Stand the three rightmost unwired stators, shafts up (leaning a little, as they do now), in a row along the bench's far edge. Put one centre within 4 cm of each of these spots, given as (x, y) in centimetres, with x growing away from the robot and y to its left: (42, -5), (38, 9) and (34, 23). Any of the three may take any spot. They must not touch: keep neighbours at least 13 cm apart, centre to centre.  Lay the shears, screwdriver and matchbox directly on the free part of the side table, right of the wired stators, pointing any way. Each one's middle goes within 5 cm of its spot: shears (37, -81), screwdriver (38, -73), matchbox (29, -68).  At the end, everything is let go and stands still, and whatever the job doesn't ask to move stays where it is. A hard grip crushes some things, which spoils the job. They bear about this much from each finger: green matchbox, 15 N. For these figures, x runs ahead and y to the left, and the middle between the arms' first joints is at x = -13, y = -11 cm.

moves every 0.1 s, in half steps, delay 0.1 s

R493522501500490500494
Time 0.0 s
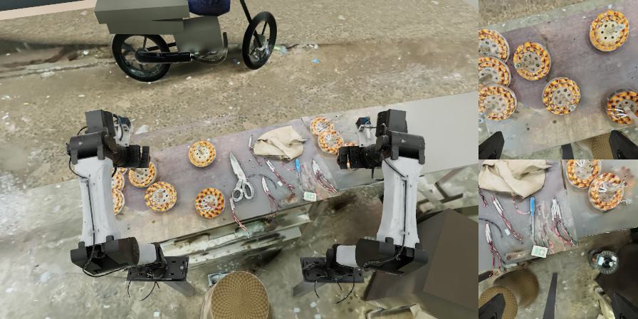C557 R589671360497590544600501504095 L413671360499589545600501502095

R487542504500482500494
R474576507501458501487
R464588514506436503490
R458594519510416505486
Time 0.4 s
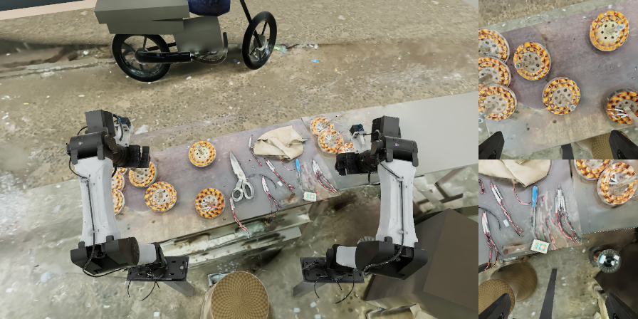C557 R587681358492592539599503513082 L413671360499589545600501502095

R458588525514404506491
R458584528517396507487
R455584527515392508491
R452590522512390508487
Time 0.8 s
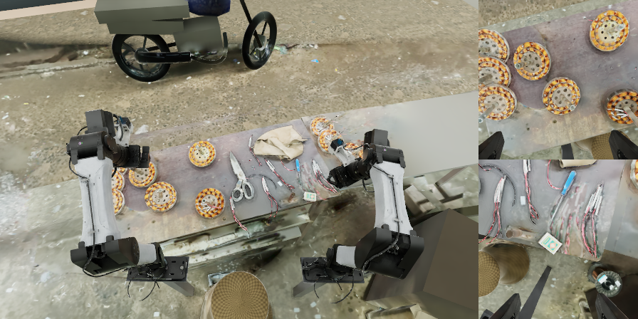C557 R582698359474592531585506553065 L413671360499589545600501502095

R452594516511390509492
R451598512511396509500
R451604509509400510500
R453588505509420510500
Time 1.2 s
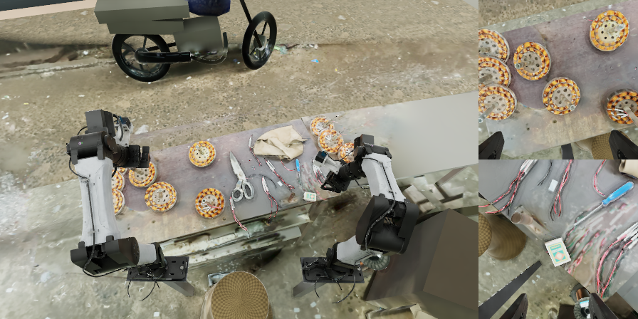C557 R578715362461591514549508587055 L413671360499589545600501502095

R459570502508440509500
R470536500508462509500
R479514500505478509500
R483502496502488509500
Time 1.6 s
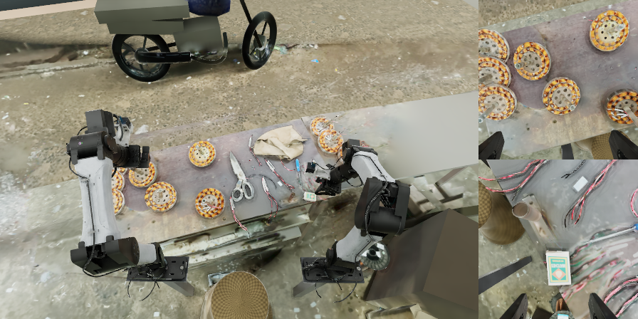C557 R574725364457590505523505597055 L413671360499589545600501502095

R483500491497492508500
R482500489495494510500
R484500488494496508500
R486500488494496508500
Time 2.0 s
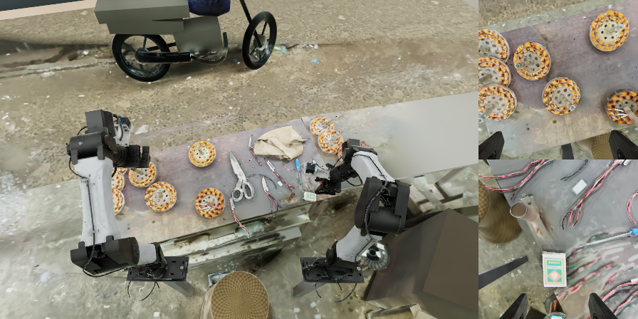C557 R574726364456590506520503598055 L413671360499589545600501502095

R489500488494498505500
R493500490496500504500
R497500494
hold
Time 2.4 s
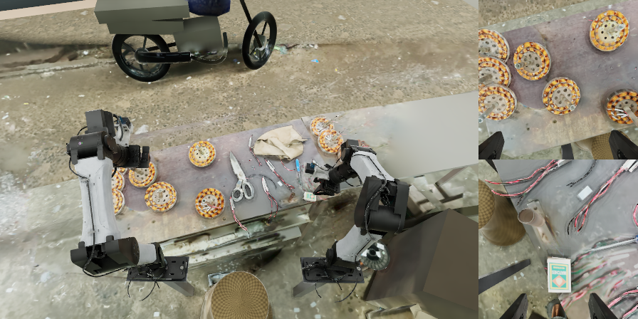C557 R572726363454589504519505598055 L413671360499589545600501502095

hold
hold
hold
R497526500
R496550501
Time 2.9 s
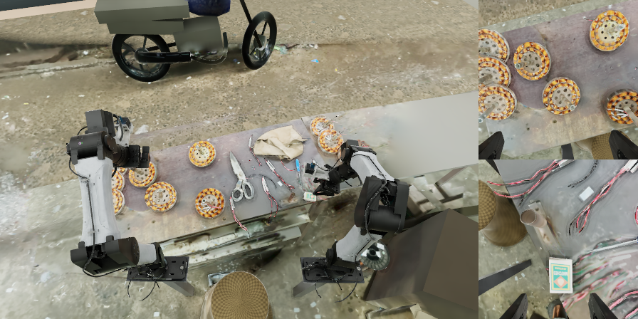C557 R572726363453588503519506598055 L413671360499589545600501502095

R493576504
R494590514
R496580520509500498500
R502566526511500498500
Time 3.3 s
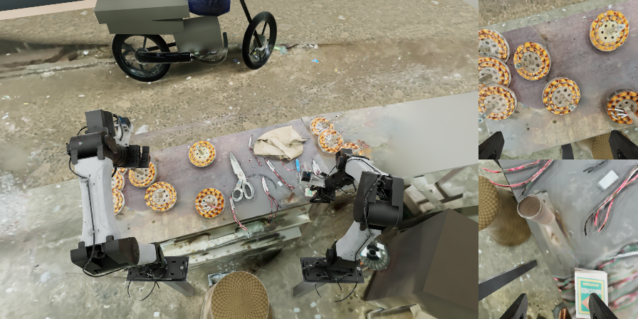C557 R570738359453588499517511598055 L413671360499589545600501502095

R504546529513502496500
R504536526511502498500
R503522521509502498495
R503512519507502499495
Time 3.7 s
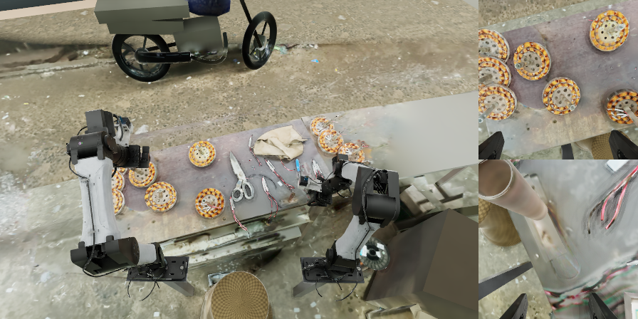C557 R570745361453588501517509598054 L413671360499589545600501502095

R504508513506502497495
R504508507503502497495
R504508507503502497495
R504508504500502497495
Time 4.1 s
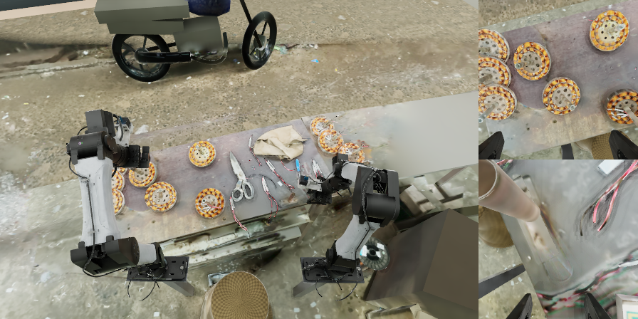C557 R570745362452588503517506598046 L413671360499589545600501502095

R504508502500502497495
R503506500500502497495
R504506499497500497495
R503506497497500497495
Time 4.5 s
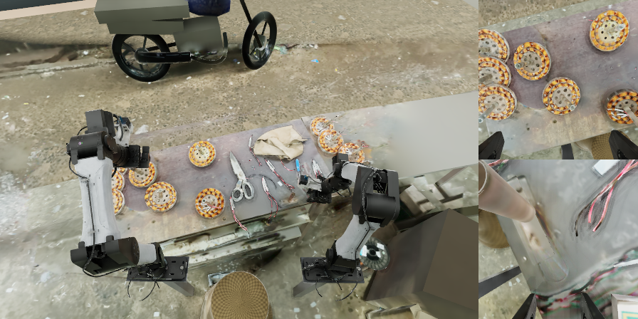C557 R570746363452588504518505598039 L413671360499589545600501502095

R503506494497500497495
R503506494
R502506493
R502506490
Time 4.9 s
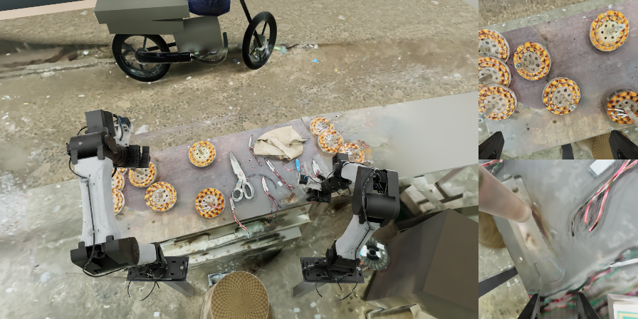C557 R570746364453588505518504598034 L413671360499589545600501502095

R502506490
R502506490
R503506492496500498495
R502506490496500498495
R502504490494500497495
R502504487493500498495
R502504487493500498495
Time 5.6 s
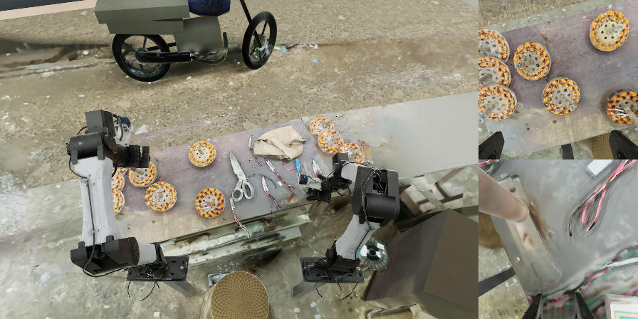C557 R571746364453588506518503598027 L413671360499589545600501502095

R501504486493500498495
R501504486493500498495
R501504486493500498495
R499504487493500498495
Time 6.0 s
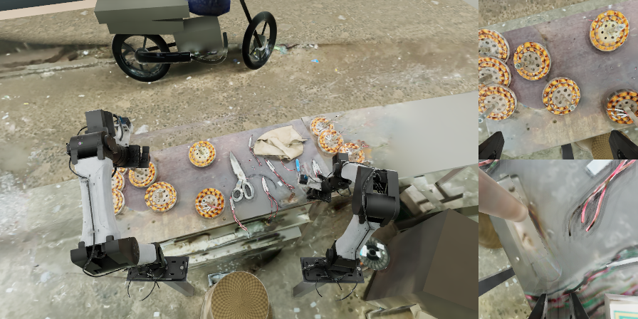C557 R571746364453588506518503598020 L413671360499589545600501502095

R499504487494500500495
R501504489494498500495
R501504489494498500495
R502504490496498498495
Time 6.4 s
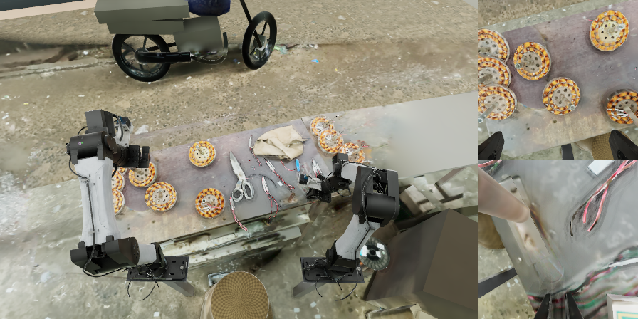C557 R570746364453588505519504598013 L413671360499589545600501502095

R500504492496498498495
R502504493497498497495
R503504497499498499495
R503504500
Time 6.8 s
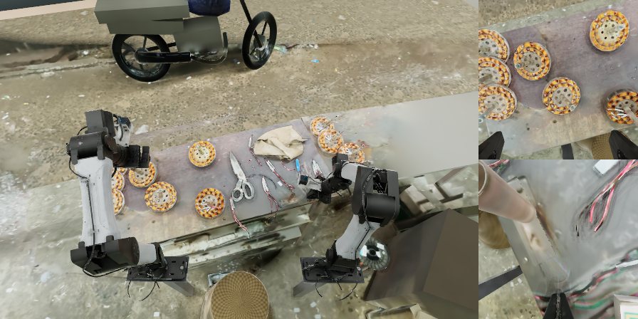C557 R570746362452588503519507598001 L413671360499589545600501502095

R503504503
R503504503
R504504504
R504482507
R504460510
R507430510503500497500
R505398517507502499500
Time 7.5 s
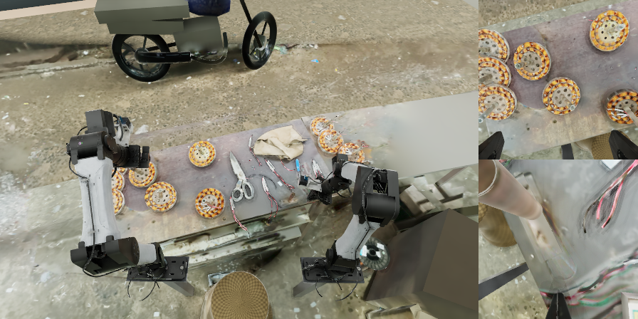C557 R571745361454589500519510598000 L413671360499589545600501502095

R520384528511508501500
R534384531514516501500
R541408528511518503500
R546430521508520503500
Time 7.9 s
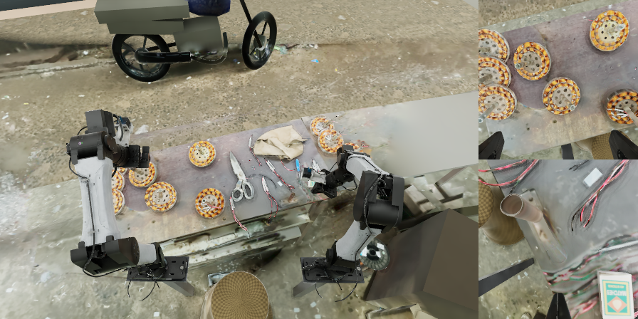C557 R573733363455589502522509597000 L413671360499589545600501502095

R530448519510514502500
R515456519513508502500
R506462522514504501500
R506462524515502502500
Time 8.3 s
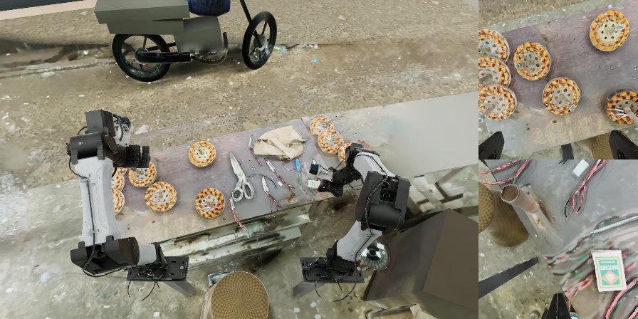C557 R577730362455589502528512595000 L413671361499589545600501502095

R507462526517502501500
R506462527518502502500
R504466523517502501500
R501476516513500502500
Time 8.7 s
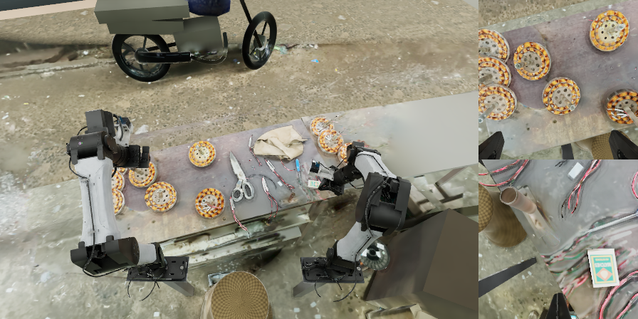C557 R578728364455589505529509595000 L413671361499589545600501502095

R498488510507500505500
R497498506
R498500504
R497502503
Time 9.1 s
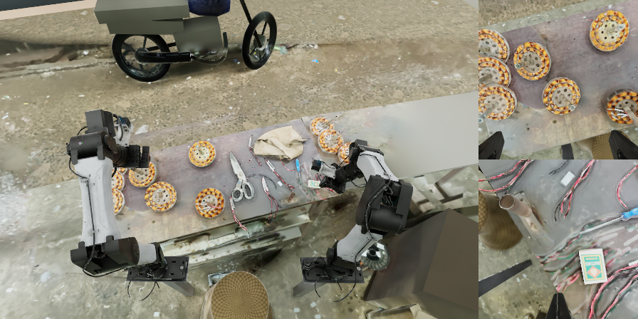C557 R578725365455589509530506595000 L413671361499589545600501502095

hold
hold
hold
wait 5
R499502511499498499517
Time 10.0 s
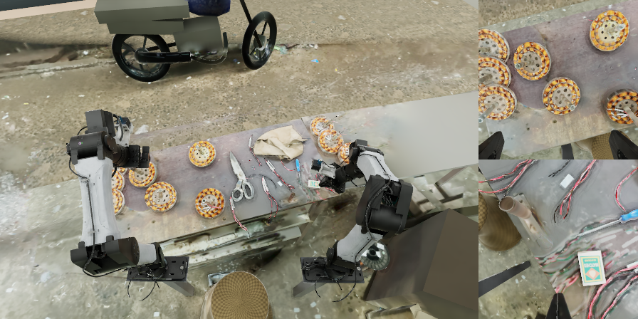C557 R578725365454588509529505595000 L413671361499589545600501502095

R497502521501494499517
R496502541503488497540
R493502549506482497532
R489502556506478497525
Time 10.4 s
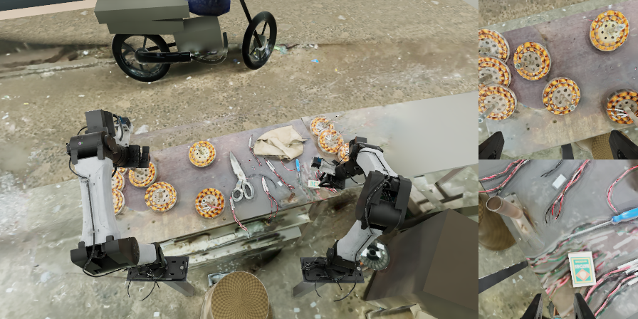C557 R579726370454588509527504596037 L413671361499589545600501502095

R487502552506478497509
R490502528501484499500
R491502505499490499500
R493500490496496498500
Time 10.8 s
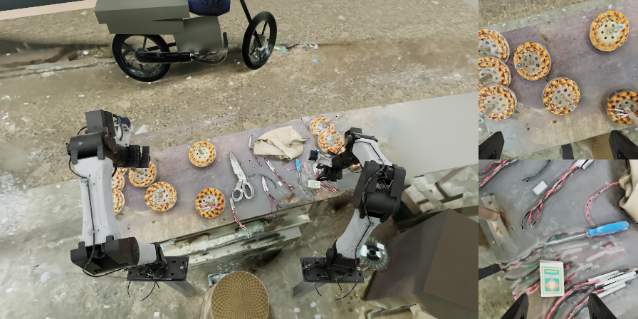C557 R578726380454588510518499598054 L413671361499589545600501502095

R494500487
R495500488
R495500488
R496500490
R498500491
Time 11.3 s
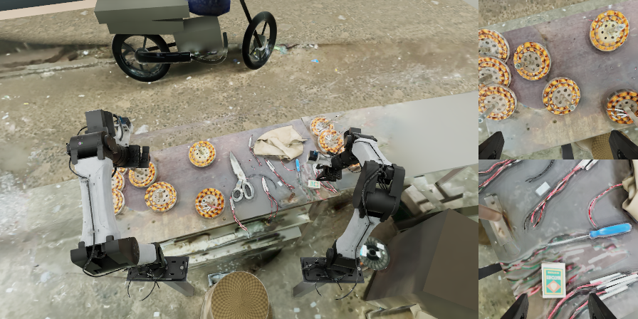C557 R577726379454588508517500598054 L413671361499589545600501502095

R500500494
hold
hold
hold
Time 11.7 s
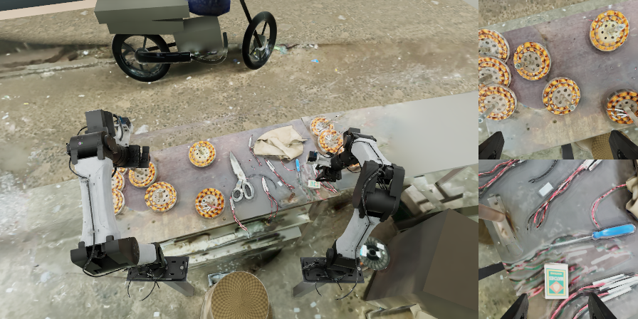C557 R577726378454588507517501599054 L413671361499589545600501502095

hold
hold
hold
R499518499
R497534500500498500500
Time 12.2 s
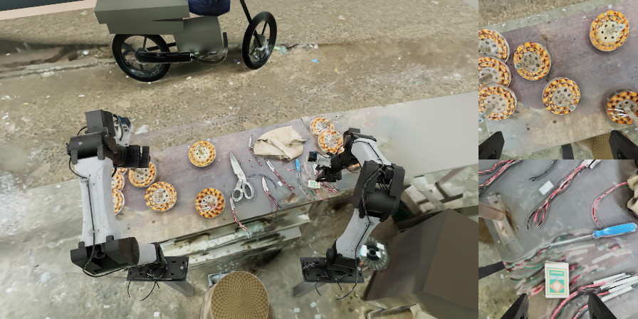C557 R577727378454589507517501599054 L413671361499589545600501502095

R497560503
R498578507503496500500
R500586508
R499584511
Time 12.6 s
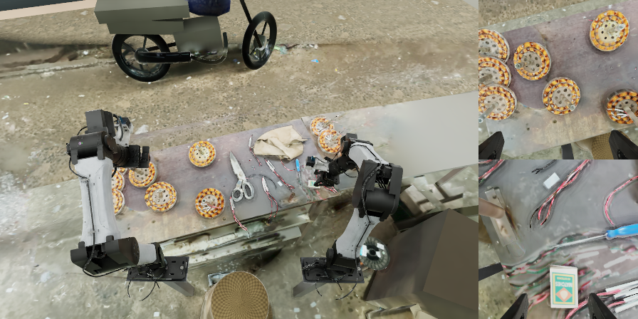C557 R576734376454589505516503599054 L413671361499589545600501502095

R501568516506496500500
R502554517508496500500
R502544514507498499500
R501540510
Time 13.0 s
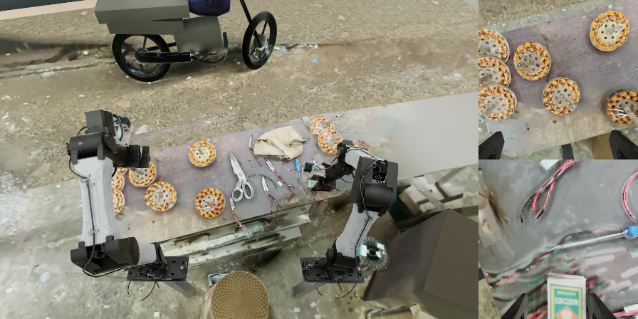C557 R576743376454589505515503599054 L413671361499589545600501502095

R501530510503498500495
R502524509501498501495
R501520507501498501495
R500516506501498501495
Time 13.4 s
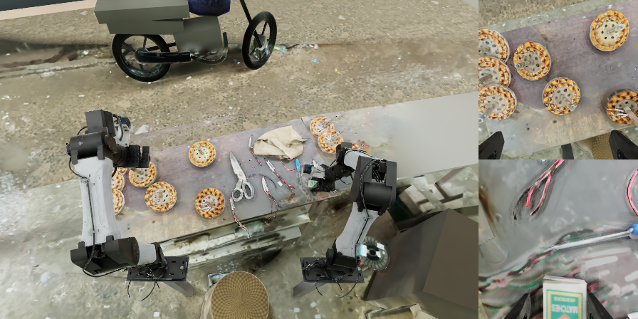C557 R576745376454589506515501599049 L413671361499589545600501502095

R500516506500500500495
R500516503499500501495
R500514503499500501495
R500510503499500501495
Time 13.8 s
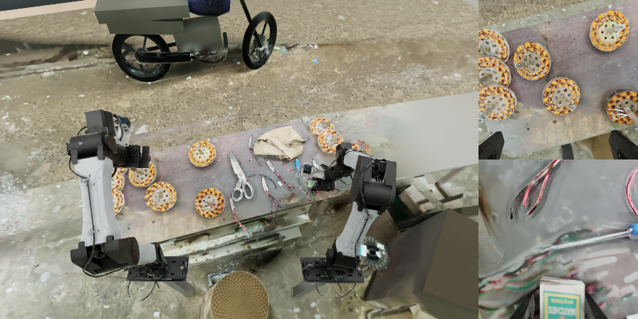C557 R576746377454589506515501599042 L413671361499589545600501502095

R501510501500500500495
R503510503500500500495
R503510503500500497495
R504510502
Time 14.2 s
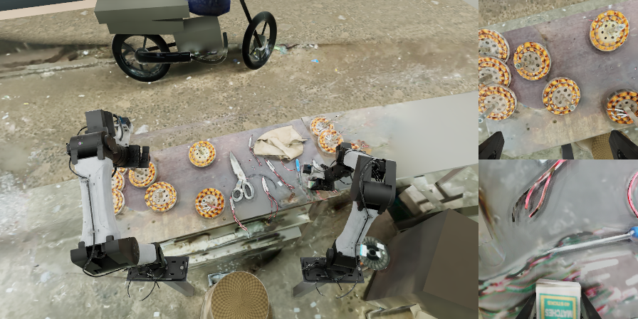C557 R576746377453588506515501599036 L413671361499589545600501502095

R504510502
R504510502
R506510500
R504510502500500497495
R504510502500500497495
R504510502500500497495
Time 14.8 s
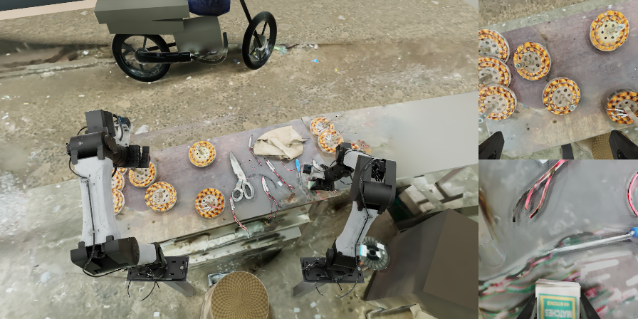C557 R576746377453588506515501599035 L413671361499589545600501502095

R506510500500500497509
R504510502
R506480503
R507450507
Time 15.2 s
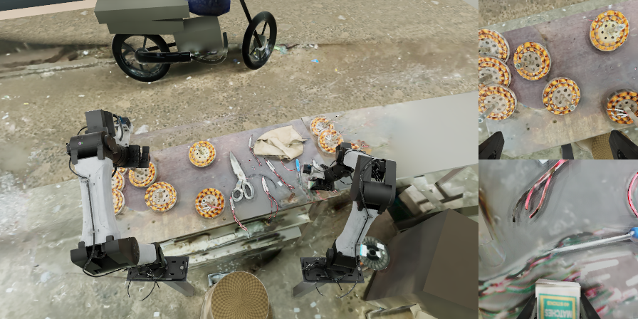C557 R576746377453588506515501599035 L413671361499589545600501502095

R512416511500508497500
R517384509500516497500
R531388504500526500500
R541400501500534500500
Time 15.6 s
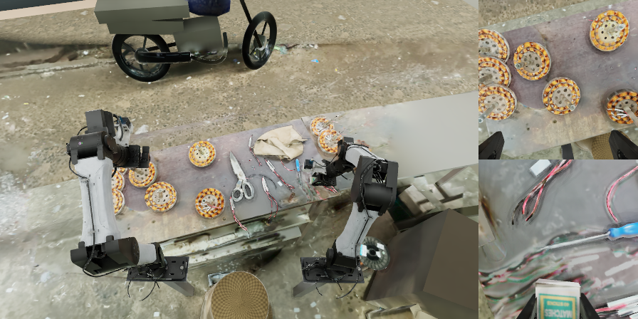C557 R577738379454589507516500599035 L413671361499589545600501502095

R537434496497530500500
R523458493496522501500
R509466495499512501500
R504466499500508500500
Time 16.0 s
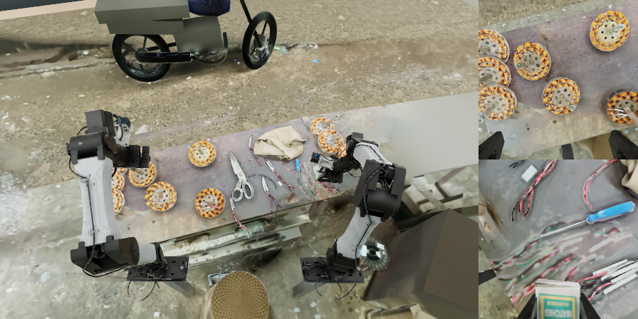C557 R581732379455589511527502596035 L413671361499589545600501502095

R506466500503506500500
R506466500504506499500
R506470503504504499500
R506478503
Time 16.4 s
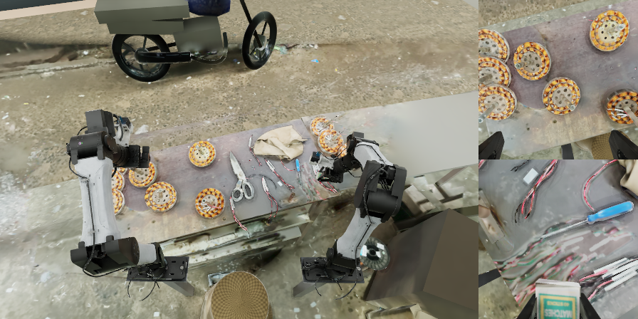C557 R581729379455589512529502596035 L413671361499589545600501502095

R504490502
hold
R500504497
hold
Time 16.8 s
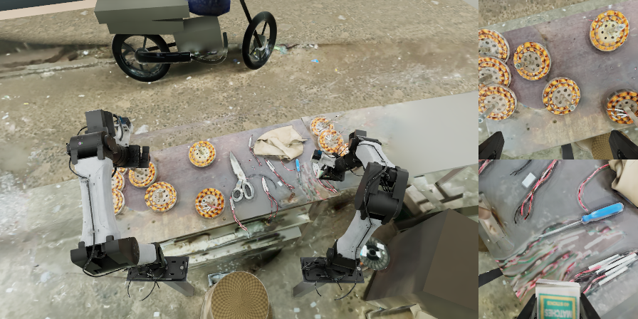C557 R582727379456589513530501595035 L413671361499589545600501502095

hold
R524500503500512500500
R548498508500522500500
R584494513500548500500
R605490518501568499500
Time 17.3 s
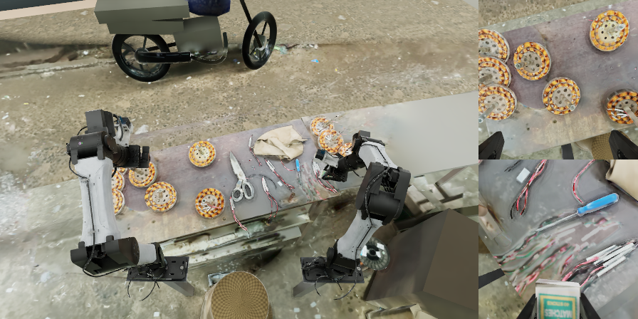C557 R586727379456589515537502593035 L413671361499589545600501502095

R614488521503586497500
R611488518503594497500
R604494517501600499500
R601498519501602499500
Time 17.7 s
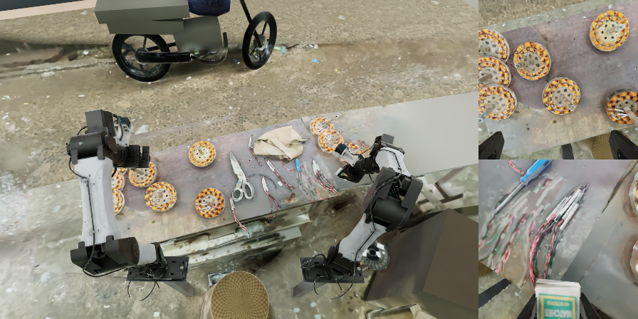C557 R603725380467589531572502569035 L413671361499589545600501502095

R602504524503606497500
R603504525503608497500
R606508528506610497500
R610510530506610495500
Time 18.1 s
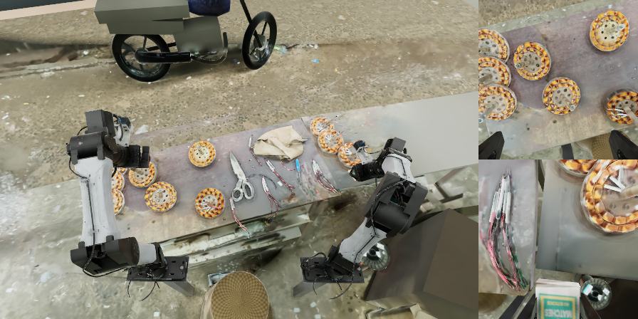C557 R617726381487590541597503525035 L413671361499589545600501502095

R613518533506612495500
R616528536506612495500
R615550544506614495500
R618558553506614492500
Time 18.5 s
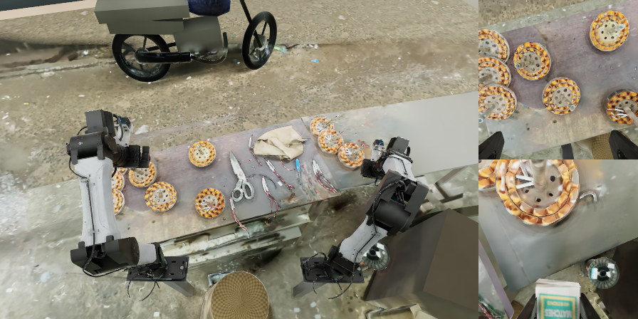C557 R631729383509591540596502473035 L413671361499589545600501502095

R609570561508608490500
R597578566509602489500
R567580553509574489500
R540576539509550489500
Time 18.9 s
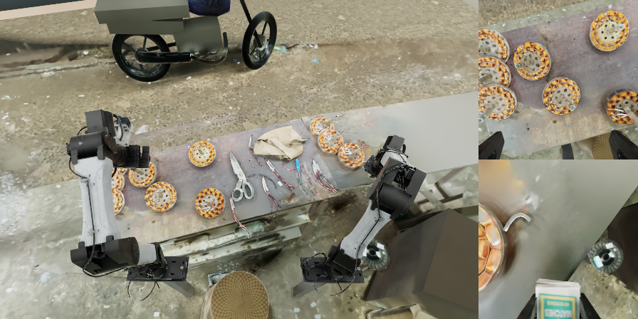C557 R645741390528592528570500429035 L413671361499589545600501502095

R523560525509528489500
R519546524509516486500
R513540520508508488500
R508540515505504490500
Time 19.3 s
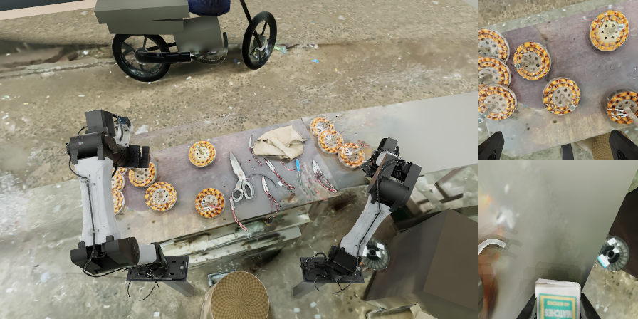C557 R648749392533591524558500419035 L413671361499589545600501502095

R504540513502502493500
R502536511502502493500
R502530511502500493500
R502524509502500493500
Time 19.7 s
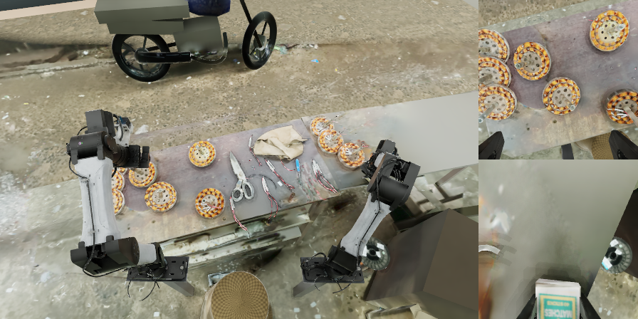C557 R649752392534591525557501418035 L413671361499589545600501502095

R502522509499500493500
R501522507499500493500
R501522507499500493500
R500520506
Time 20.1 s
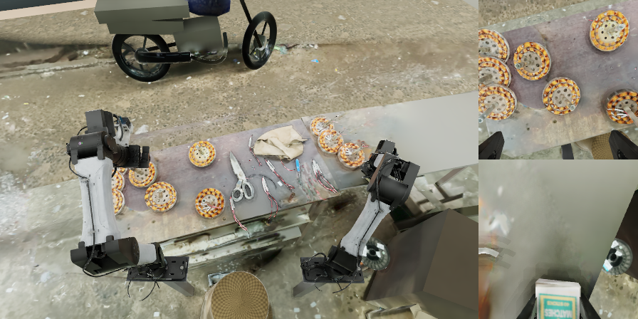C557 R649753393535590525557500418035 L413671361499589545600501502095

R498512504
R500510500
R497510497
R496510493
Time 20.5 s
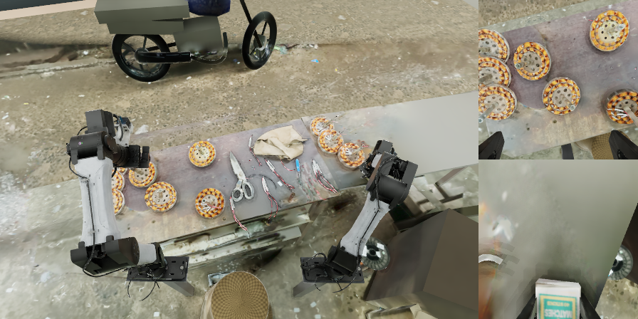C557 R649754394538588527557500418035 L413671361499589545600501502095

R495510491
R495510491
R495510491
R495510491
R495510491
R495502491497500503514
R495496491497500503512
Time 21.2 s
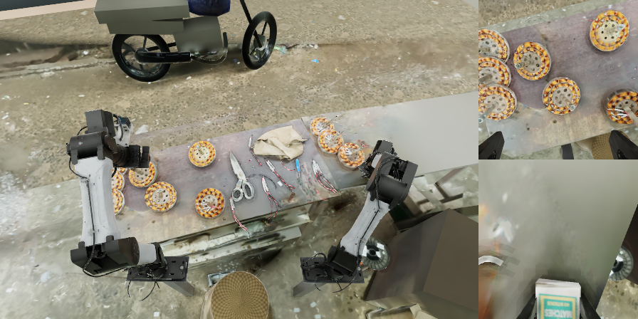C557 R650754395539588527557500418037 L413671361499589545600501502095

R493492493496500504507
R492488494
R488464489
R484440488
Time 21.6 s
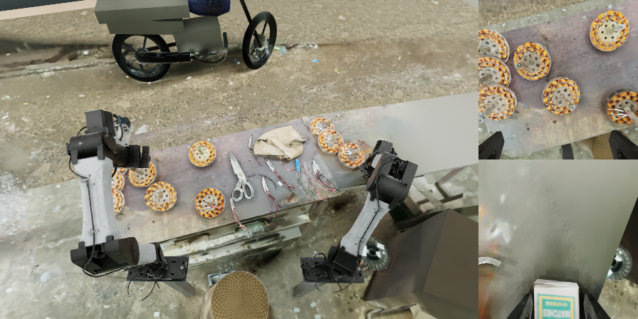C557 R650754394539588526556499417047 L413671361499589545600501502095

R473402482498496504500
R467364484
R441344494509488498500
R415346501513482494500
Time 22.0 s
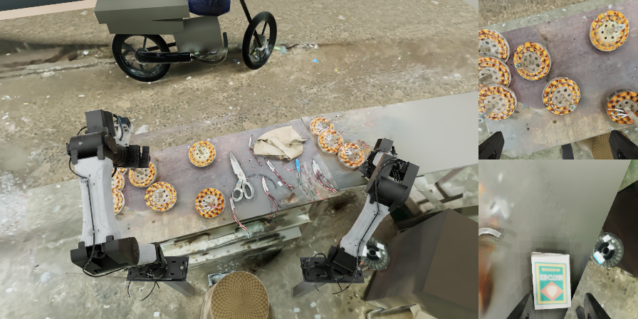C557 R645747390536591521558496418047 L413671361499589545600501502095

R374374498513472494505
R349404494512466495505
R339422492512462495506
R340426499515460492500
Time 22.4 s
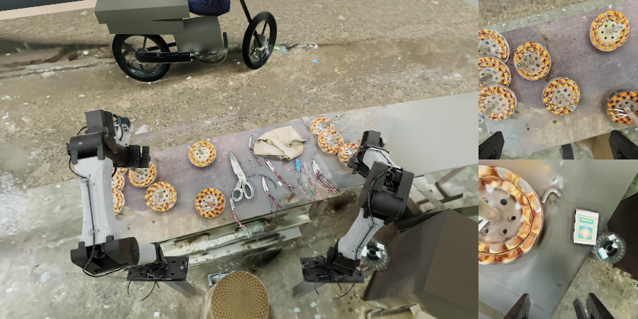C557 R623733388532590529571497429052 L413671361499589545600501502095

R343430505517456492505
R342434507520452493500
R342440507522450494505
R341444509524448494500
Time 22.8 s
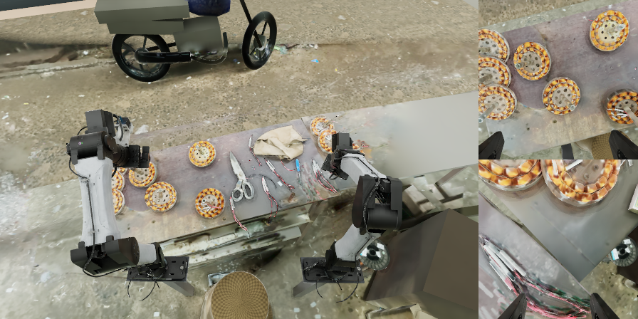C557 R595729386525589537587497451058 L413671361499589545600501502095

R339446516527446497505
R338446520528444499500
R334446525530444500505
R332448525530444503500
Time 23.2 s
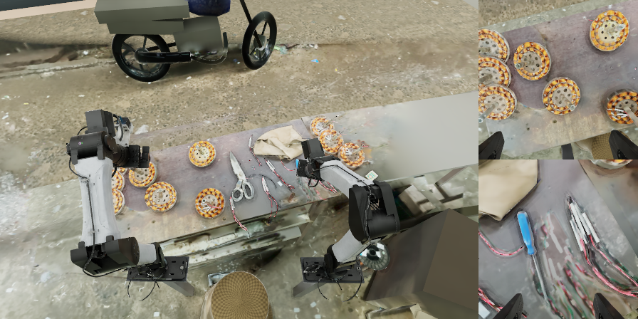C557 R567728384512588546598497480064 L413671361499589545600501502095

R329452528529446506500
R327458529527448506500
R321462532525452507500
R314454533526454511500
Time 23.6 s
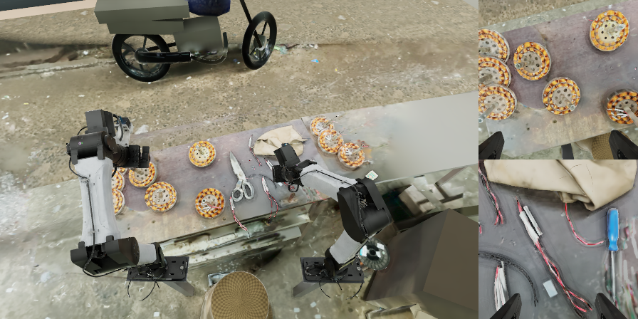C557 R541730382498586551599496510066 L413671361499589545600501502095

R317454533526462514500
R326460531525466515500
R360464530521476514500
R391466528519484512500
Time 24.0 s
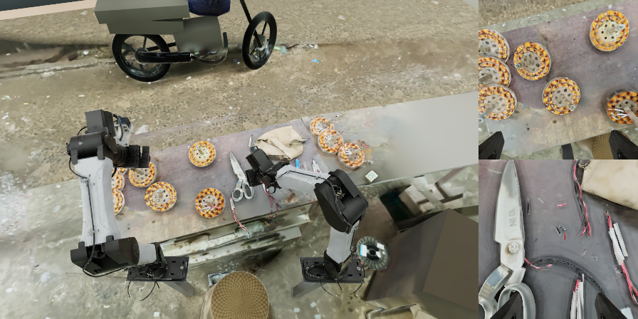C557 R514733382485584553595497532066 L413671361499589545600501502095

R435456529518492514500
R460448531518498514500
R474442531518500514500
R476442530516500512500
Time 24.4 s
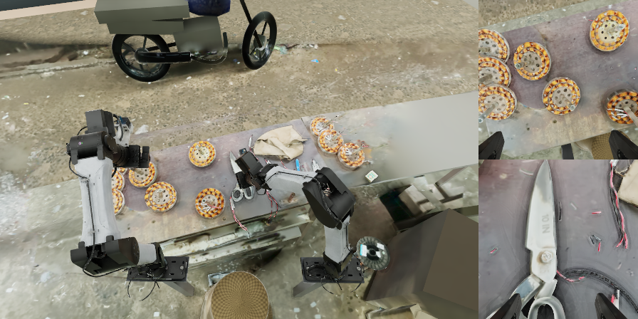C557 R506735382482583553593497536066 L413671361499589545600501502095

R477444529516500512500
R477444529515500514500
R479450524514500512500
R485460516511500509500
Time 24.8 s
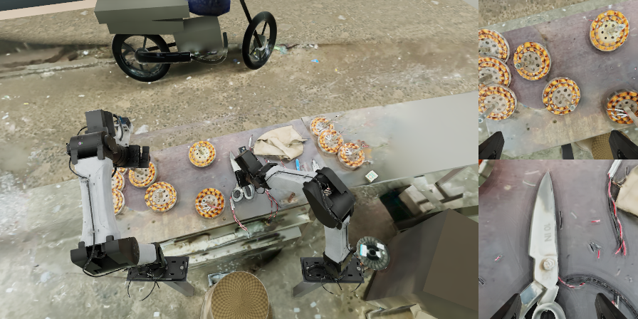C557 R504733384480581555593498536066 L413671361499589545600501502095

R494470508507500505500
R498478504
R499482501
R500490500
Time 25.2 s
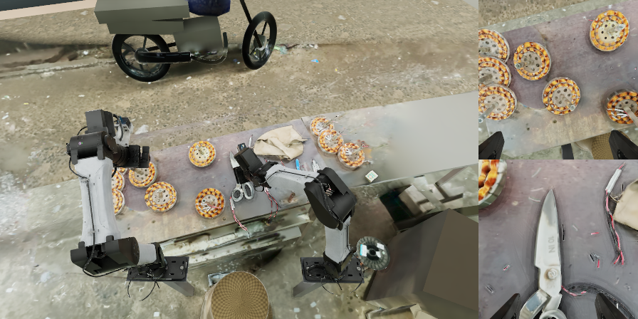C557 R503729386478578558593499536066 L413671361499589545600501502095

hold
R503504497
R503506497
R503506497
R503506497
R503506497
R503506497
R503504497
R501504499
R501504499
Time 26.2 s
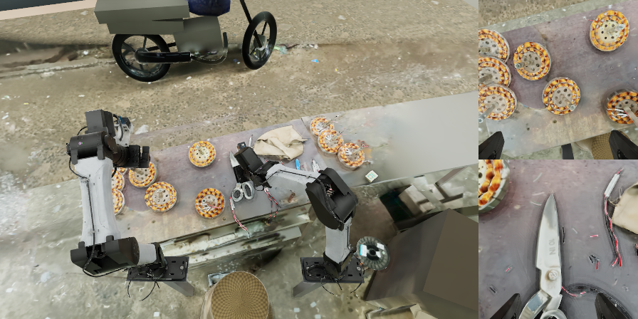C557 R503728386478578559593499536066 L413671361499589545600501502095

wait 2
R491522508500498500500
R482540516
R472568525500496500500
R466592531
R469588525499496501500
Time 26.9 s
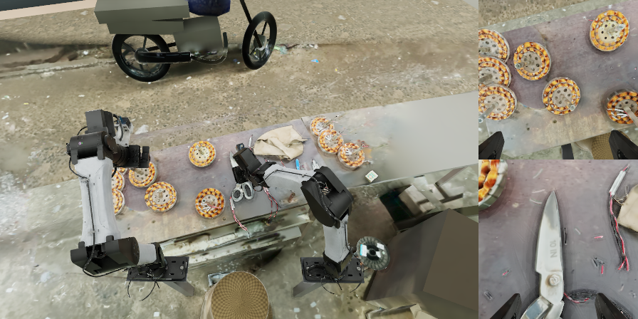C557 R501733388478578558593498537066 L413671361499589545600501502095

R475572520501496504500
R479546516504496507500
R482536513504496507500
R488538505503496506500
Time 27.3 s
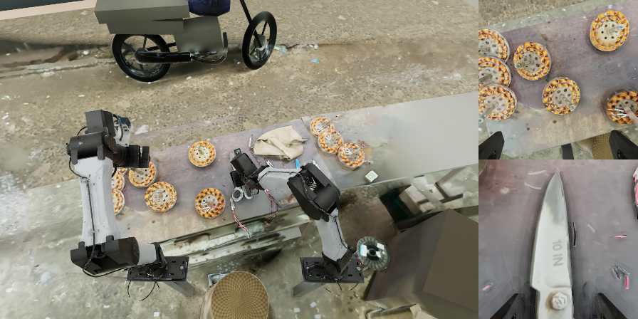C557 R499743390478579558593498538066 L413671361499589545600501502095

R493546498
R497550494
R502554493
R502546493494498500460
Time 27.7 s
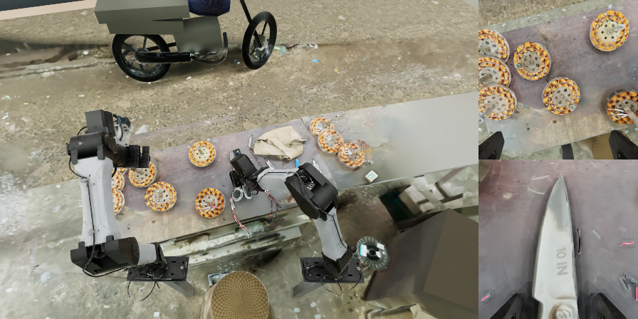C557 R498745391477577560592498538066 L413671361499589545600501502095

R502540493494498500460
R502538490494498500460
R505538490493498498462
R505538490493498498462
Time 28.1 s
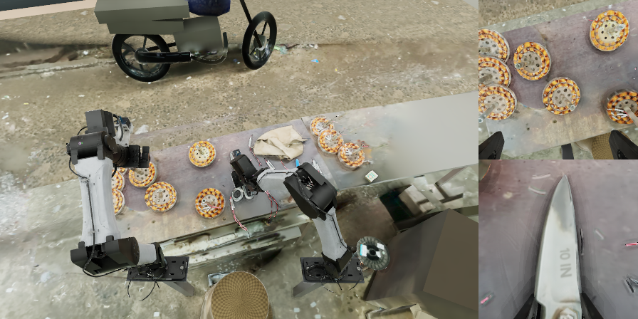C557 R497745391476576560592499538038 L413671361499589545600501502095

R505538490493498498462
R500514492493498498490
R499490493493500498490
R502454493492500497490
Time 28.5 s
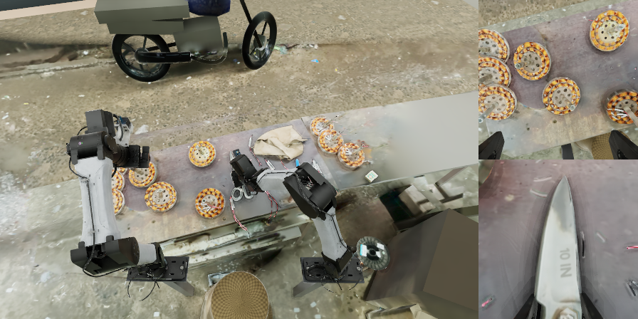C557 R497745392475576561592499539038 L413671361499589545600501502095

R502420493492500497490
R530398497496502498490
R555376504500504503490
R584354518507508507490
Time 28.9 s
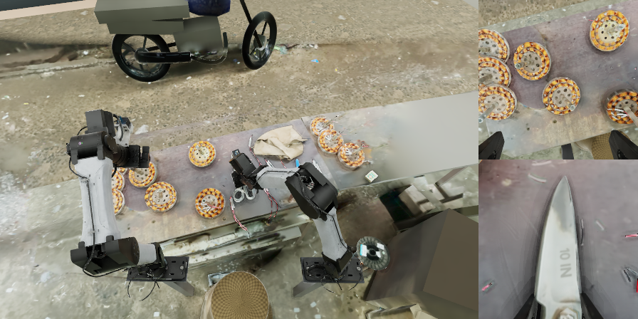C557 R499744389479581554592497540038 L413671361499589545600501502095

R609346528511512509490
R599366526512510508490
R577390517511506506490
R536422508511502506490
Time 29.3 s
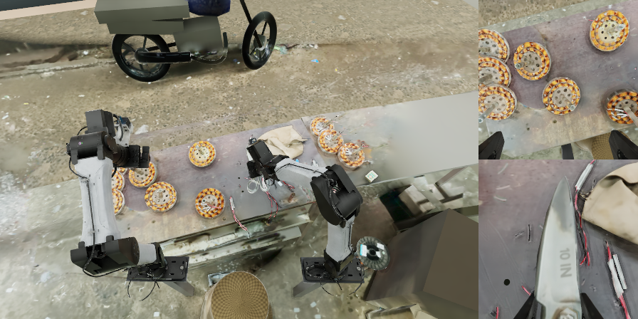C557 R516729392482581556594498533038 L413671361499589545600501502095

R510440502508498506490
R496446504510498508490
R492440510512498508490
R492438512514500509490
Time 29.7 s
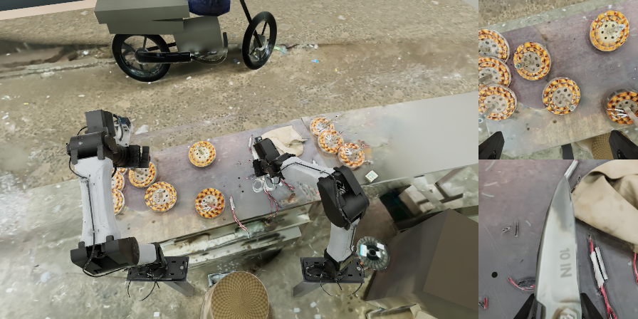C557 R520728391483583554594498533038 L413671361499589545600501502095

R492436512514500509490
R492440512514500509490
R492450512512500508490
R494468511508500506490
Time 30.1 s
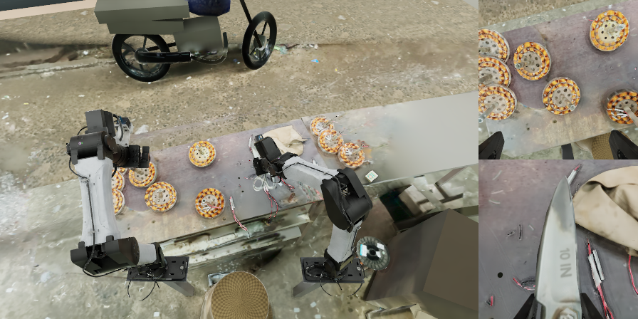C557 R520723392482580557594499533038 L413671361499589545600501502095

R494484511
R494492508
R493494507
R497498506
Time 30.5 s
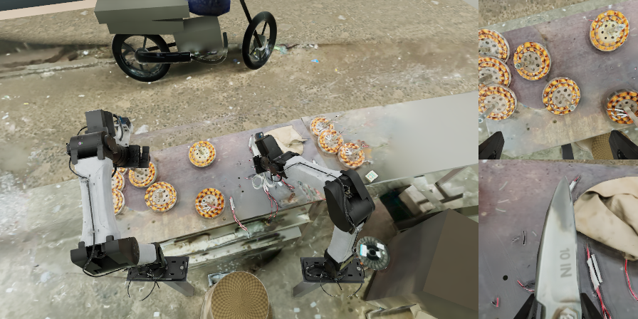C557 R519721392480579558594499533038 L413671361499589545600501502095

R498500504
R497502503
R497500503
hold
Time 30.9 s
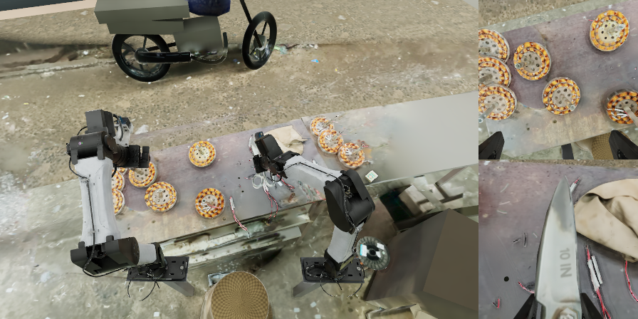C557 R519720393480578559594500533038 L413671361499589545600501502095

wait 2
R500504500
R500504500
R500504500
R500504500
R500504500
R500504500
R524502503
R549500507499504499490
R596494511499506499490
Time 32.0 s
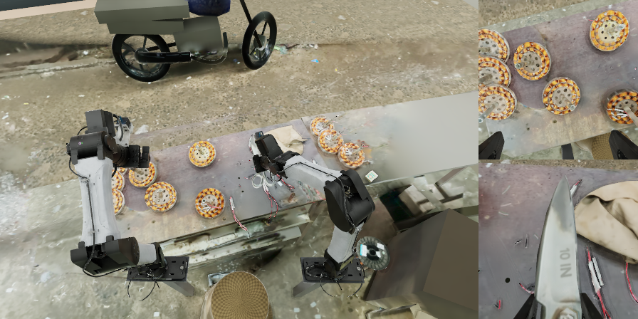C557 R519720393479578559594500533038 L413671361499589545600501502095

R640488511500510497490
R668480507500512497490
R671472507501512499490
R664470503500510500490
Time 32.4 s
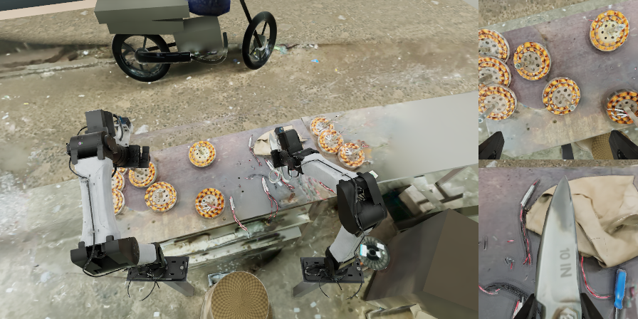C557 R541718398485578561597500524038 L413671361499589545600501502095

R659476494496510498490
R657478485493510498490
R654476482490510498490
R651466485492512500490
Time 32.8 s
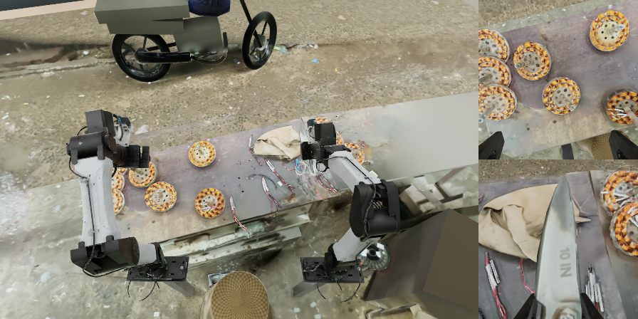C557 R570712402493577564599499512038 L413671361499589545600501502095

R648452491496512501490
R646446495497514503490
R643454492494514503490
R643472492491514502490
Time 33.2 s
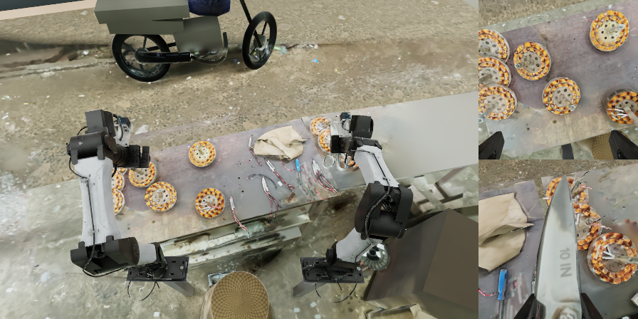C557 R598702403502575566600499498038 L413671361499589545600501502095

R643492492488514505490
R645512493485516508490
R647522496487516509490
R644538502490516509490
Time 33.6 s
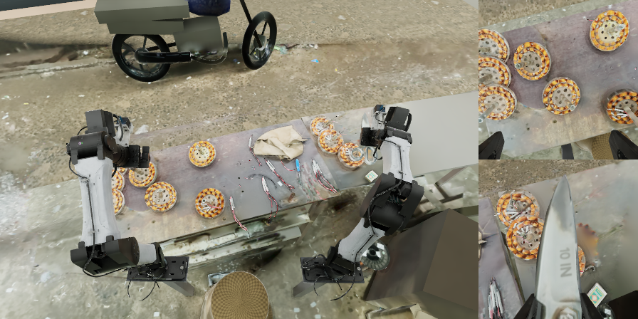C557 R626697405512575565599498485038 L413671361499589545600501502095

R641552507491516508490
R632576512491514508490
R625592519494514508490
R616610522495514507490
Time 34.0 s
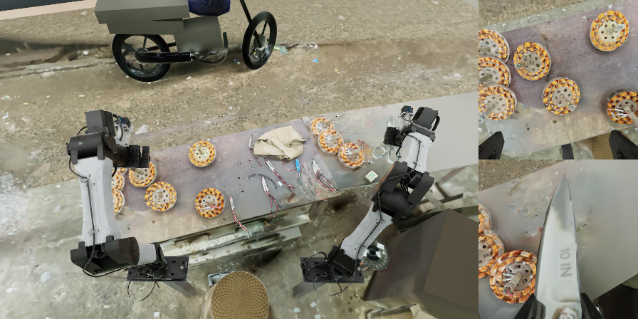C557 R653704408519577561596498472038 L413671361499589545600501502095

R613616527498514507490
R607622532501514504490
R603624536503514503490
R585624531504514502490
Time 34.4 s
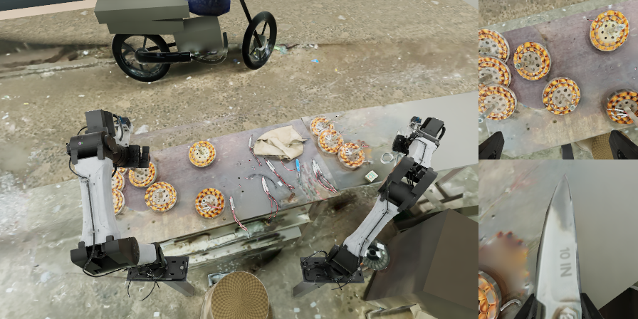C557 R672724413522579557593499464038 L413671361499589545600501502095

R572624526504512502490
R545606514501510501490
R528588507503508500490
R514560501503506500490
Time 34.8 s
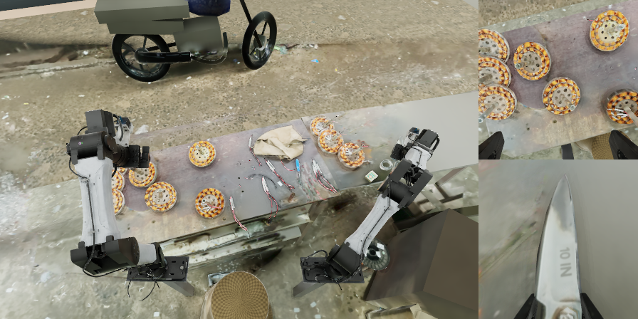C557 R681745417524579556592500460038 L413671361499589545600501502095

R510544502504504499490
R504544496
R499554490
R494558484495504507490
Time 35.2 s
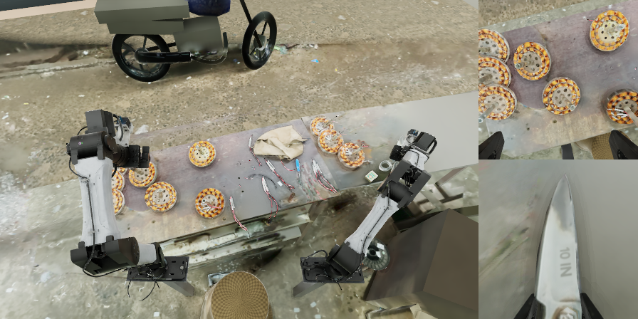C557 R684747419528576559591498459038 L413671361499589545600501502095

R492556483494504508490
R492546483494504508490
R494538484495502507490
R494534484495502507490
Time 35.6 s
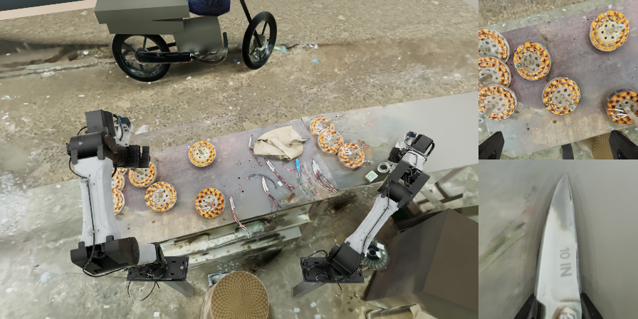C557 R684751419527577558591499459038 L413671361499589545600501502095

R494534484495502507490
R494534484495502507490
R494534484495502507490
R494532484495502507490
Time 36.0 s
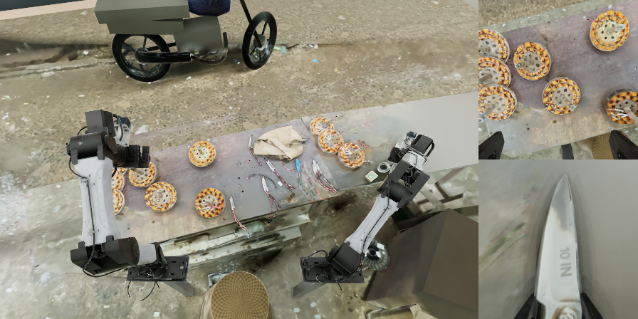C557 R684751419527577558591499459038 L413671361499589545600501502095

R495526488495502507490
R496514493
R496510496
R496510496
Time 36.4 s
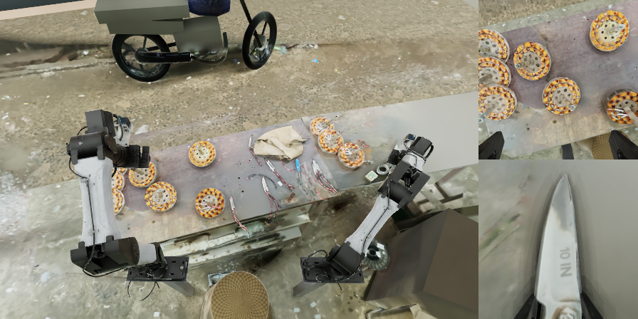C557 R683754417527577557591500458038 L413671361499589545600501502095

R496510496
R496510496
R496510496
R496510496
R496508496
R496508496
R496508496
R496508496
R496508496
R496508496
R496508496
R496508496
R496508496
R496508496
R496502496499500501514
R497496497499500501511
R497492497499500501510
R496486498
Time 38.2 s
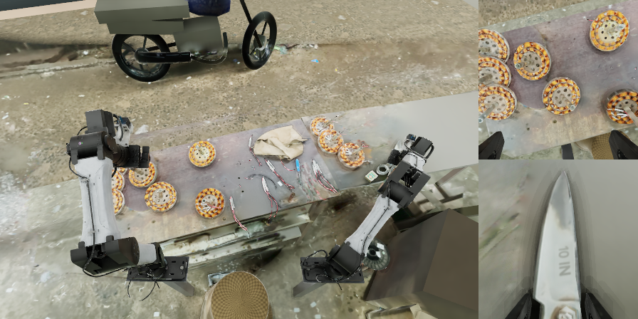C557 R683754417526578557591501458049 L413671361499589545600501502095

R493466493
R489446485
R483410472
R479374462
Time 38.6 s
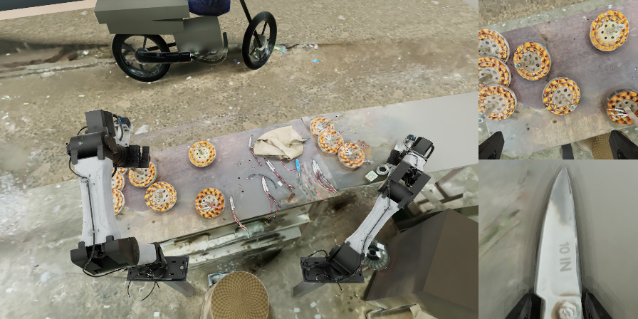C557 R682754415525579556590502457049 L413671361499589545600501502095

R464350463505496493500
R449336468509492489500
R411352467511486488500
R380376468511482488500
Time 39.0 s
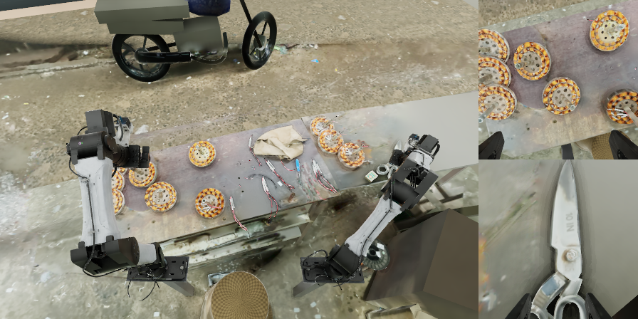C557 R675741406522583552590504457049 L413671361499589545600501502095

R356404471509476489500
R345414489511472488500
R344420500514470485500
R346426502516470485500
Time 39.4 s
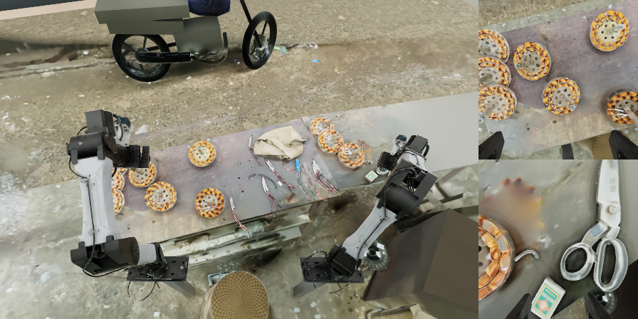C557 R652733397515585551594505465049 L413671361499589545600501502095

R347434503515472487500
R348440508515472487500
R349446515515474487500
R349452518513476488500
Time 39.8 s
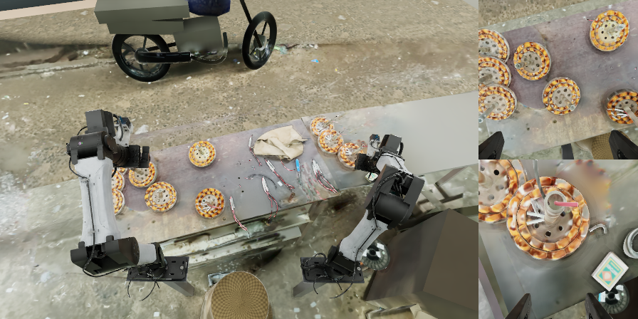C557 R624730394506585552598505481049 L413671361499589545600501502095

R347454519512480489500
R349456521513482491500
R349460515513484491500
R349464509512486492500
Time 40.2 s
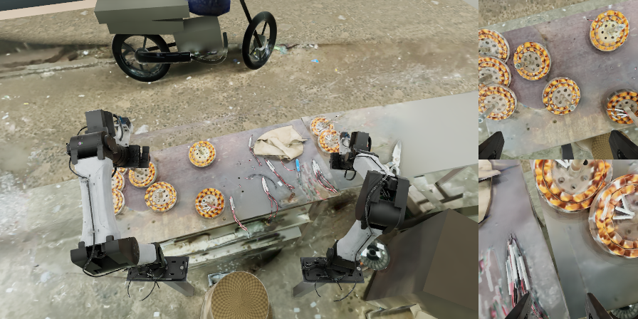C557 R597728396499586551600503497049 L413671361499589545600501502095

R358470504513490494500
R367476499514494495500
R402482496514500495500
R429482502516504497500
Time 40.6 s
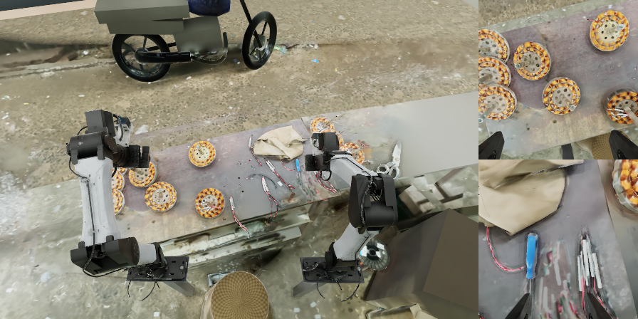C557 R572730394494587549600502508049 L413671361499589545600501502095

R468474513519506497500
R491470517519506497500
R502470517517506498500
R502470514517504498500
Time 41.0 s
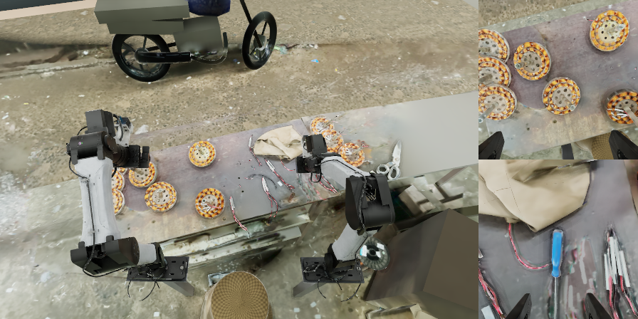C557 R565731393495587549600501507049 L413671361499589545600501502095

R499472514517502498500
R499472514517502498500
R501470513514502498500
R498470513513500499500
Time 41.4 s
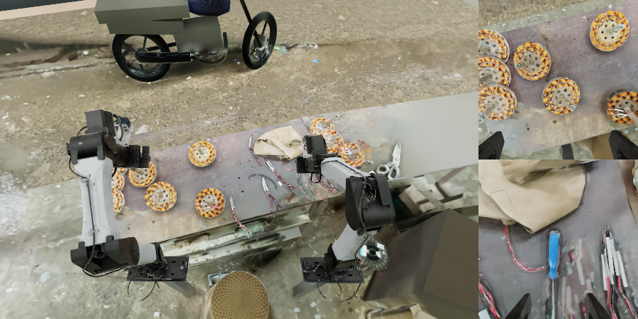C557 R566730393497586551600501506049 L413671361499589545600501502095

R497480508508498500500
R496492504
R496502498
R497504497
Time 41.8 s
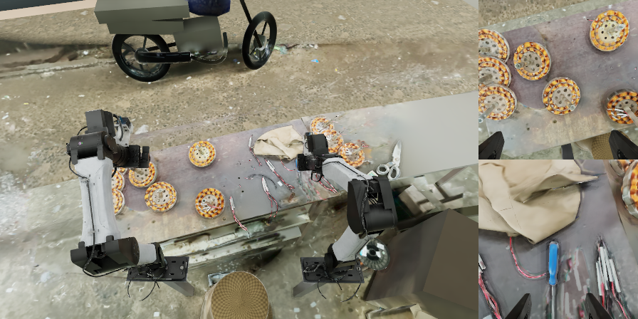C557 R566727395497583556600500505049 L413671361499589545600501502095

R497504497
R499504496
R499504496
R499504496
R499504496
R499504499
R500504497
hold
R500504497
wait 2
R497520511499502499500
R493538522
R490566536500504500500
R488582549501506501500
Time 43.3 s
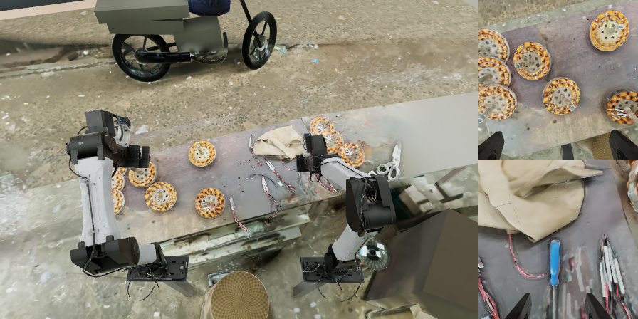C557 R565731395497584554600500506049 L413671361499589545600501502095

R490572549506506500500
R494556544510508502500
R495532537513506502500
R498524531513506502500
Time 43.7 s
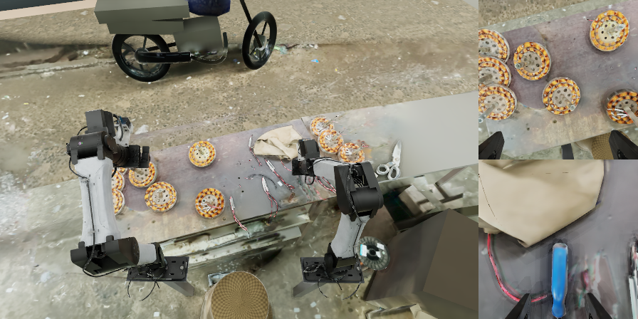C557 R564744399497586551600500506049 L413671361499589545600501502095

R502526520508506500500
R504528513507506499500
R502528509504506499500
R504536502
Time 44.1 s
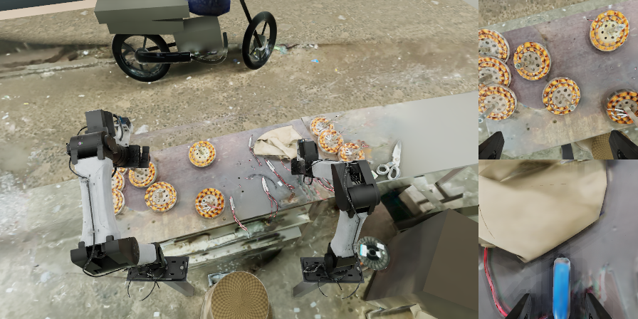C557 R563746402496583556600501506049 L413671361499589545600501502095

R504534499499506499460
R506534492494504497460
R509536486492506497479
R511536485490506495495
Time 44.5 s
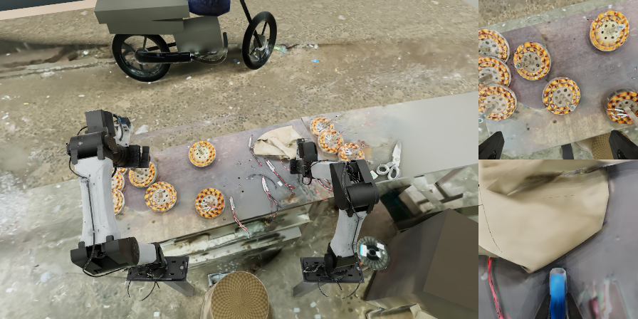C557 R562746403496581559600501506014 L413671361499589545600501502095

R511536485490506495495
R511536485490506495500
R511516485489504497505
R511498482489504497500
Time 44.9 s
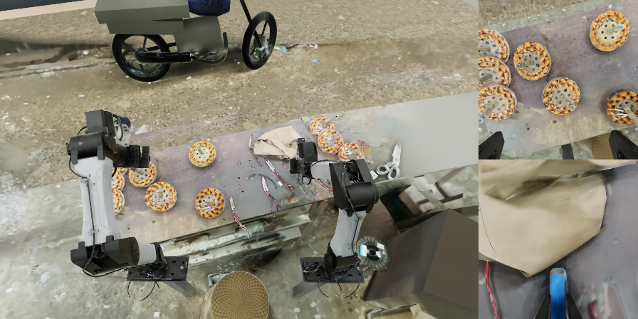C557 R563746404496580560600501505013 L413671361499589545600501502095

R520466471487502498500
R529434460487502498500
R542412457490504498500
R550390469
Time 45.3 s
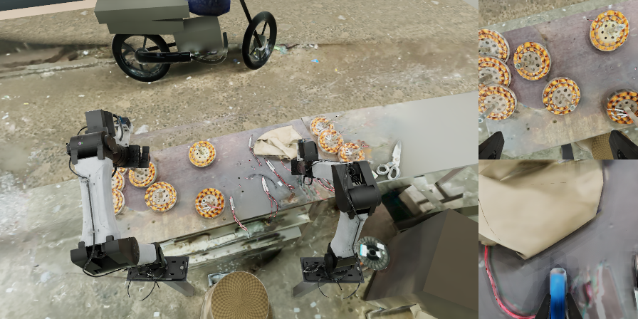C557 R564743400498584554600500504013 L413671361499589545600501502095

R551404481504506502500
R547426487504504502500
R527450497
R512462505507498502500
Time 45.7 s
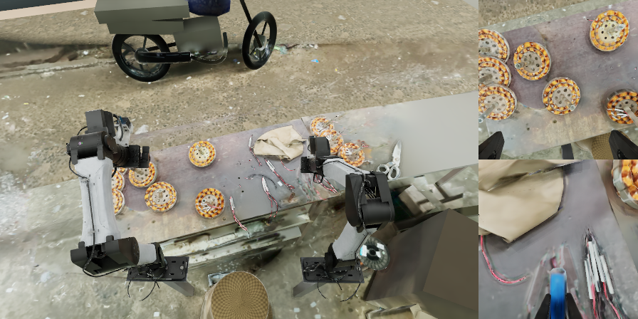C557 R572734395502585553600499499013 L413671361499589545600501502095

R502462511510496502500
R501458516511498503500
R501458516511498503500
R499458517511498503500
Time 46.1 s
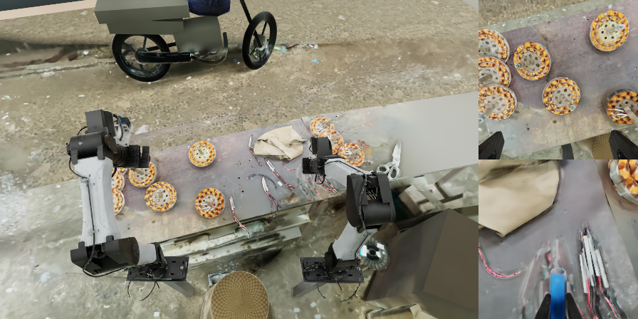C557 R573734394502586551600498500013 L413671361499589545600501502095

R500460518513498502500
R500468518510498502500
R501480513507500502500
R500492508
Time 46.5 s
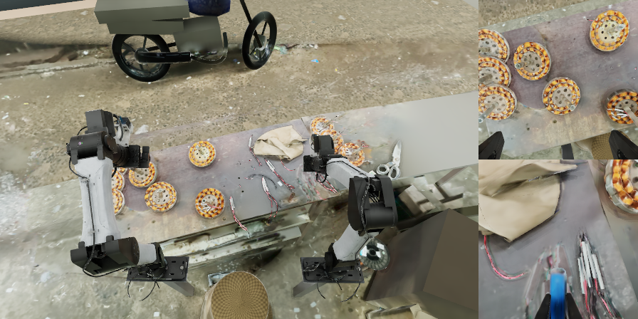C557 R573729395500584554600499500013 L413671361499589545600501502095

R500498503
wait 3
R524496500
R550492495501504499500
R598488492501512499500
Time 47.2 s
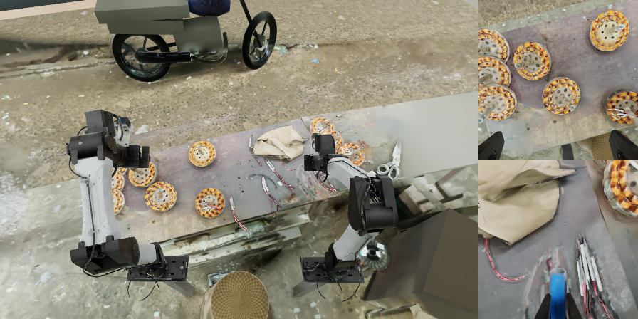C557 R575729396500583555600500500013 L413671361499589545600501502095

R628486487500516500500
R651490482497518500500
R657492483494520500500
R653492491494520500500
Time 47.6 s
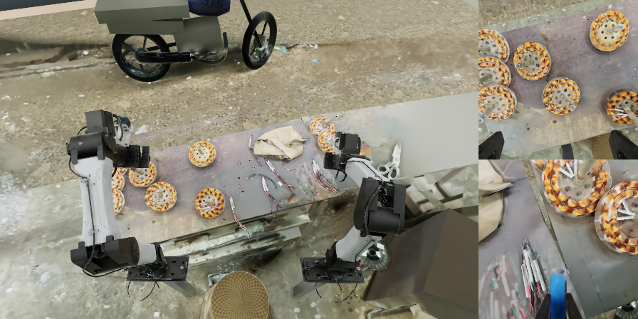C557 R598725395508582557599500486013 L413671361499589545600501502095

R652498498496522501500
R651518504491524502500
R651532504488528505500
R651536515487530506500
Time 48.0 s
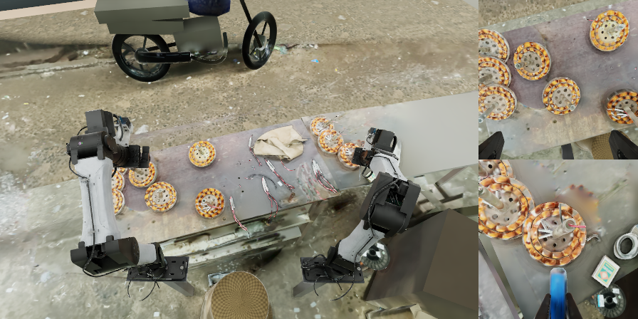C557 R627720396519580557595499469013 L413671361499589545600501502095

R649536522490530507500
R645546539491530508500
R641560545491532508500
R617582564490532509500
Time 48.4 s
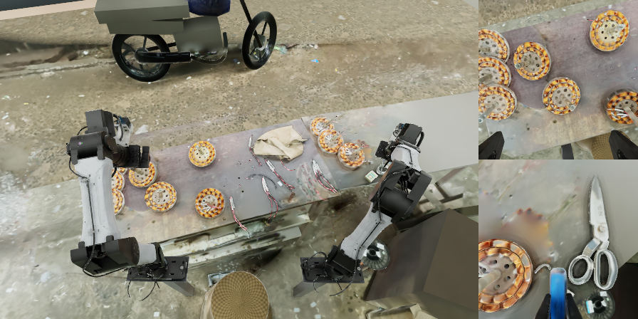C557 R654721404528579554589499454013 L413671361499589545600501502095

R595600576487532509500
R550620582487528509500
R517634579485526511500
R485636549485520511500
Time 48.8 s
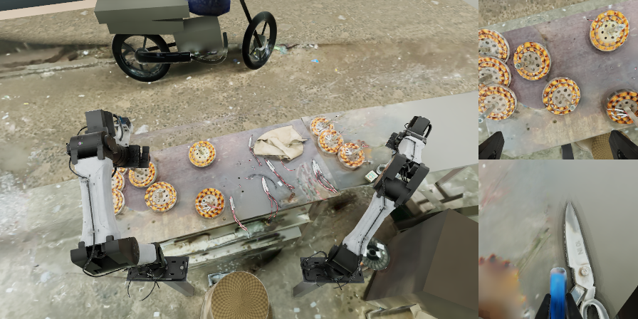C557 R673730419536579550581500441013 L413671361499589545600501502095

R472628528487514509500
R474610502488510508500
R492590494493508504500
R496582493493506501500
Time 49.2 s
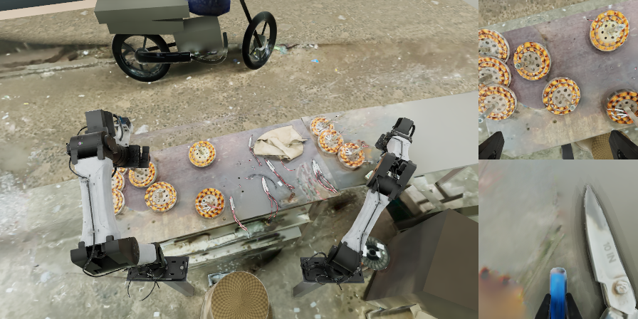C557 R669743425535582546578501438013 L413671361499589545600501502095

R493582490491506502500
R492580488490504504500
R491576487490504504500
R491568487490504504500
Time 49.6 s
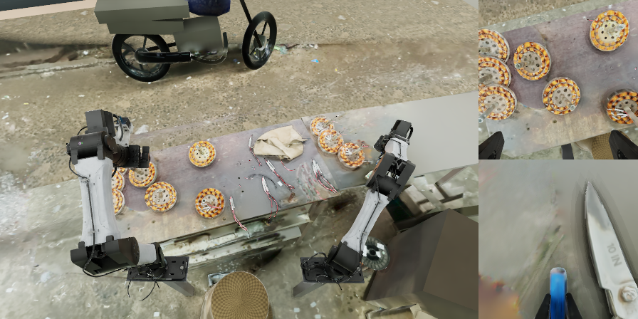C557 R670746426536581546578501437013 L413671361499589545600501502095

R489564485490504504500
R489562485490504504500
R489562485490504504500
R489562485488504505500
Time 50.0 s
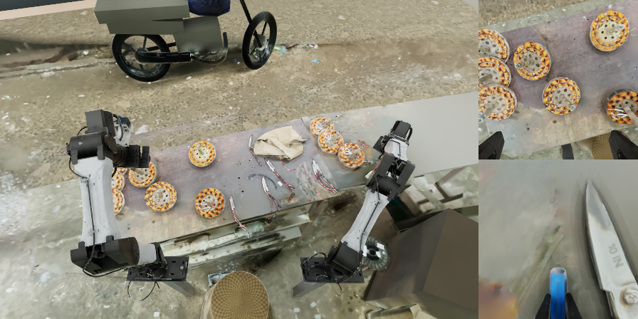C557 R670747426537581546578501437013 L413671361499589545600501502095

R489560485488504505500
R491556484490502507500
R494536487493502504500
R496512493
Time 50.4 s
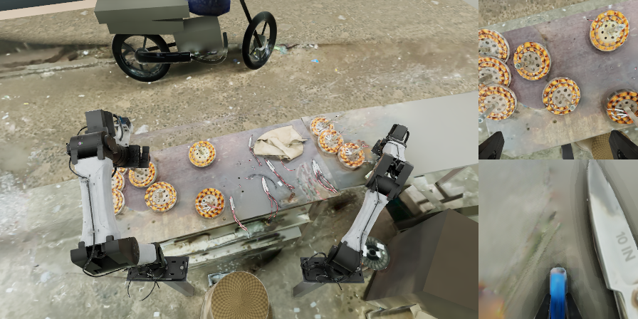C557 R670753424536583543577500436013 L413671361499589545600501502095

R495508494
R496508493
R496508493
R495508494
R495508494
R495506494
R495506494
R496502493497500503515 L488516508503494497492
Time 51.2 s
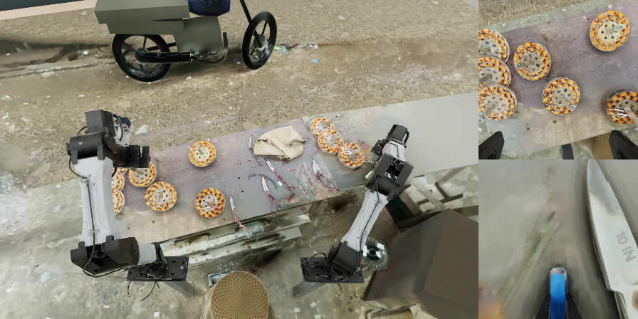C557 R670754425536582543576500435013 L413671361499589545600501502095

R495496494497500503515 L477534516503490494492
R495492494497498503510 L452566530511472485480
R492488497 L435584545519458480484
R485466492 L423596558533442473474
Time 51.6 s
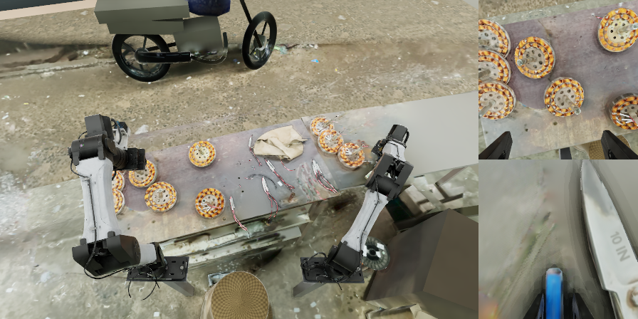C557 R671754424538582542576499434027 L408680361498590543599497511077

R479444486 L417592575544430471482
R468406470 L416582583551432476486
R462368464 L415568588553436482495
R452334449506496500516 L428542578547452490500
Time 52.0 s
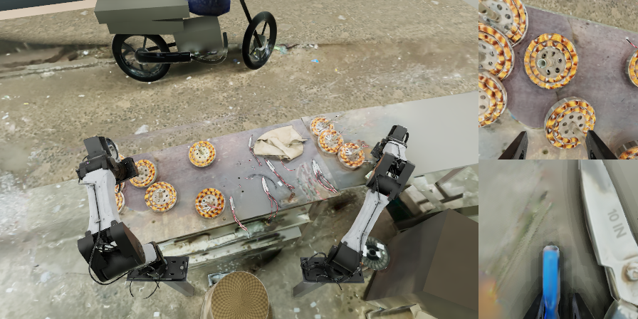C557 R667753418534587536576498435027 L396701366494586550589481542052

R448306445513496496516 L440524571538464495500
R442310439514496495520 L459504553528480499500
R442328439513498496512 L476494536521488500500
R453368456511498498511 L486492521514494501500
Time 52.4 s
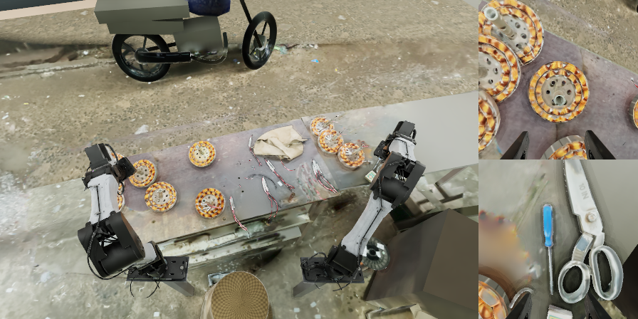C557 R658732405533588535576497435051 L389707374487579560579472554051

R461400468508498500505 L492494512508496500500
R475434487508498500500 L495498507
R486450499508496500500 L497500506
R492454510511496498500 L497502503
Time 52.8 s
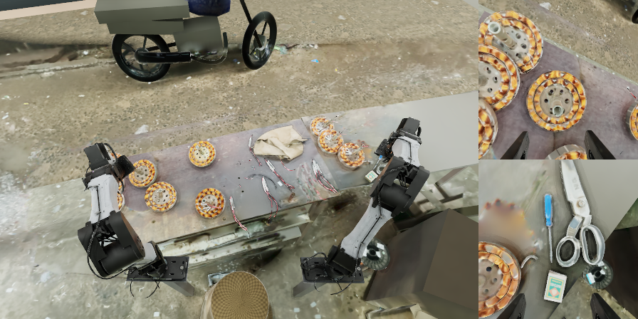C557 R653723398532588534576497435058 L387706376486576563579470554051

R495452515513496496500 L499504501
R496450517514496495500
R498446518514496495500
R500450518514496495500
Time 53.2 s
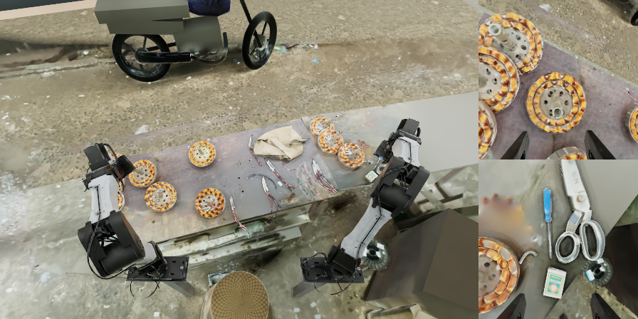C557 R653722397532589533576497435058 L387706376485575564578469554051

R499460517512498495500
R502476514507498496500
R504488513506500497500
R507492510
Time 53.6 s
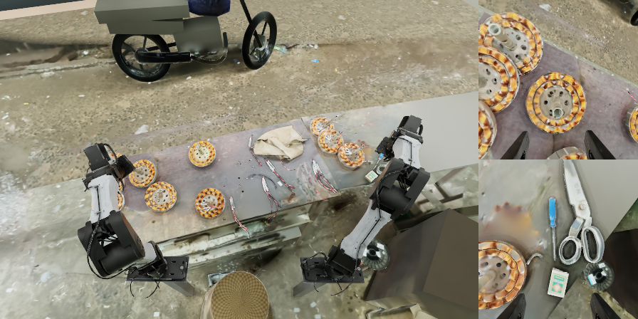C557 R652718398532587537576499435058 L387706376485576564578469554051

R507494507
R506496503
R504500502
hold
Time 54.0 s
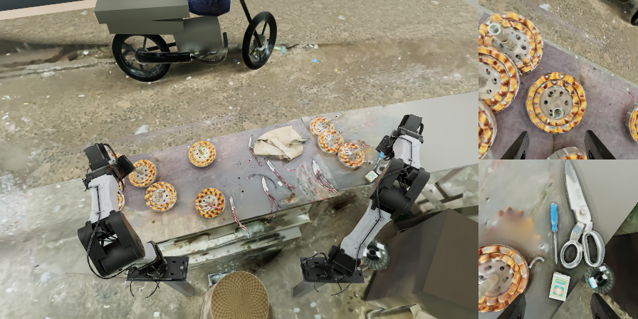C557 R652716399533586539576500436058 L387706376485576564578469554051

R501504499
R501506499
R500506497
R500506497
R500506497
R500506497
R500506497
R500506497
R500506497
R499504499
R499504499 L501520510500502500500
R499504499 L502538520499504501500
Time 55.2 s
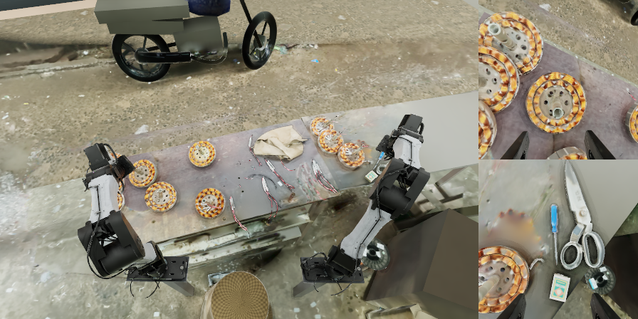C557 R653716400533586539576500435058 L387707376485576564578469554051

R500504497 L502568536498506504494
R499504499 L503580548501508507494
R499504499 L503570551505508512494
R499504499 L500552551508508515500
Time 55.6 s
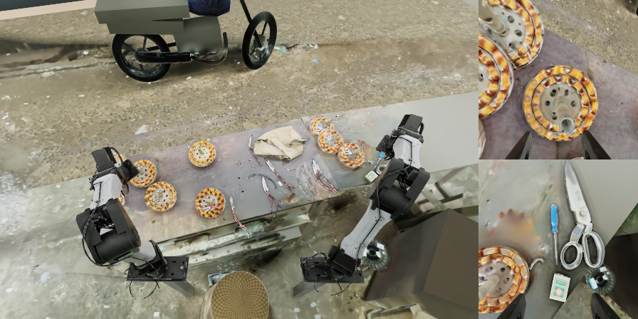C557 R653716400533586539576500435058 L388720379489579560579470554045

R499504499 L495528542511504515495
R499504499 L494516535511504512500
R499504499 L495512524509502510495
R500504497 L496510517508502509500
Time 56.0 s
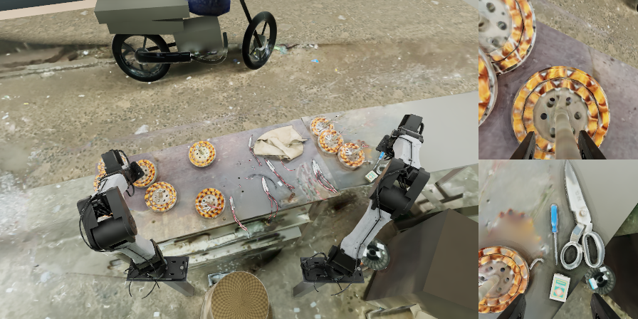C557 R653716400533586539576500435058 L389728383488578562581471552040

R499504499 L498508513505502509500
R499504499 L499506511504502507500
R499504499 L499502511503502506464
R499504499 L500500508503502506463
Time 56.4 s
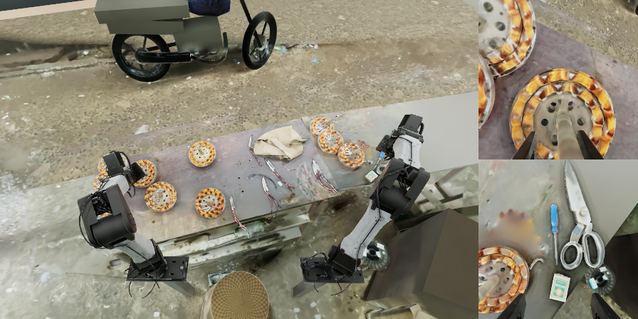C557 R653716400533586539576500435058 L389730384488576564581471551027

R499504499 L497502503500500506484
R499504499 L497502500498500504486
R500504497 L499502501498500504486
L499502501498500504486
L495480507
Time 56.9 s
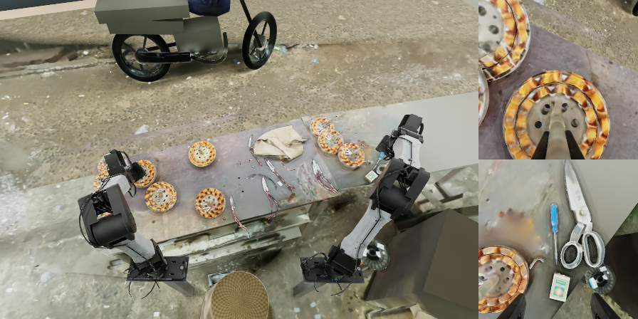C557 R652716399533586539576500435058 L389729385488576564582471550015

L491456511
L489414515
L488374519
L494342529508502506490
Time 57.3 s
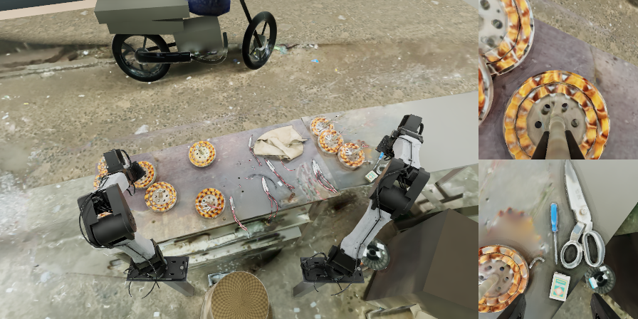C557 R652717399533586539576500435058 L389729383488581558581474553015

L500310548522504510490
L512298578539508513490
L522292604552512515490
L519312602556512514490
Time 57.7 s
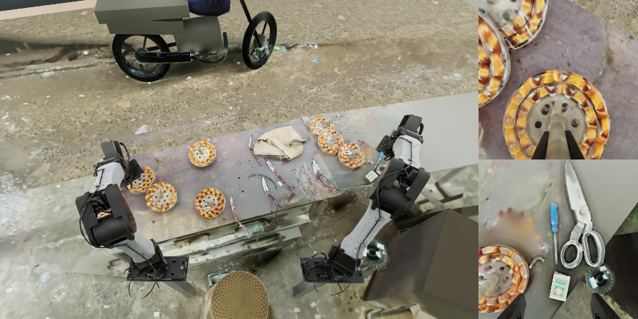C557 R652717399533586539576500435058 L391724379490590542580482557015

L507334588556506511490
L492350575553502511490
L482354570552498513490
L479352573555500513490
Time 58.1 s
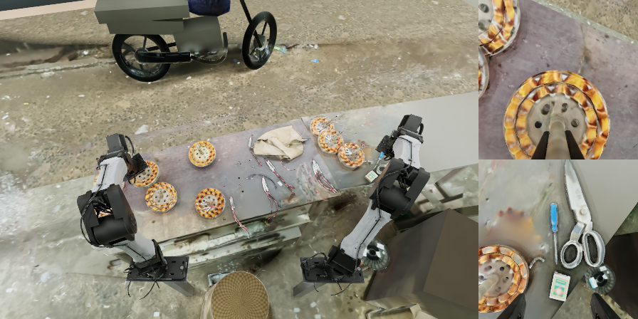C557 R652717399533586539576500435058 L396720381493590543583481553015

L479350578557500513490
L477350580559500514490
L481358574556500514490
L483378564549502512490
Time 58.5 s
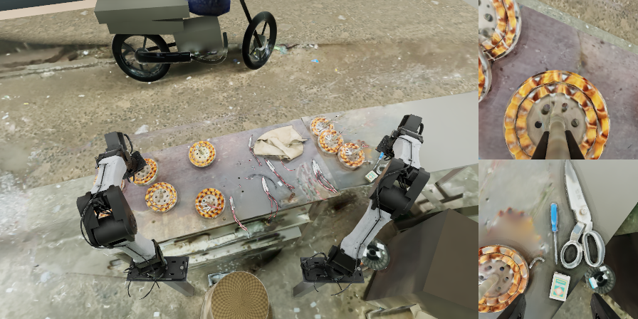C557 R652717399533586539576500435058 L395716383492588547582479553015

L486408553539502511490
L488444543526502508490
L490476531517500507490
L492492521510500505490
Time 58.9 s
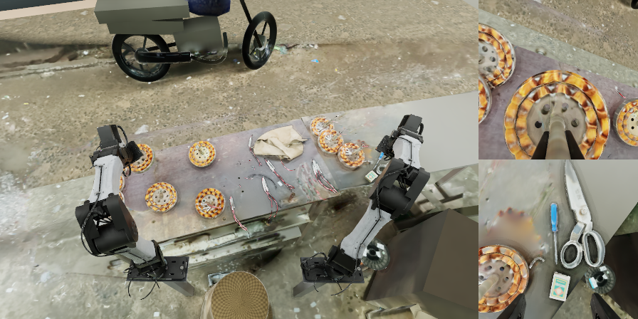C557 R652717399533586539576500435058 L394703389490579560583474549015

L493496517508500503490
L493496517507500505490
L494498514506500503490
L495500510
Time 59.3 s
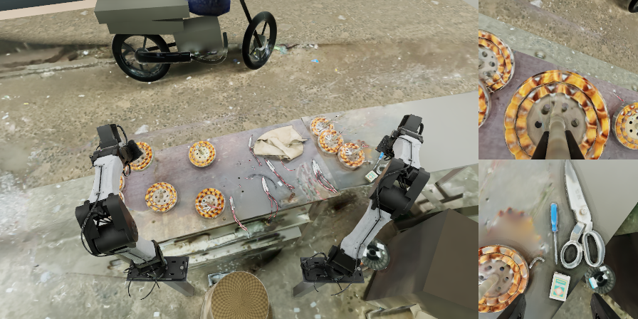C557 R652717399533586539576500435058 L394702390489578562584474548015

L495502510
L495502510
L514504522
L534506534504504502490
L564518556504508502490
L592528576504516502490
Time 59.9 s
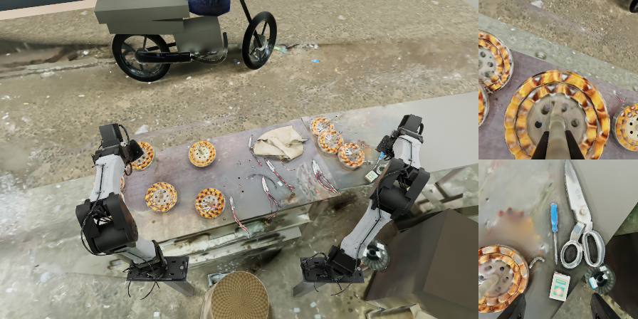C557 R652717399533586539576500435058 L396703391489578561584475548015

L590546575506516500490
L574556568508512500490
L532568544510504502490
L502582526510496505490
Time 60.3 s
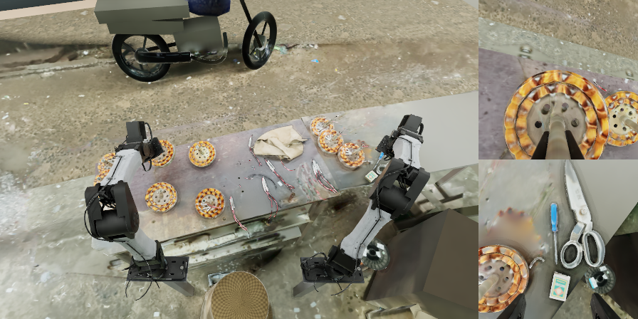C557 R652717399533586539576500435058 L413712401499579561589473537015

L485584511507492505490
L483580505504492504490
L487558506506494503490
L488538511510496505490
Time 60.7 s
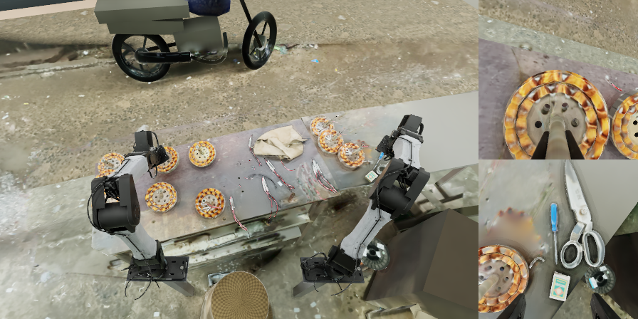C557 R652717399533586539576500435058 L413726401497580560589474538015

L489520515512496505490
L489514515512496505490
L490516509507496505490
L490522504503496503490
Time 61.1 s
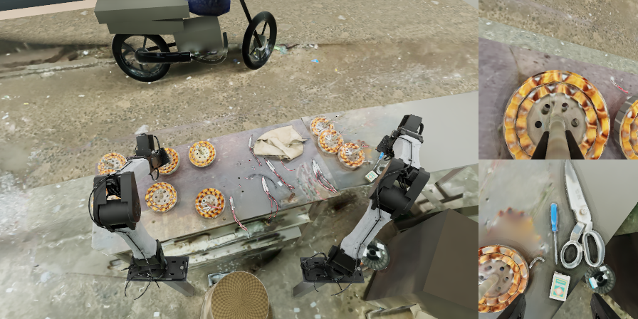C557 R652717399533586539576500435058 L413729402497577563589473537015

L492522500
L490518498
L490518495
L492520494
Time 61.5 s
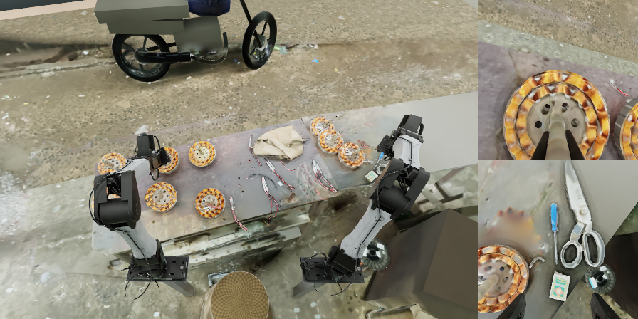C557 R652717399533586539576500435059 L413729403497577564589473537015

L492520494
L492518494
L492518494
L493518493
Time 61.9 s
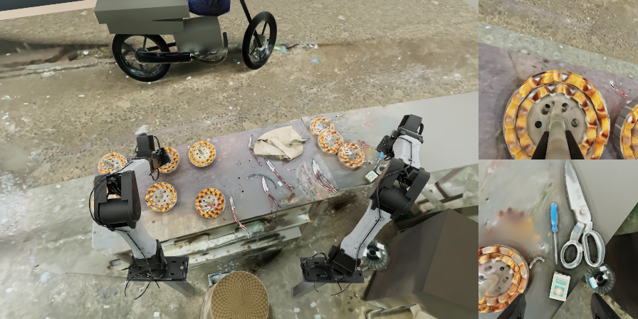C557 R652717399533586539576500435059 L412729403497576565589472537015

L495518491
L495518491
L498516491
L498516491494498503490
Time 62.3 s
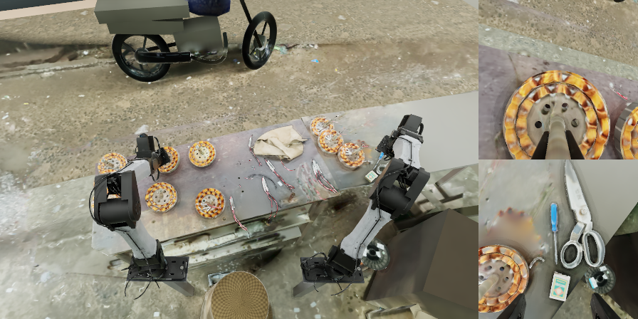C557 R652717399533586539576500435059 L412729403496575566589472537015

L498516491494498503490
L496516490493498501534
L499516490493500501534
L501520486490500501527
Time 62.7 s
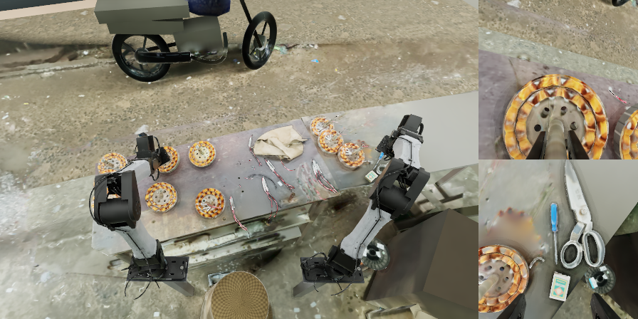C557 R652717399533586539576500435059 L411727406495571570589471536034

L508542464478502496500
L511552455472502496500
L511554455471502494500
L511552455472502496500
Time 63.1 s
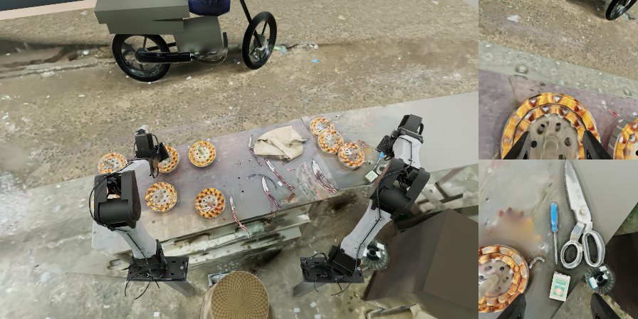C557 R652717399533586539576500435059 L410725408493568573589471535048

L510526448473502494500
L507498442478502496500
L503452432482504498500
L498410426489504499500
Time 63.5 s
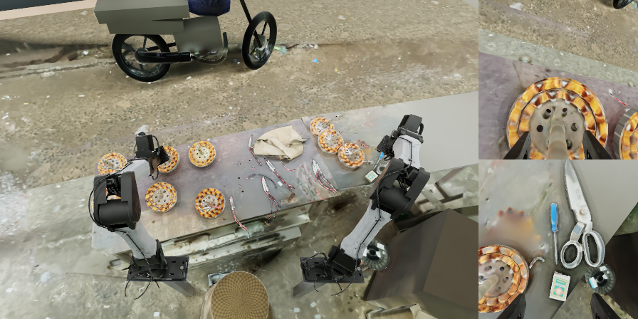C557 R652717399533586539576500435059 L411726404494573568588473538048

L509400400484526515500
L522408381477548529500
L537440362472570544500
L544468352470584554500
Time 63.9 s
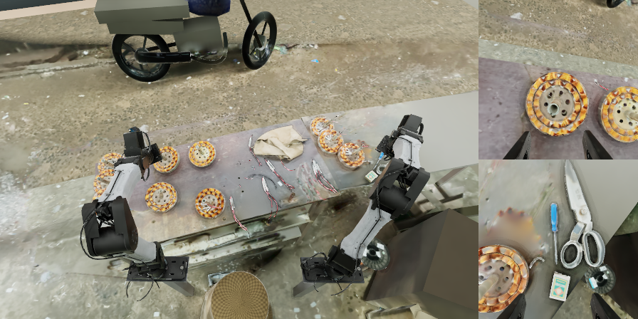C557 R652717399533586539576500435059 L411706392494572570594481528048

L549494348473590559500
L552516345476594562500
L552544340480592561500
L552558343487590557500
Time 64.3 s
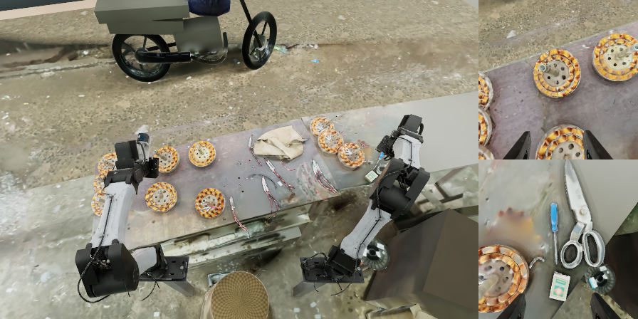C557 R652717399533586539576500435059 L416698373499572569599511490048

L544568366489574545500
L537566394491558532500
L525554435488538516500
L518542460485524508500
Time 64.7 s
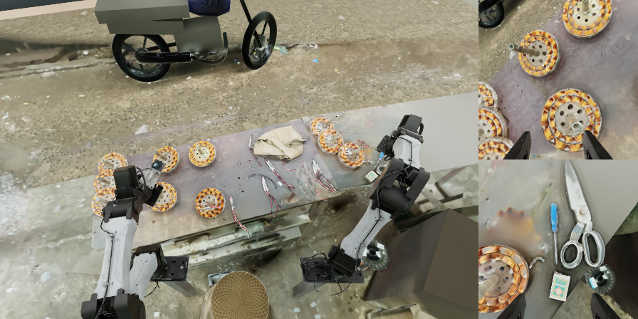C557 R652717399533586539576500435059 L421703356504571570585535460048

L515530475486514502500
L514528479486510499500
L514528479486508496500
L511526479488506495500
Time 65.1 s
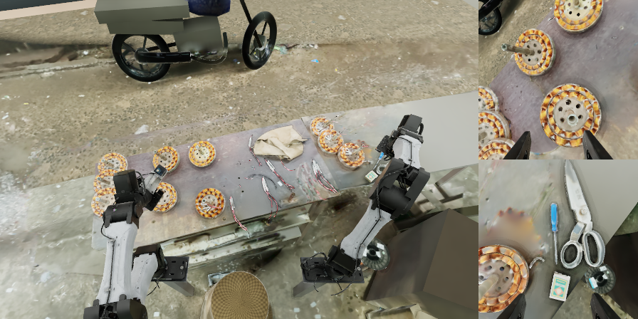C557 R652717399533586539576500435059 L422704354505572570581538455048

L511524482488504495500
L509518486492502497500
L505510493
L503504497
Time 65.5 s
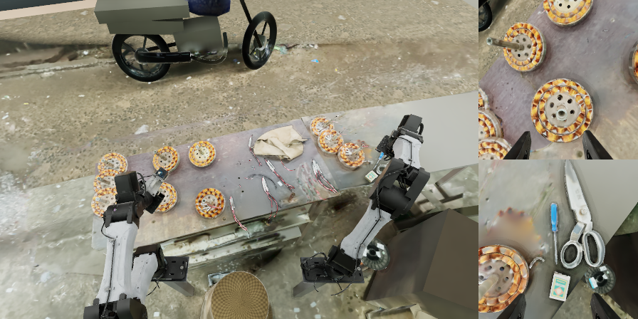C557 R652717399533586539576500435059 L423707352507575566581534452048

hold
hold
L501496501
hold
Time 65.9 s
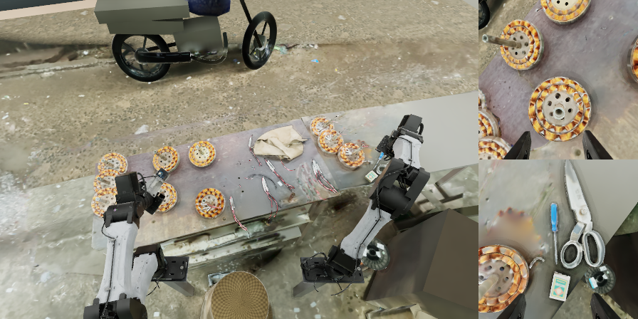C557 R652717399533586539576500435059 L423707351507576565581534451048

hold
hold
hold
hold
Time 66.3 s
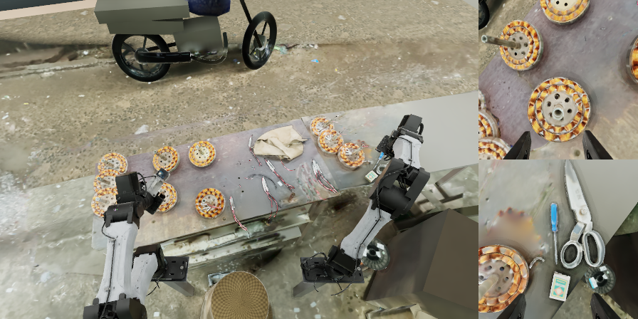C557 R652717399533586539576500435059 L423707351508576565581533451048

hold
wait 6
L497518511
L495538518500498500500
L493564531500498497500
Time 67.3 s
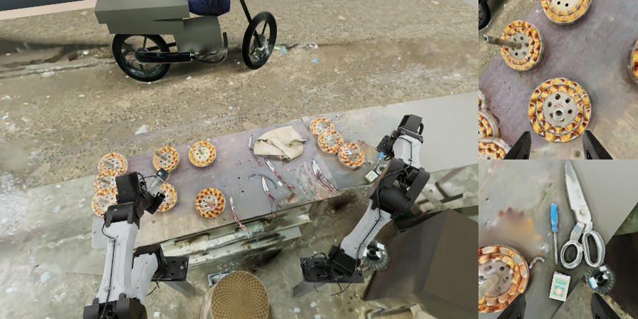C557 R652717399533586539576500435059 L423708352507575565581534452048

L492580539
L491572543503496497494
L491552543509496498494
L491530538513498499493
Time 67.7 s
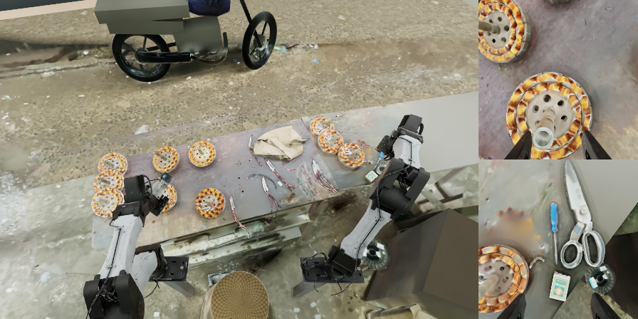C557 R652717399533586539576500435059 L423724355508580560582528450044

L491518529514498501500
L495514521511500501495
L495514512507500499500
L495512510
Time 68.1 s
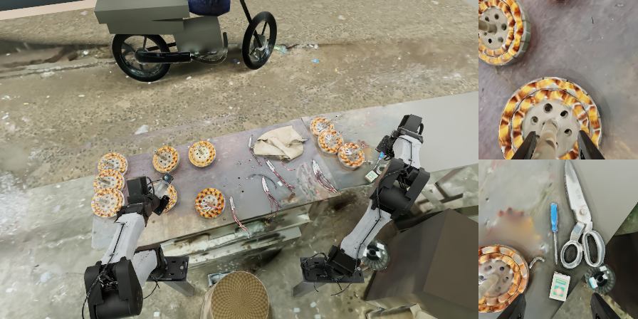C557 R652717399533586539576500435059 L422728358508577563582531452038

L497512506
L498508504504500499464
L499506501501500499464
L503504497500502497485
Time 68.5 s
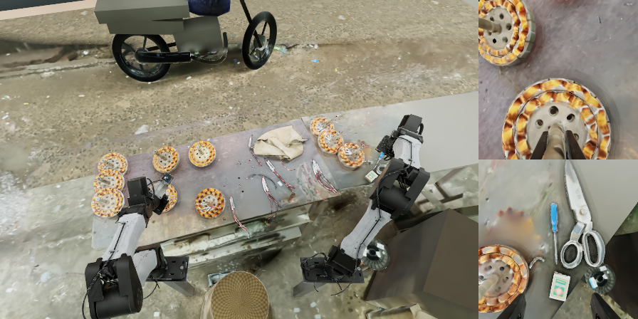C557 R652717399533586539576500435059 L421729359506576565583533454016

L504506496500502497486
L504506496500502497486
L504506496500502497486
L504488502
L504468507
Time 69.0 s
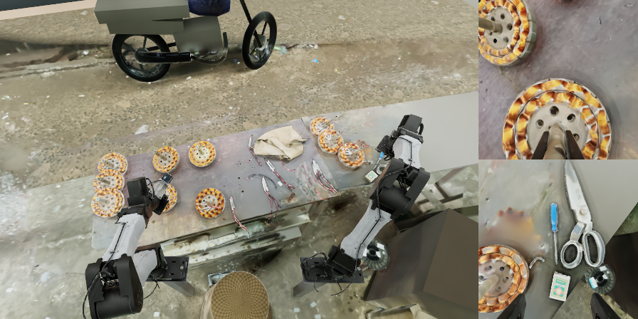C557 R652717399533586539576500435059 L421729359506576565583532454015

L504432513
L502396520
L502366526506502500490
L498334540518502502490
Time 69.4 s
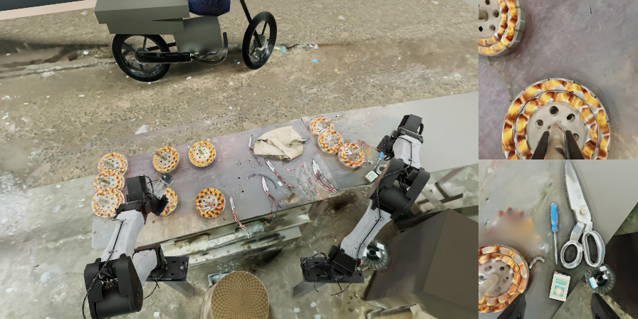C557 R652717399533586539576500435059 L422729355509583555584524451015

L512316573535502506490
L527306605546504507490
L534322618552504507490
L534340615551500503490
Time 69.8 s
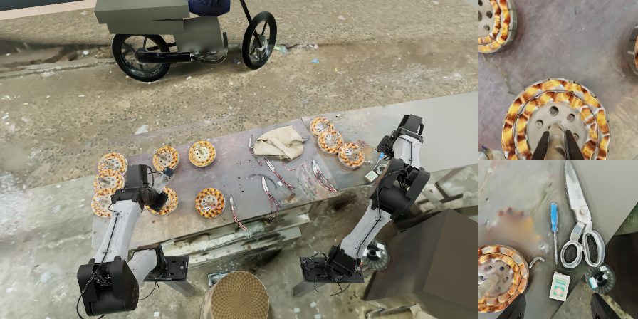C557 R652717399533586539576500435059 L426718354510588546582519446015

L515364594548496502490
L500378581547494504490
L493384573548494502490
L492382575549494504490
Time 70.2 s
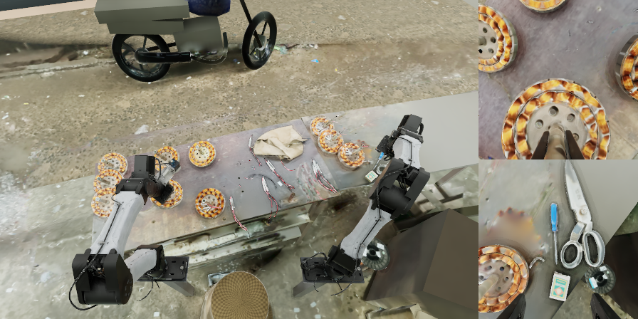C557 R652717399533586539576500435059 L430715358510589545582518445015

L493380579551496503490
L493378582554498503490
L496382579552498501490
L498394572550500501490
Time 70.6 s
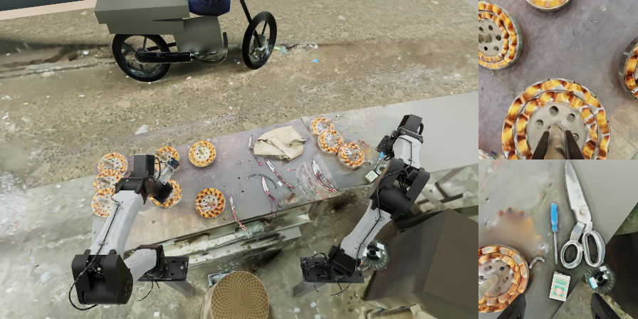C557 R652717399533586539576500435059 L429712359509588547582520447015

L500410562544500501490
L499430552535500500490
L501452543527500500490
L500470533520500501490
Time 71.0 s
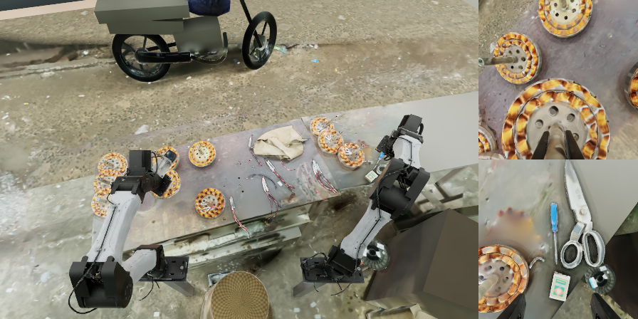C557 R652717399533586539576500435059 L429703364508581557582527450015

L499478525514500501490
L499482520511500501490
L499484517511500501490
L501488516508502500490
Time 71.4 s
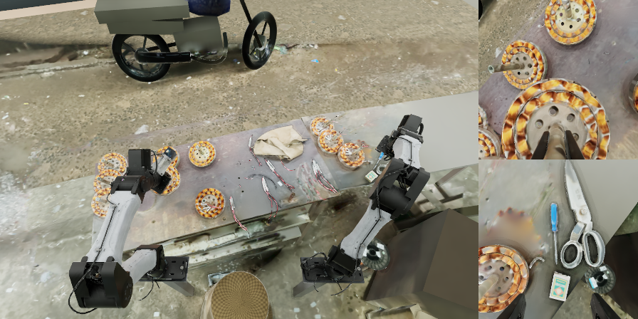C557 R652717399533586539576500435059 L429702366508579561582529451015

L501490513508500500490
L499490511506500500490
L501492510506500500490
L498492510506500500490
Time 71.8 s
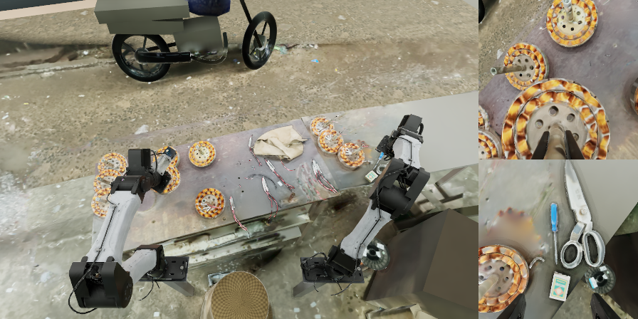C557 R652717399533586539576500435059 L429701366508579561582529452015

L523494522
L546496534506500500490
L589498557506502500490
L621500577506500497490
L637498592507496496490
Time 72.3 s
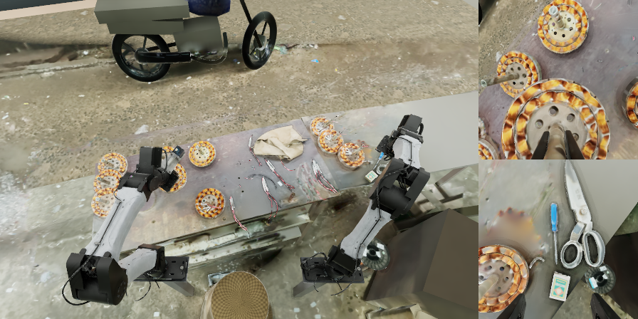C557 R652717399533586539576500435059 L438702369509580560580530448015

L642492598510492496490
L635484607511488498490
L624480614513484499490
L607482630513482502490
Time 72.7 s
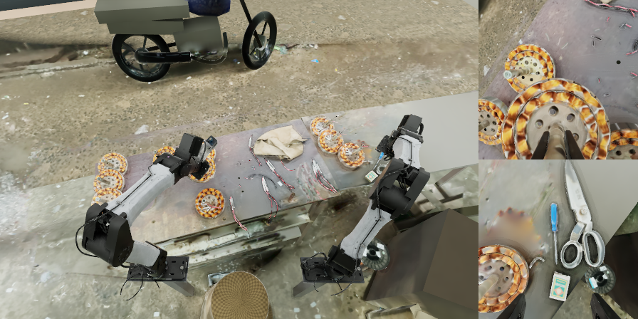C557 R652717399533586539576500435059 L465703382515580558577527442015

L592488641511484503490
L575502648511486506490
L562516649508488509490
L544540635505488512490
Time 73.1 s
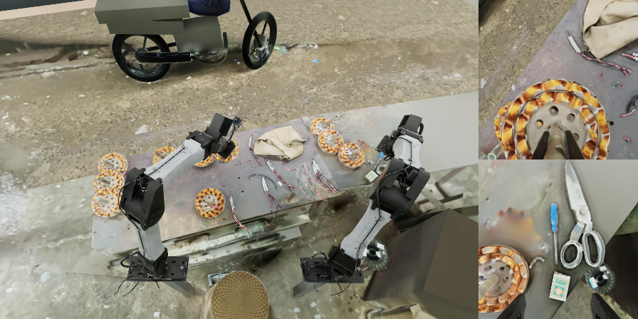C557 R652717399533586539576500435059 L486703405518577561578527443015

L533560621502490511490
L506584575499490511490
L485600540498490513490
L471596513498490513490
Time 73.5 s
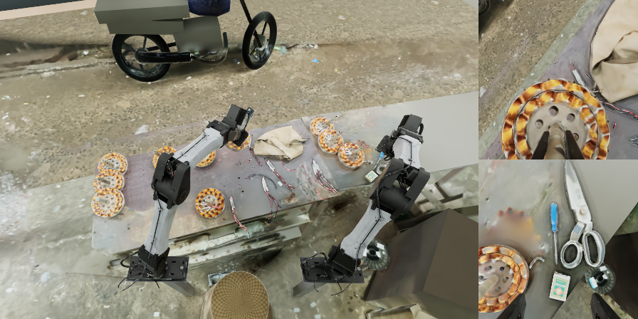C557 R652717399533586539576500435059 L496714423517577562578527444015

L470588506502492511490
L473572506505492509490
L474560507508492506490
L475542509508492506490
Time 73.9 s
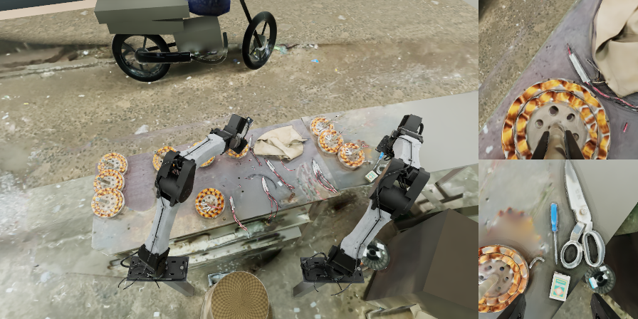C557 R652717399533586539576500435059 L495727423515579559578527444015

L475530509508492506490
L473532503505492509490
L470538500501492510490
L469536498499492511490
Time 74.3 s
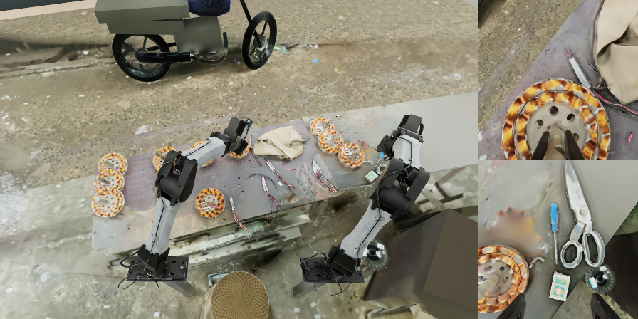C557 R652717399533586539576500435059 L496728424517576562579528445015

L469536496499492511490
L468536494498492513490
L468536494498492513490
L466536493498492513490
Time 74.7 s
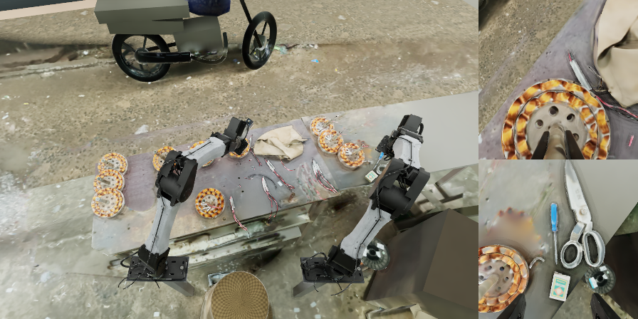C557 R652717399533586539576500435059 L496728425518576563579528445015

L466536493498492513490
L468536491495492512490
L468536486492494512490
L471536483489496512490
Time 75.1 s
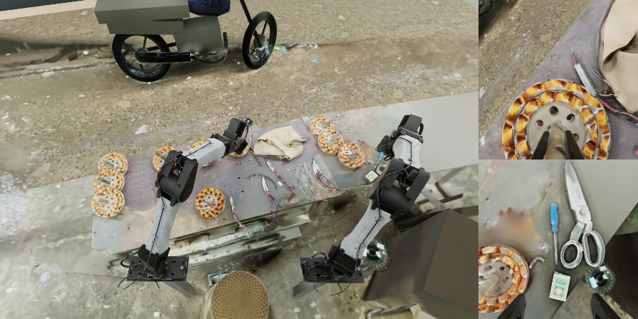C557 R652717399533586539576500435059 L496729426516573566580530448015

L474534480488496511490
L476534479487498512490
L476534479487498512490
L477532480487498512490
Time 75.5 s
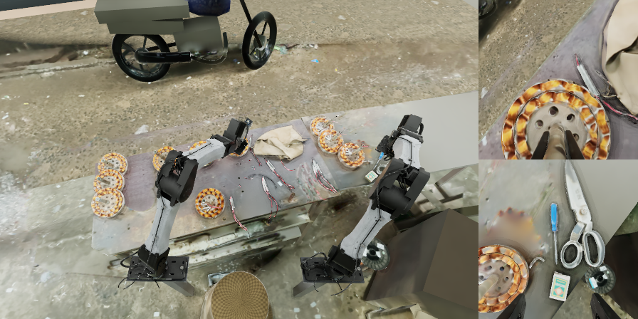C557 R652717399533586539576500435059 L496729427516572567580531449015

L477532480487498512490
L478532479487498512490
L478532479487498512490
L480532481487498512490
L481530482487500509490
L484530482487500509490
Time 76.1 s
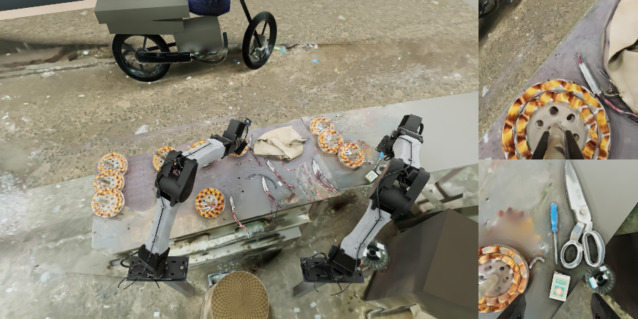C557 R652717399533586539576500435059 L495729426514572567581531450015

L488530484488502508490
L491528484490502507490
L495526486491502505490
L496526487491502505490
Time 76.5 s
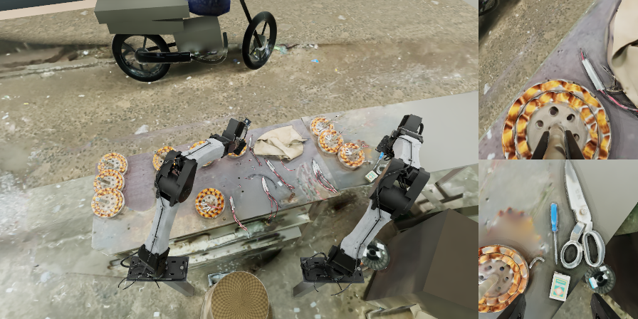C557 R652717399533586539576500435059 L493729426513573567580532450015

L498526489491502505490
L498526489493502504490
L498524489493502504534
L498524489493502504534
L503520492494502500527
L536490510505504485500
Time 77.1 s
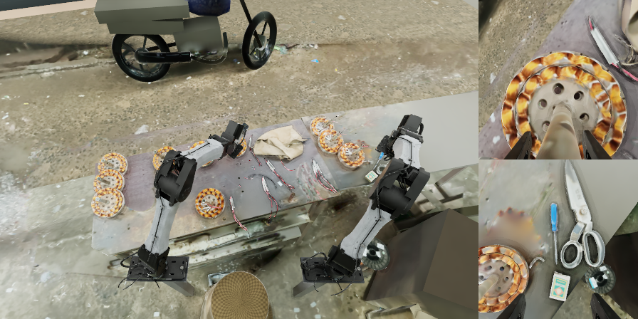C557 R652717399533586539576500435059 L487733423504579562577536448047

L545486514507504481500
L545484514507504481500
L539484516508504482500
L534464507508502485500
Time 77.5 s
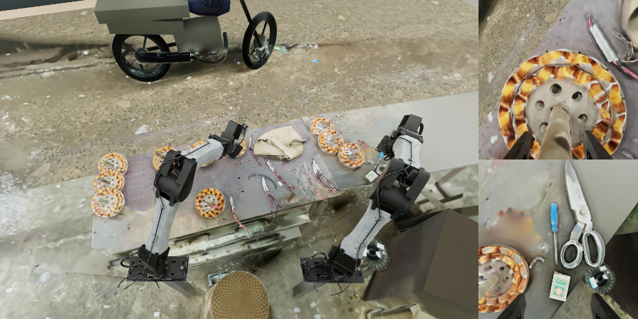C557 R652717399533586539576500435059 L488734423506579561578535448048

L526444496508502488500
L518410481506500492500
L509376468506500492500
L478344461502492485500
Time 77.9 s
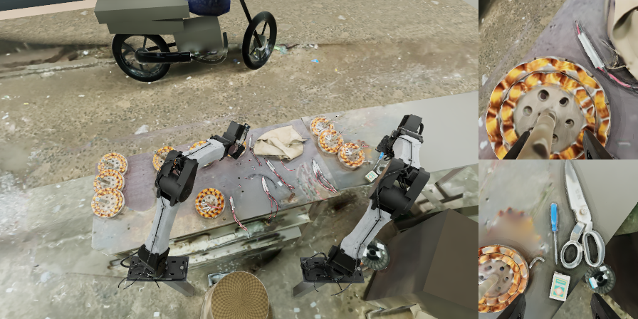C557 R652717399533586539576500435059 L491733421509580560578531446048

L451322458501484477500
L419324455494476470508
L391342450486470467508
L382370450480470466507
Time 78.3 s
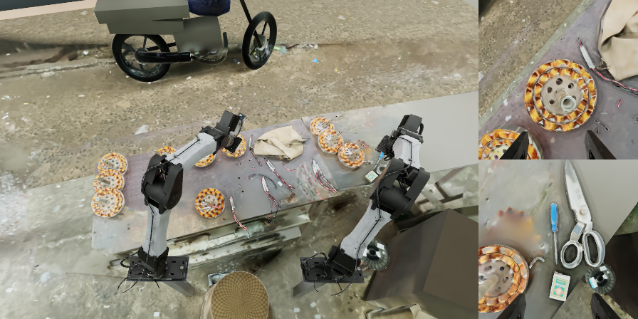C557 R652717399533586539576500435059 L486712416514579560584522451054

L391384445479472468500
L423406448483480472500
L449422449486488478500
L474444462492494485500
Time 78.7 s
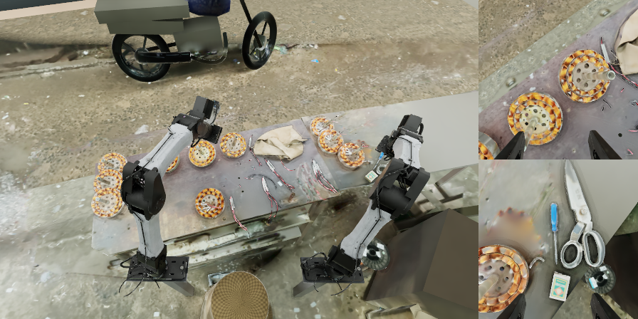C557 R652717399533586539576500435059 L469697412516582555593506464058

L487458471496498490500
L491464478500498494500
L492462485
L491458490506498497500
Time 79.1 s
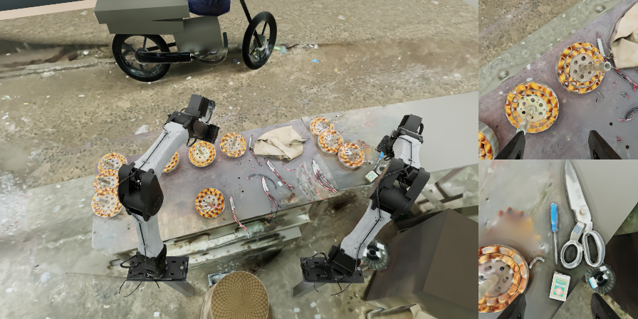C557 R652717399533586539576500435059 L468696409518584551594501465058

L492458491507500496500
L492460494507500496500
L493468495506500497500
L496486498
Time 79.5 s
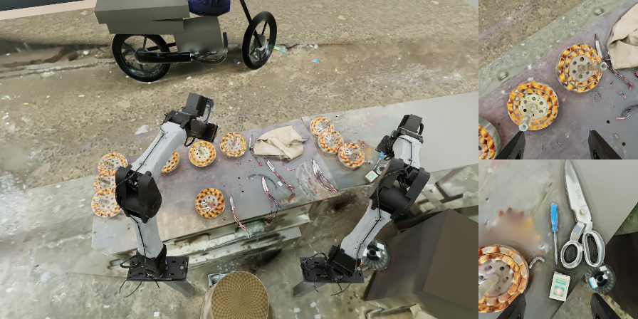C557 R652717399533586539576500435059 L467692408519583553594500466058

hold
L500512500
L500510500
L500510500
L501510501
L501510501
L501510501
L501508501
L501508501
L501508501
L501508501
L501508501
L500508500
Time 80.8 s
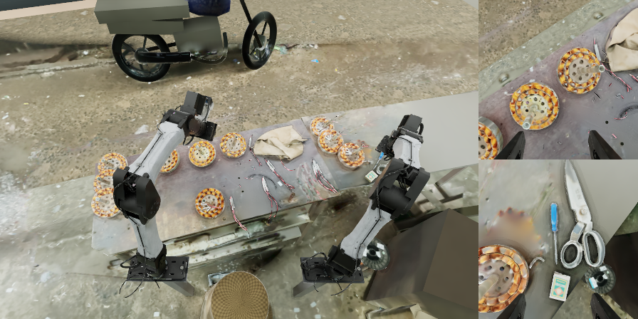C557 R652717399533586539576500435059 L466690407519582554594500466058

L500506500
hold
hold
hold
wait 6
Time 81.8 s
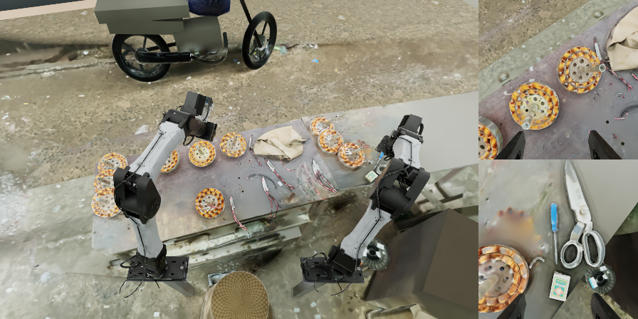C557 R652717399533586539576500435059 L466691407519583553594500466058

hold
hold
hold
hold
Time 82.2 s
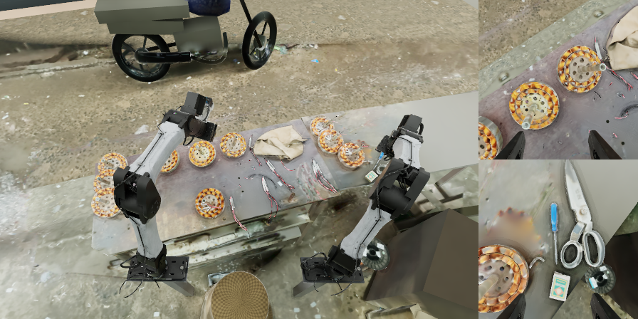C557 R652717399533586539576500435059 L466691407519583553594500466058

done
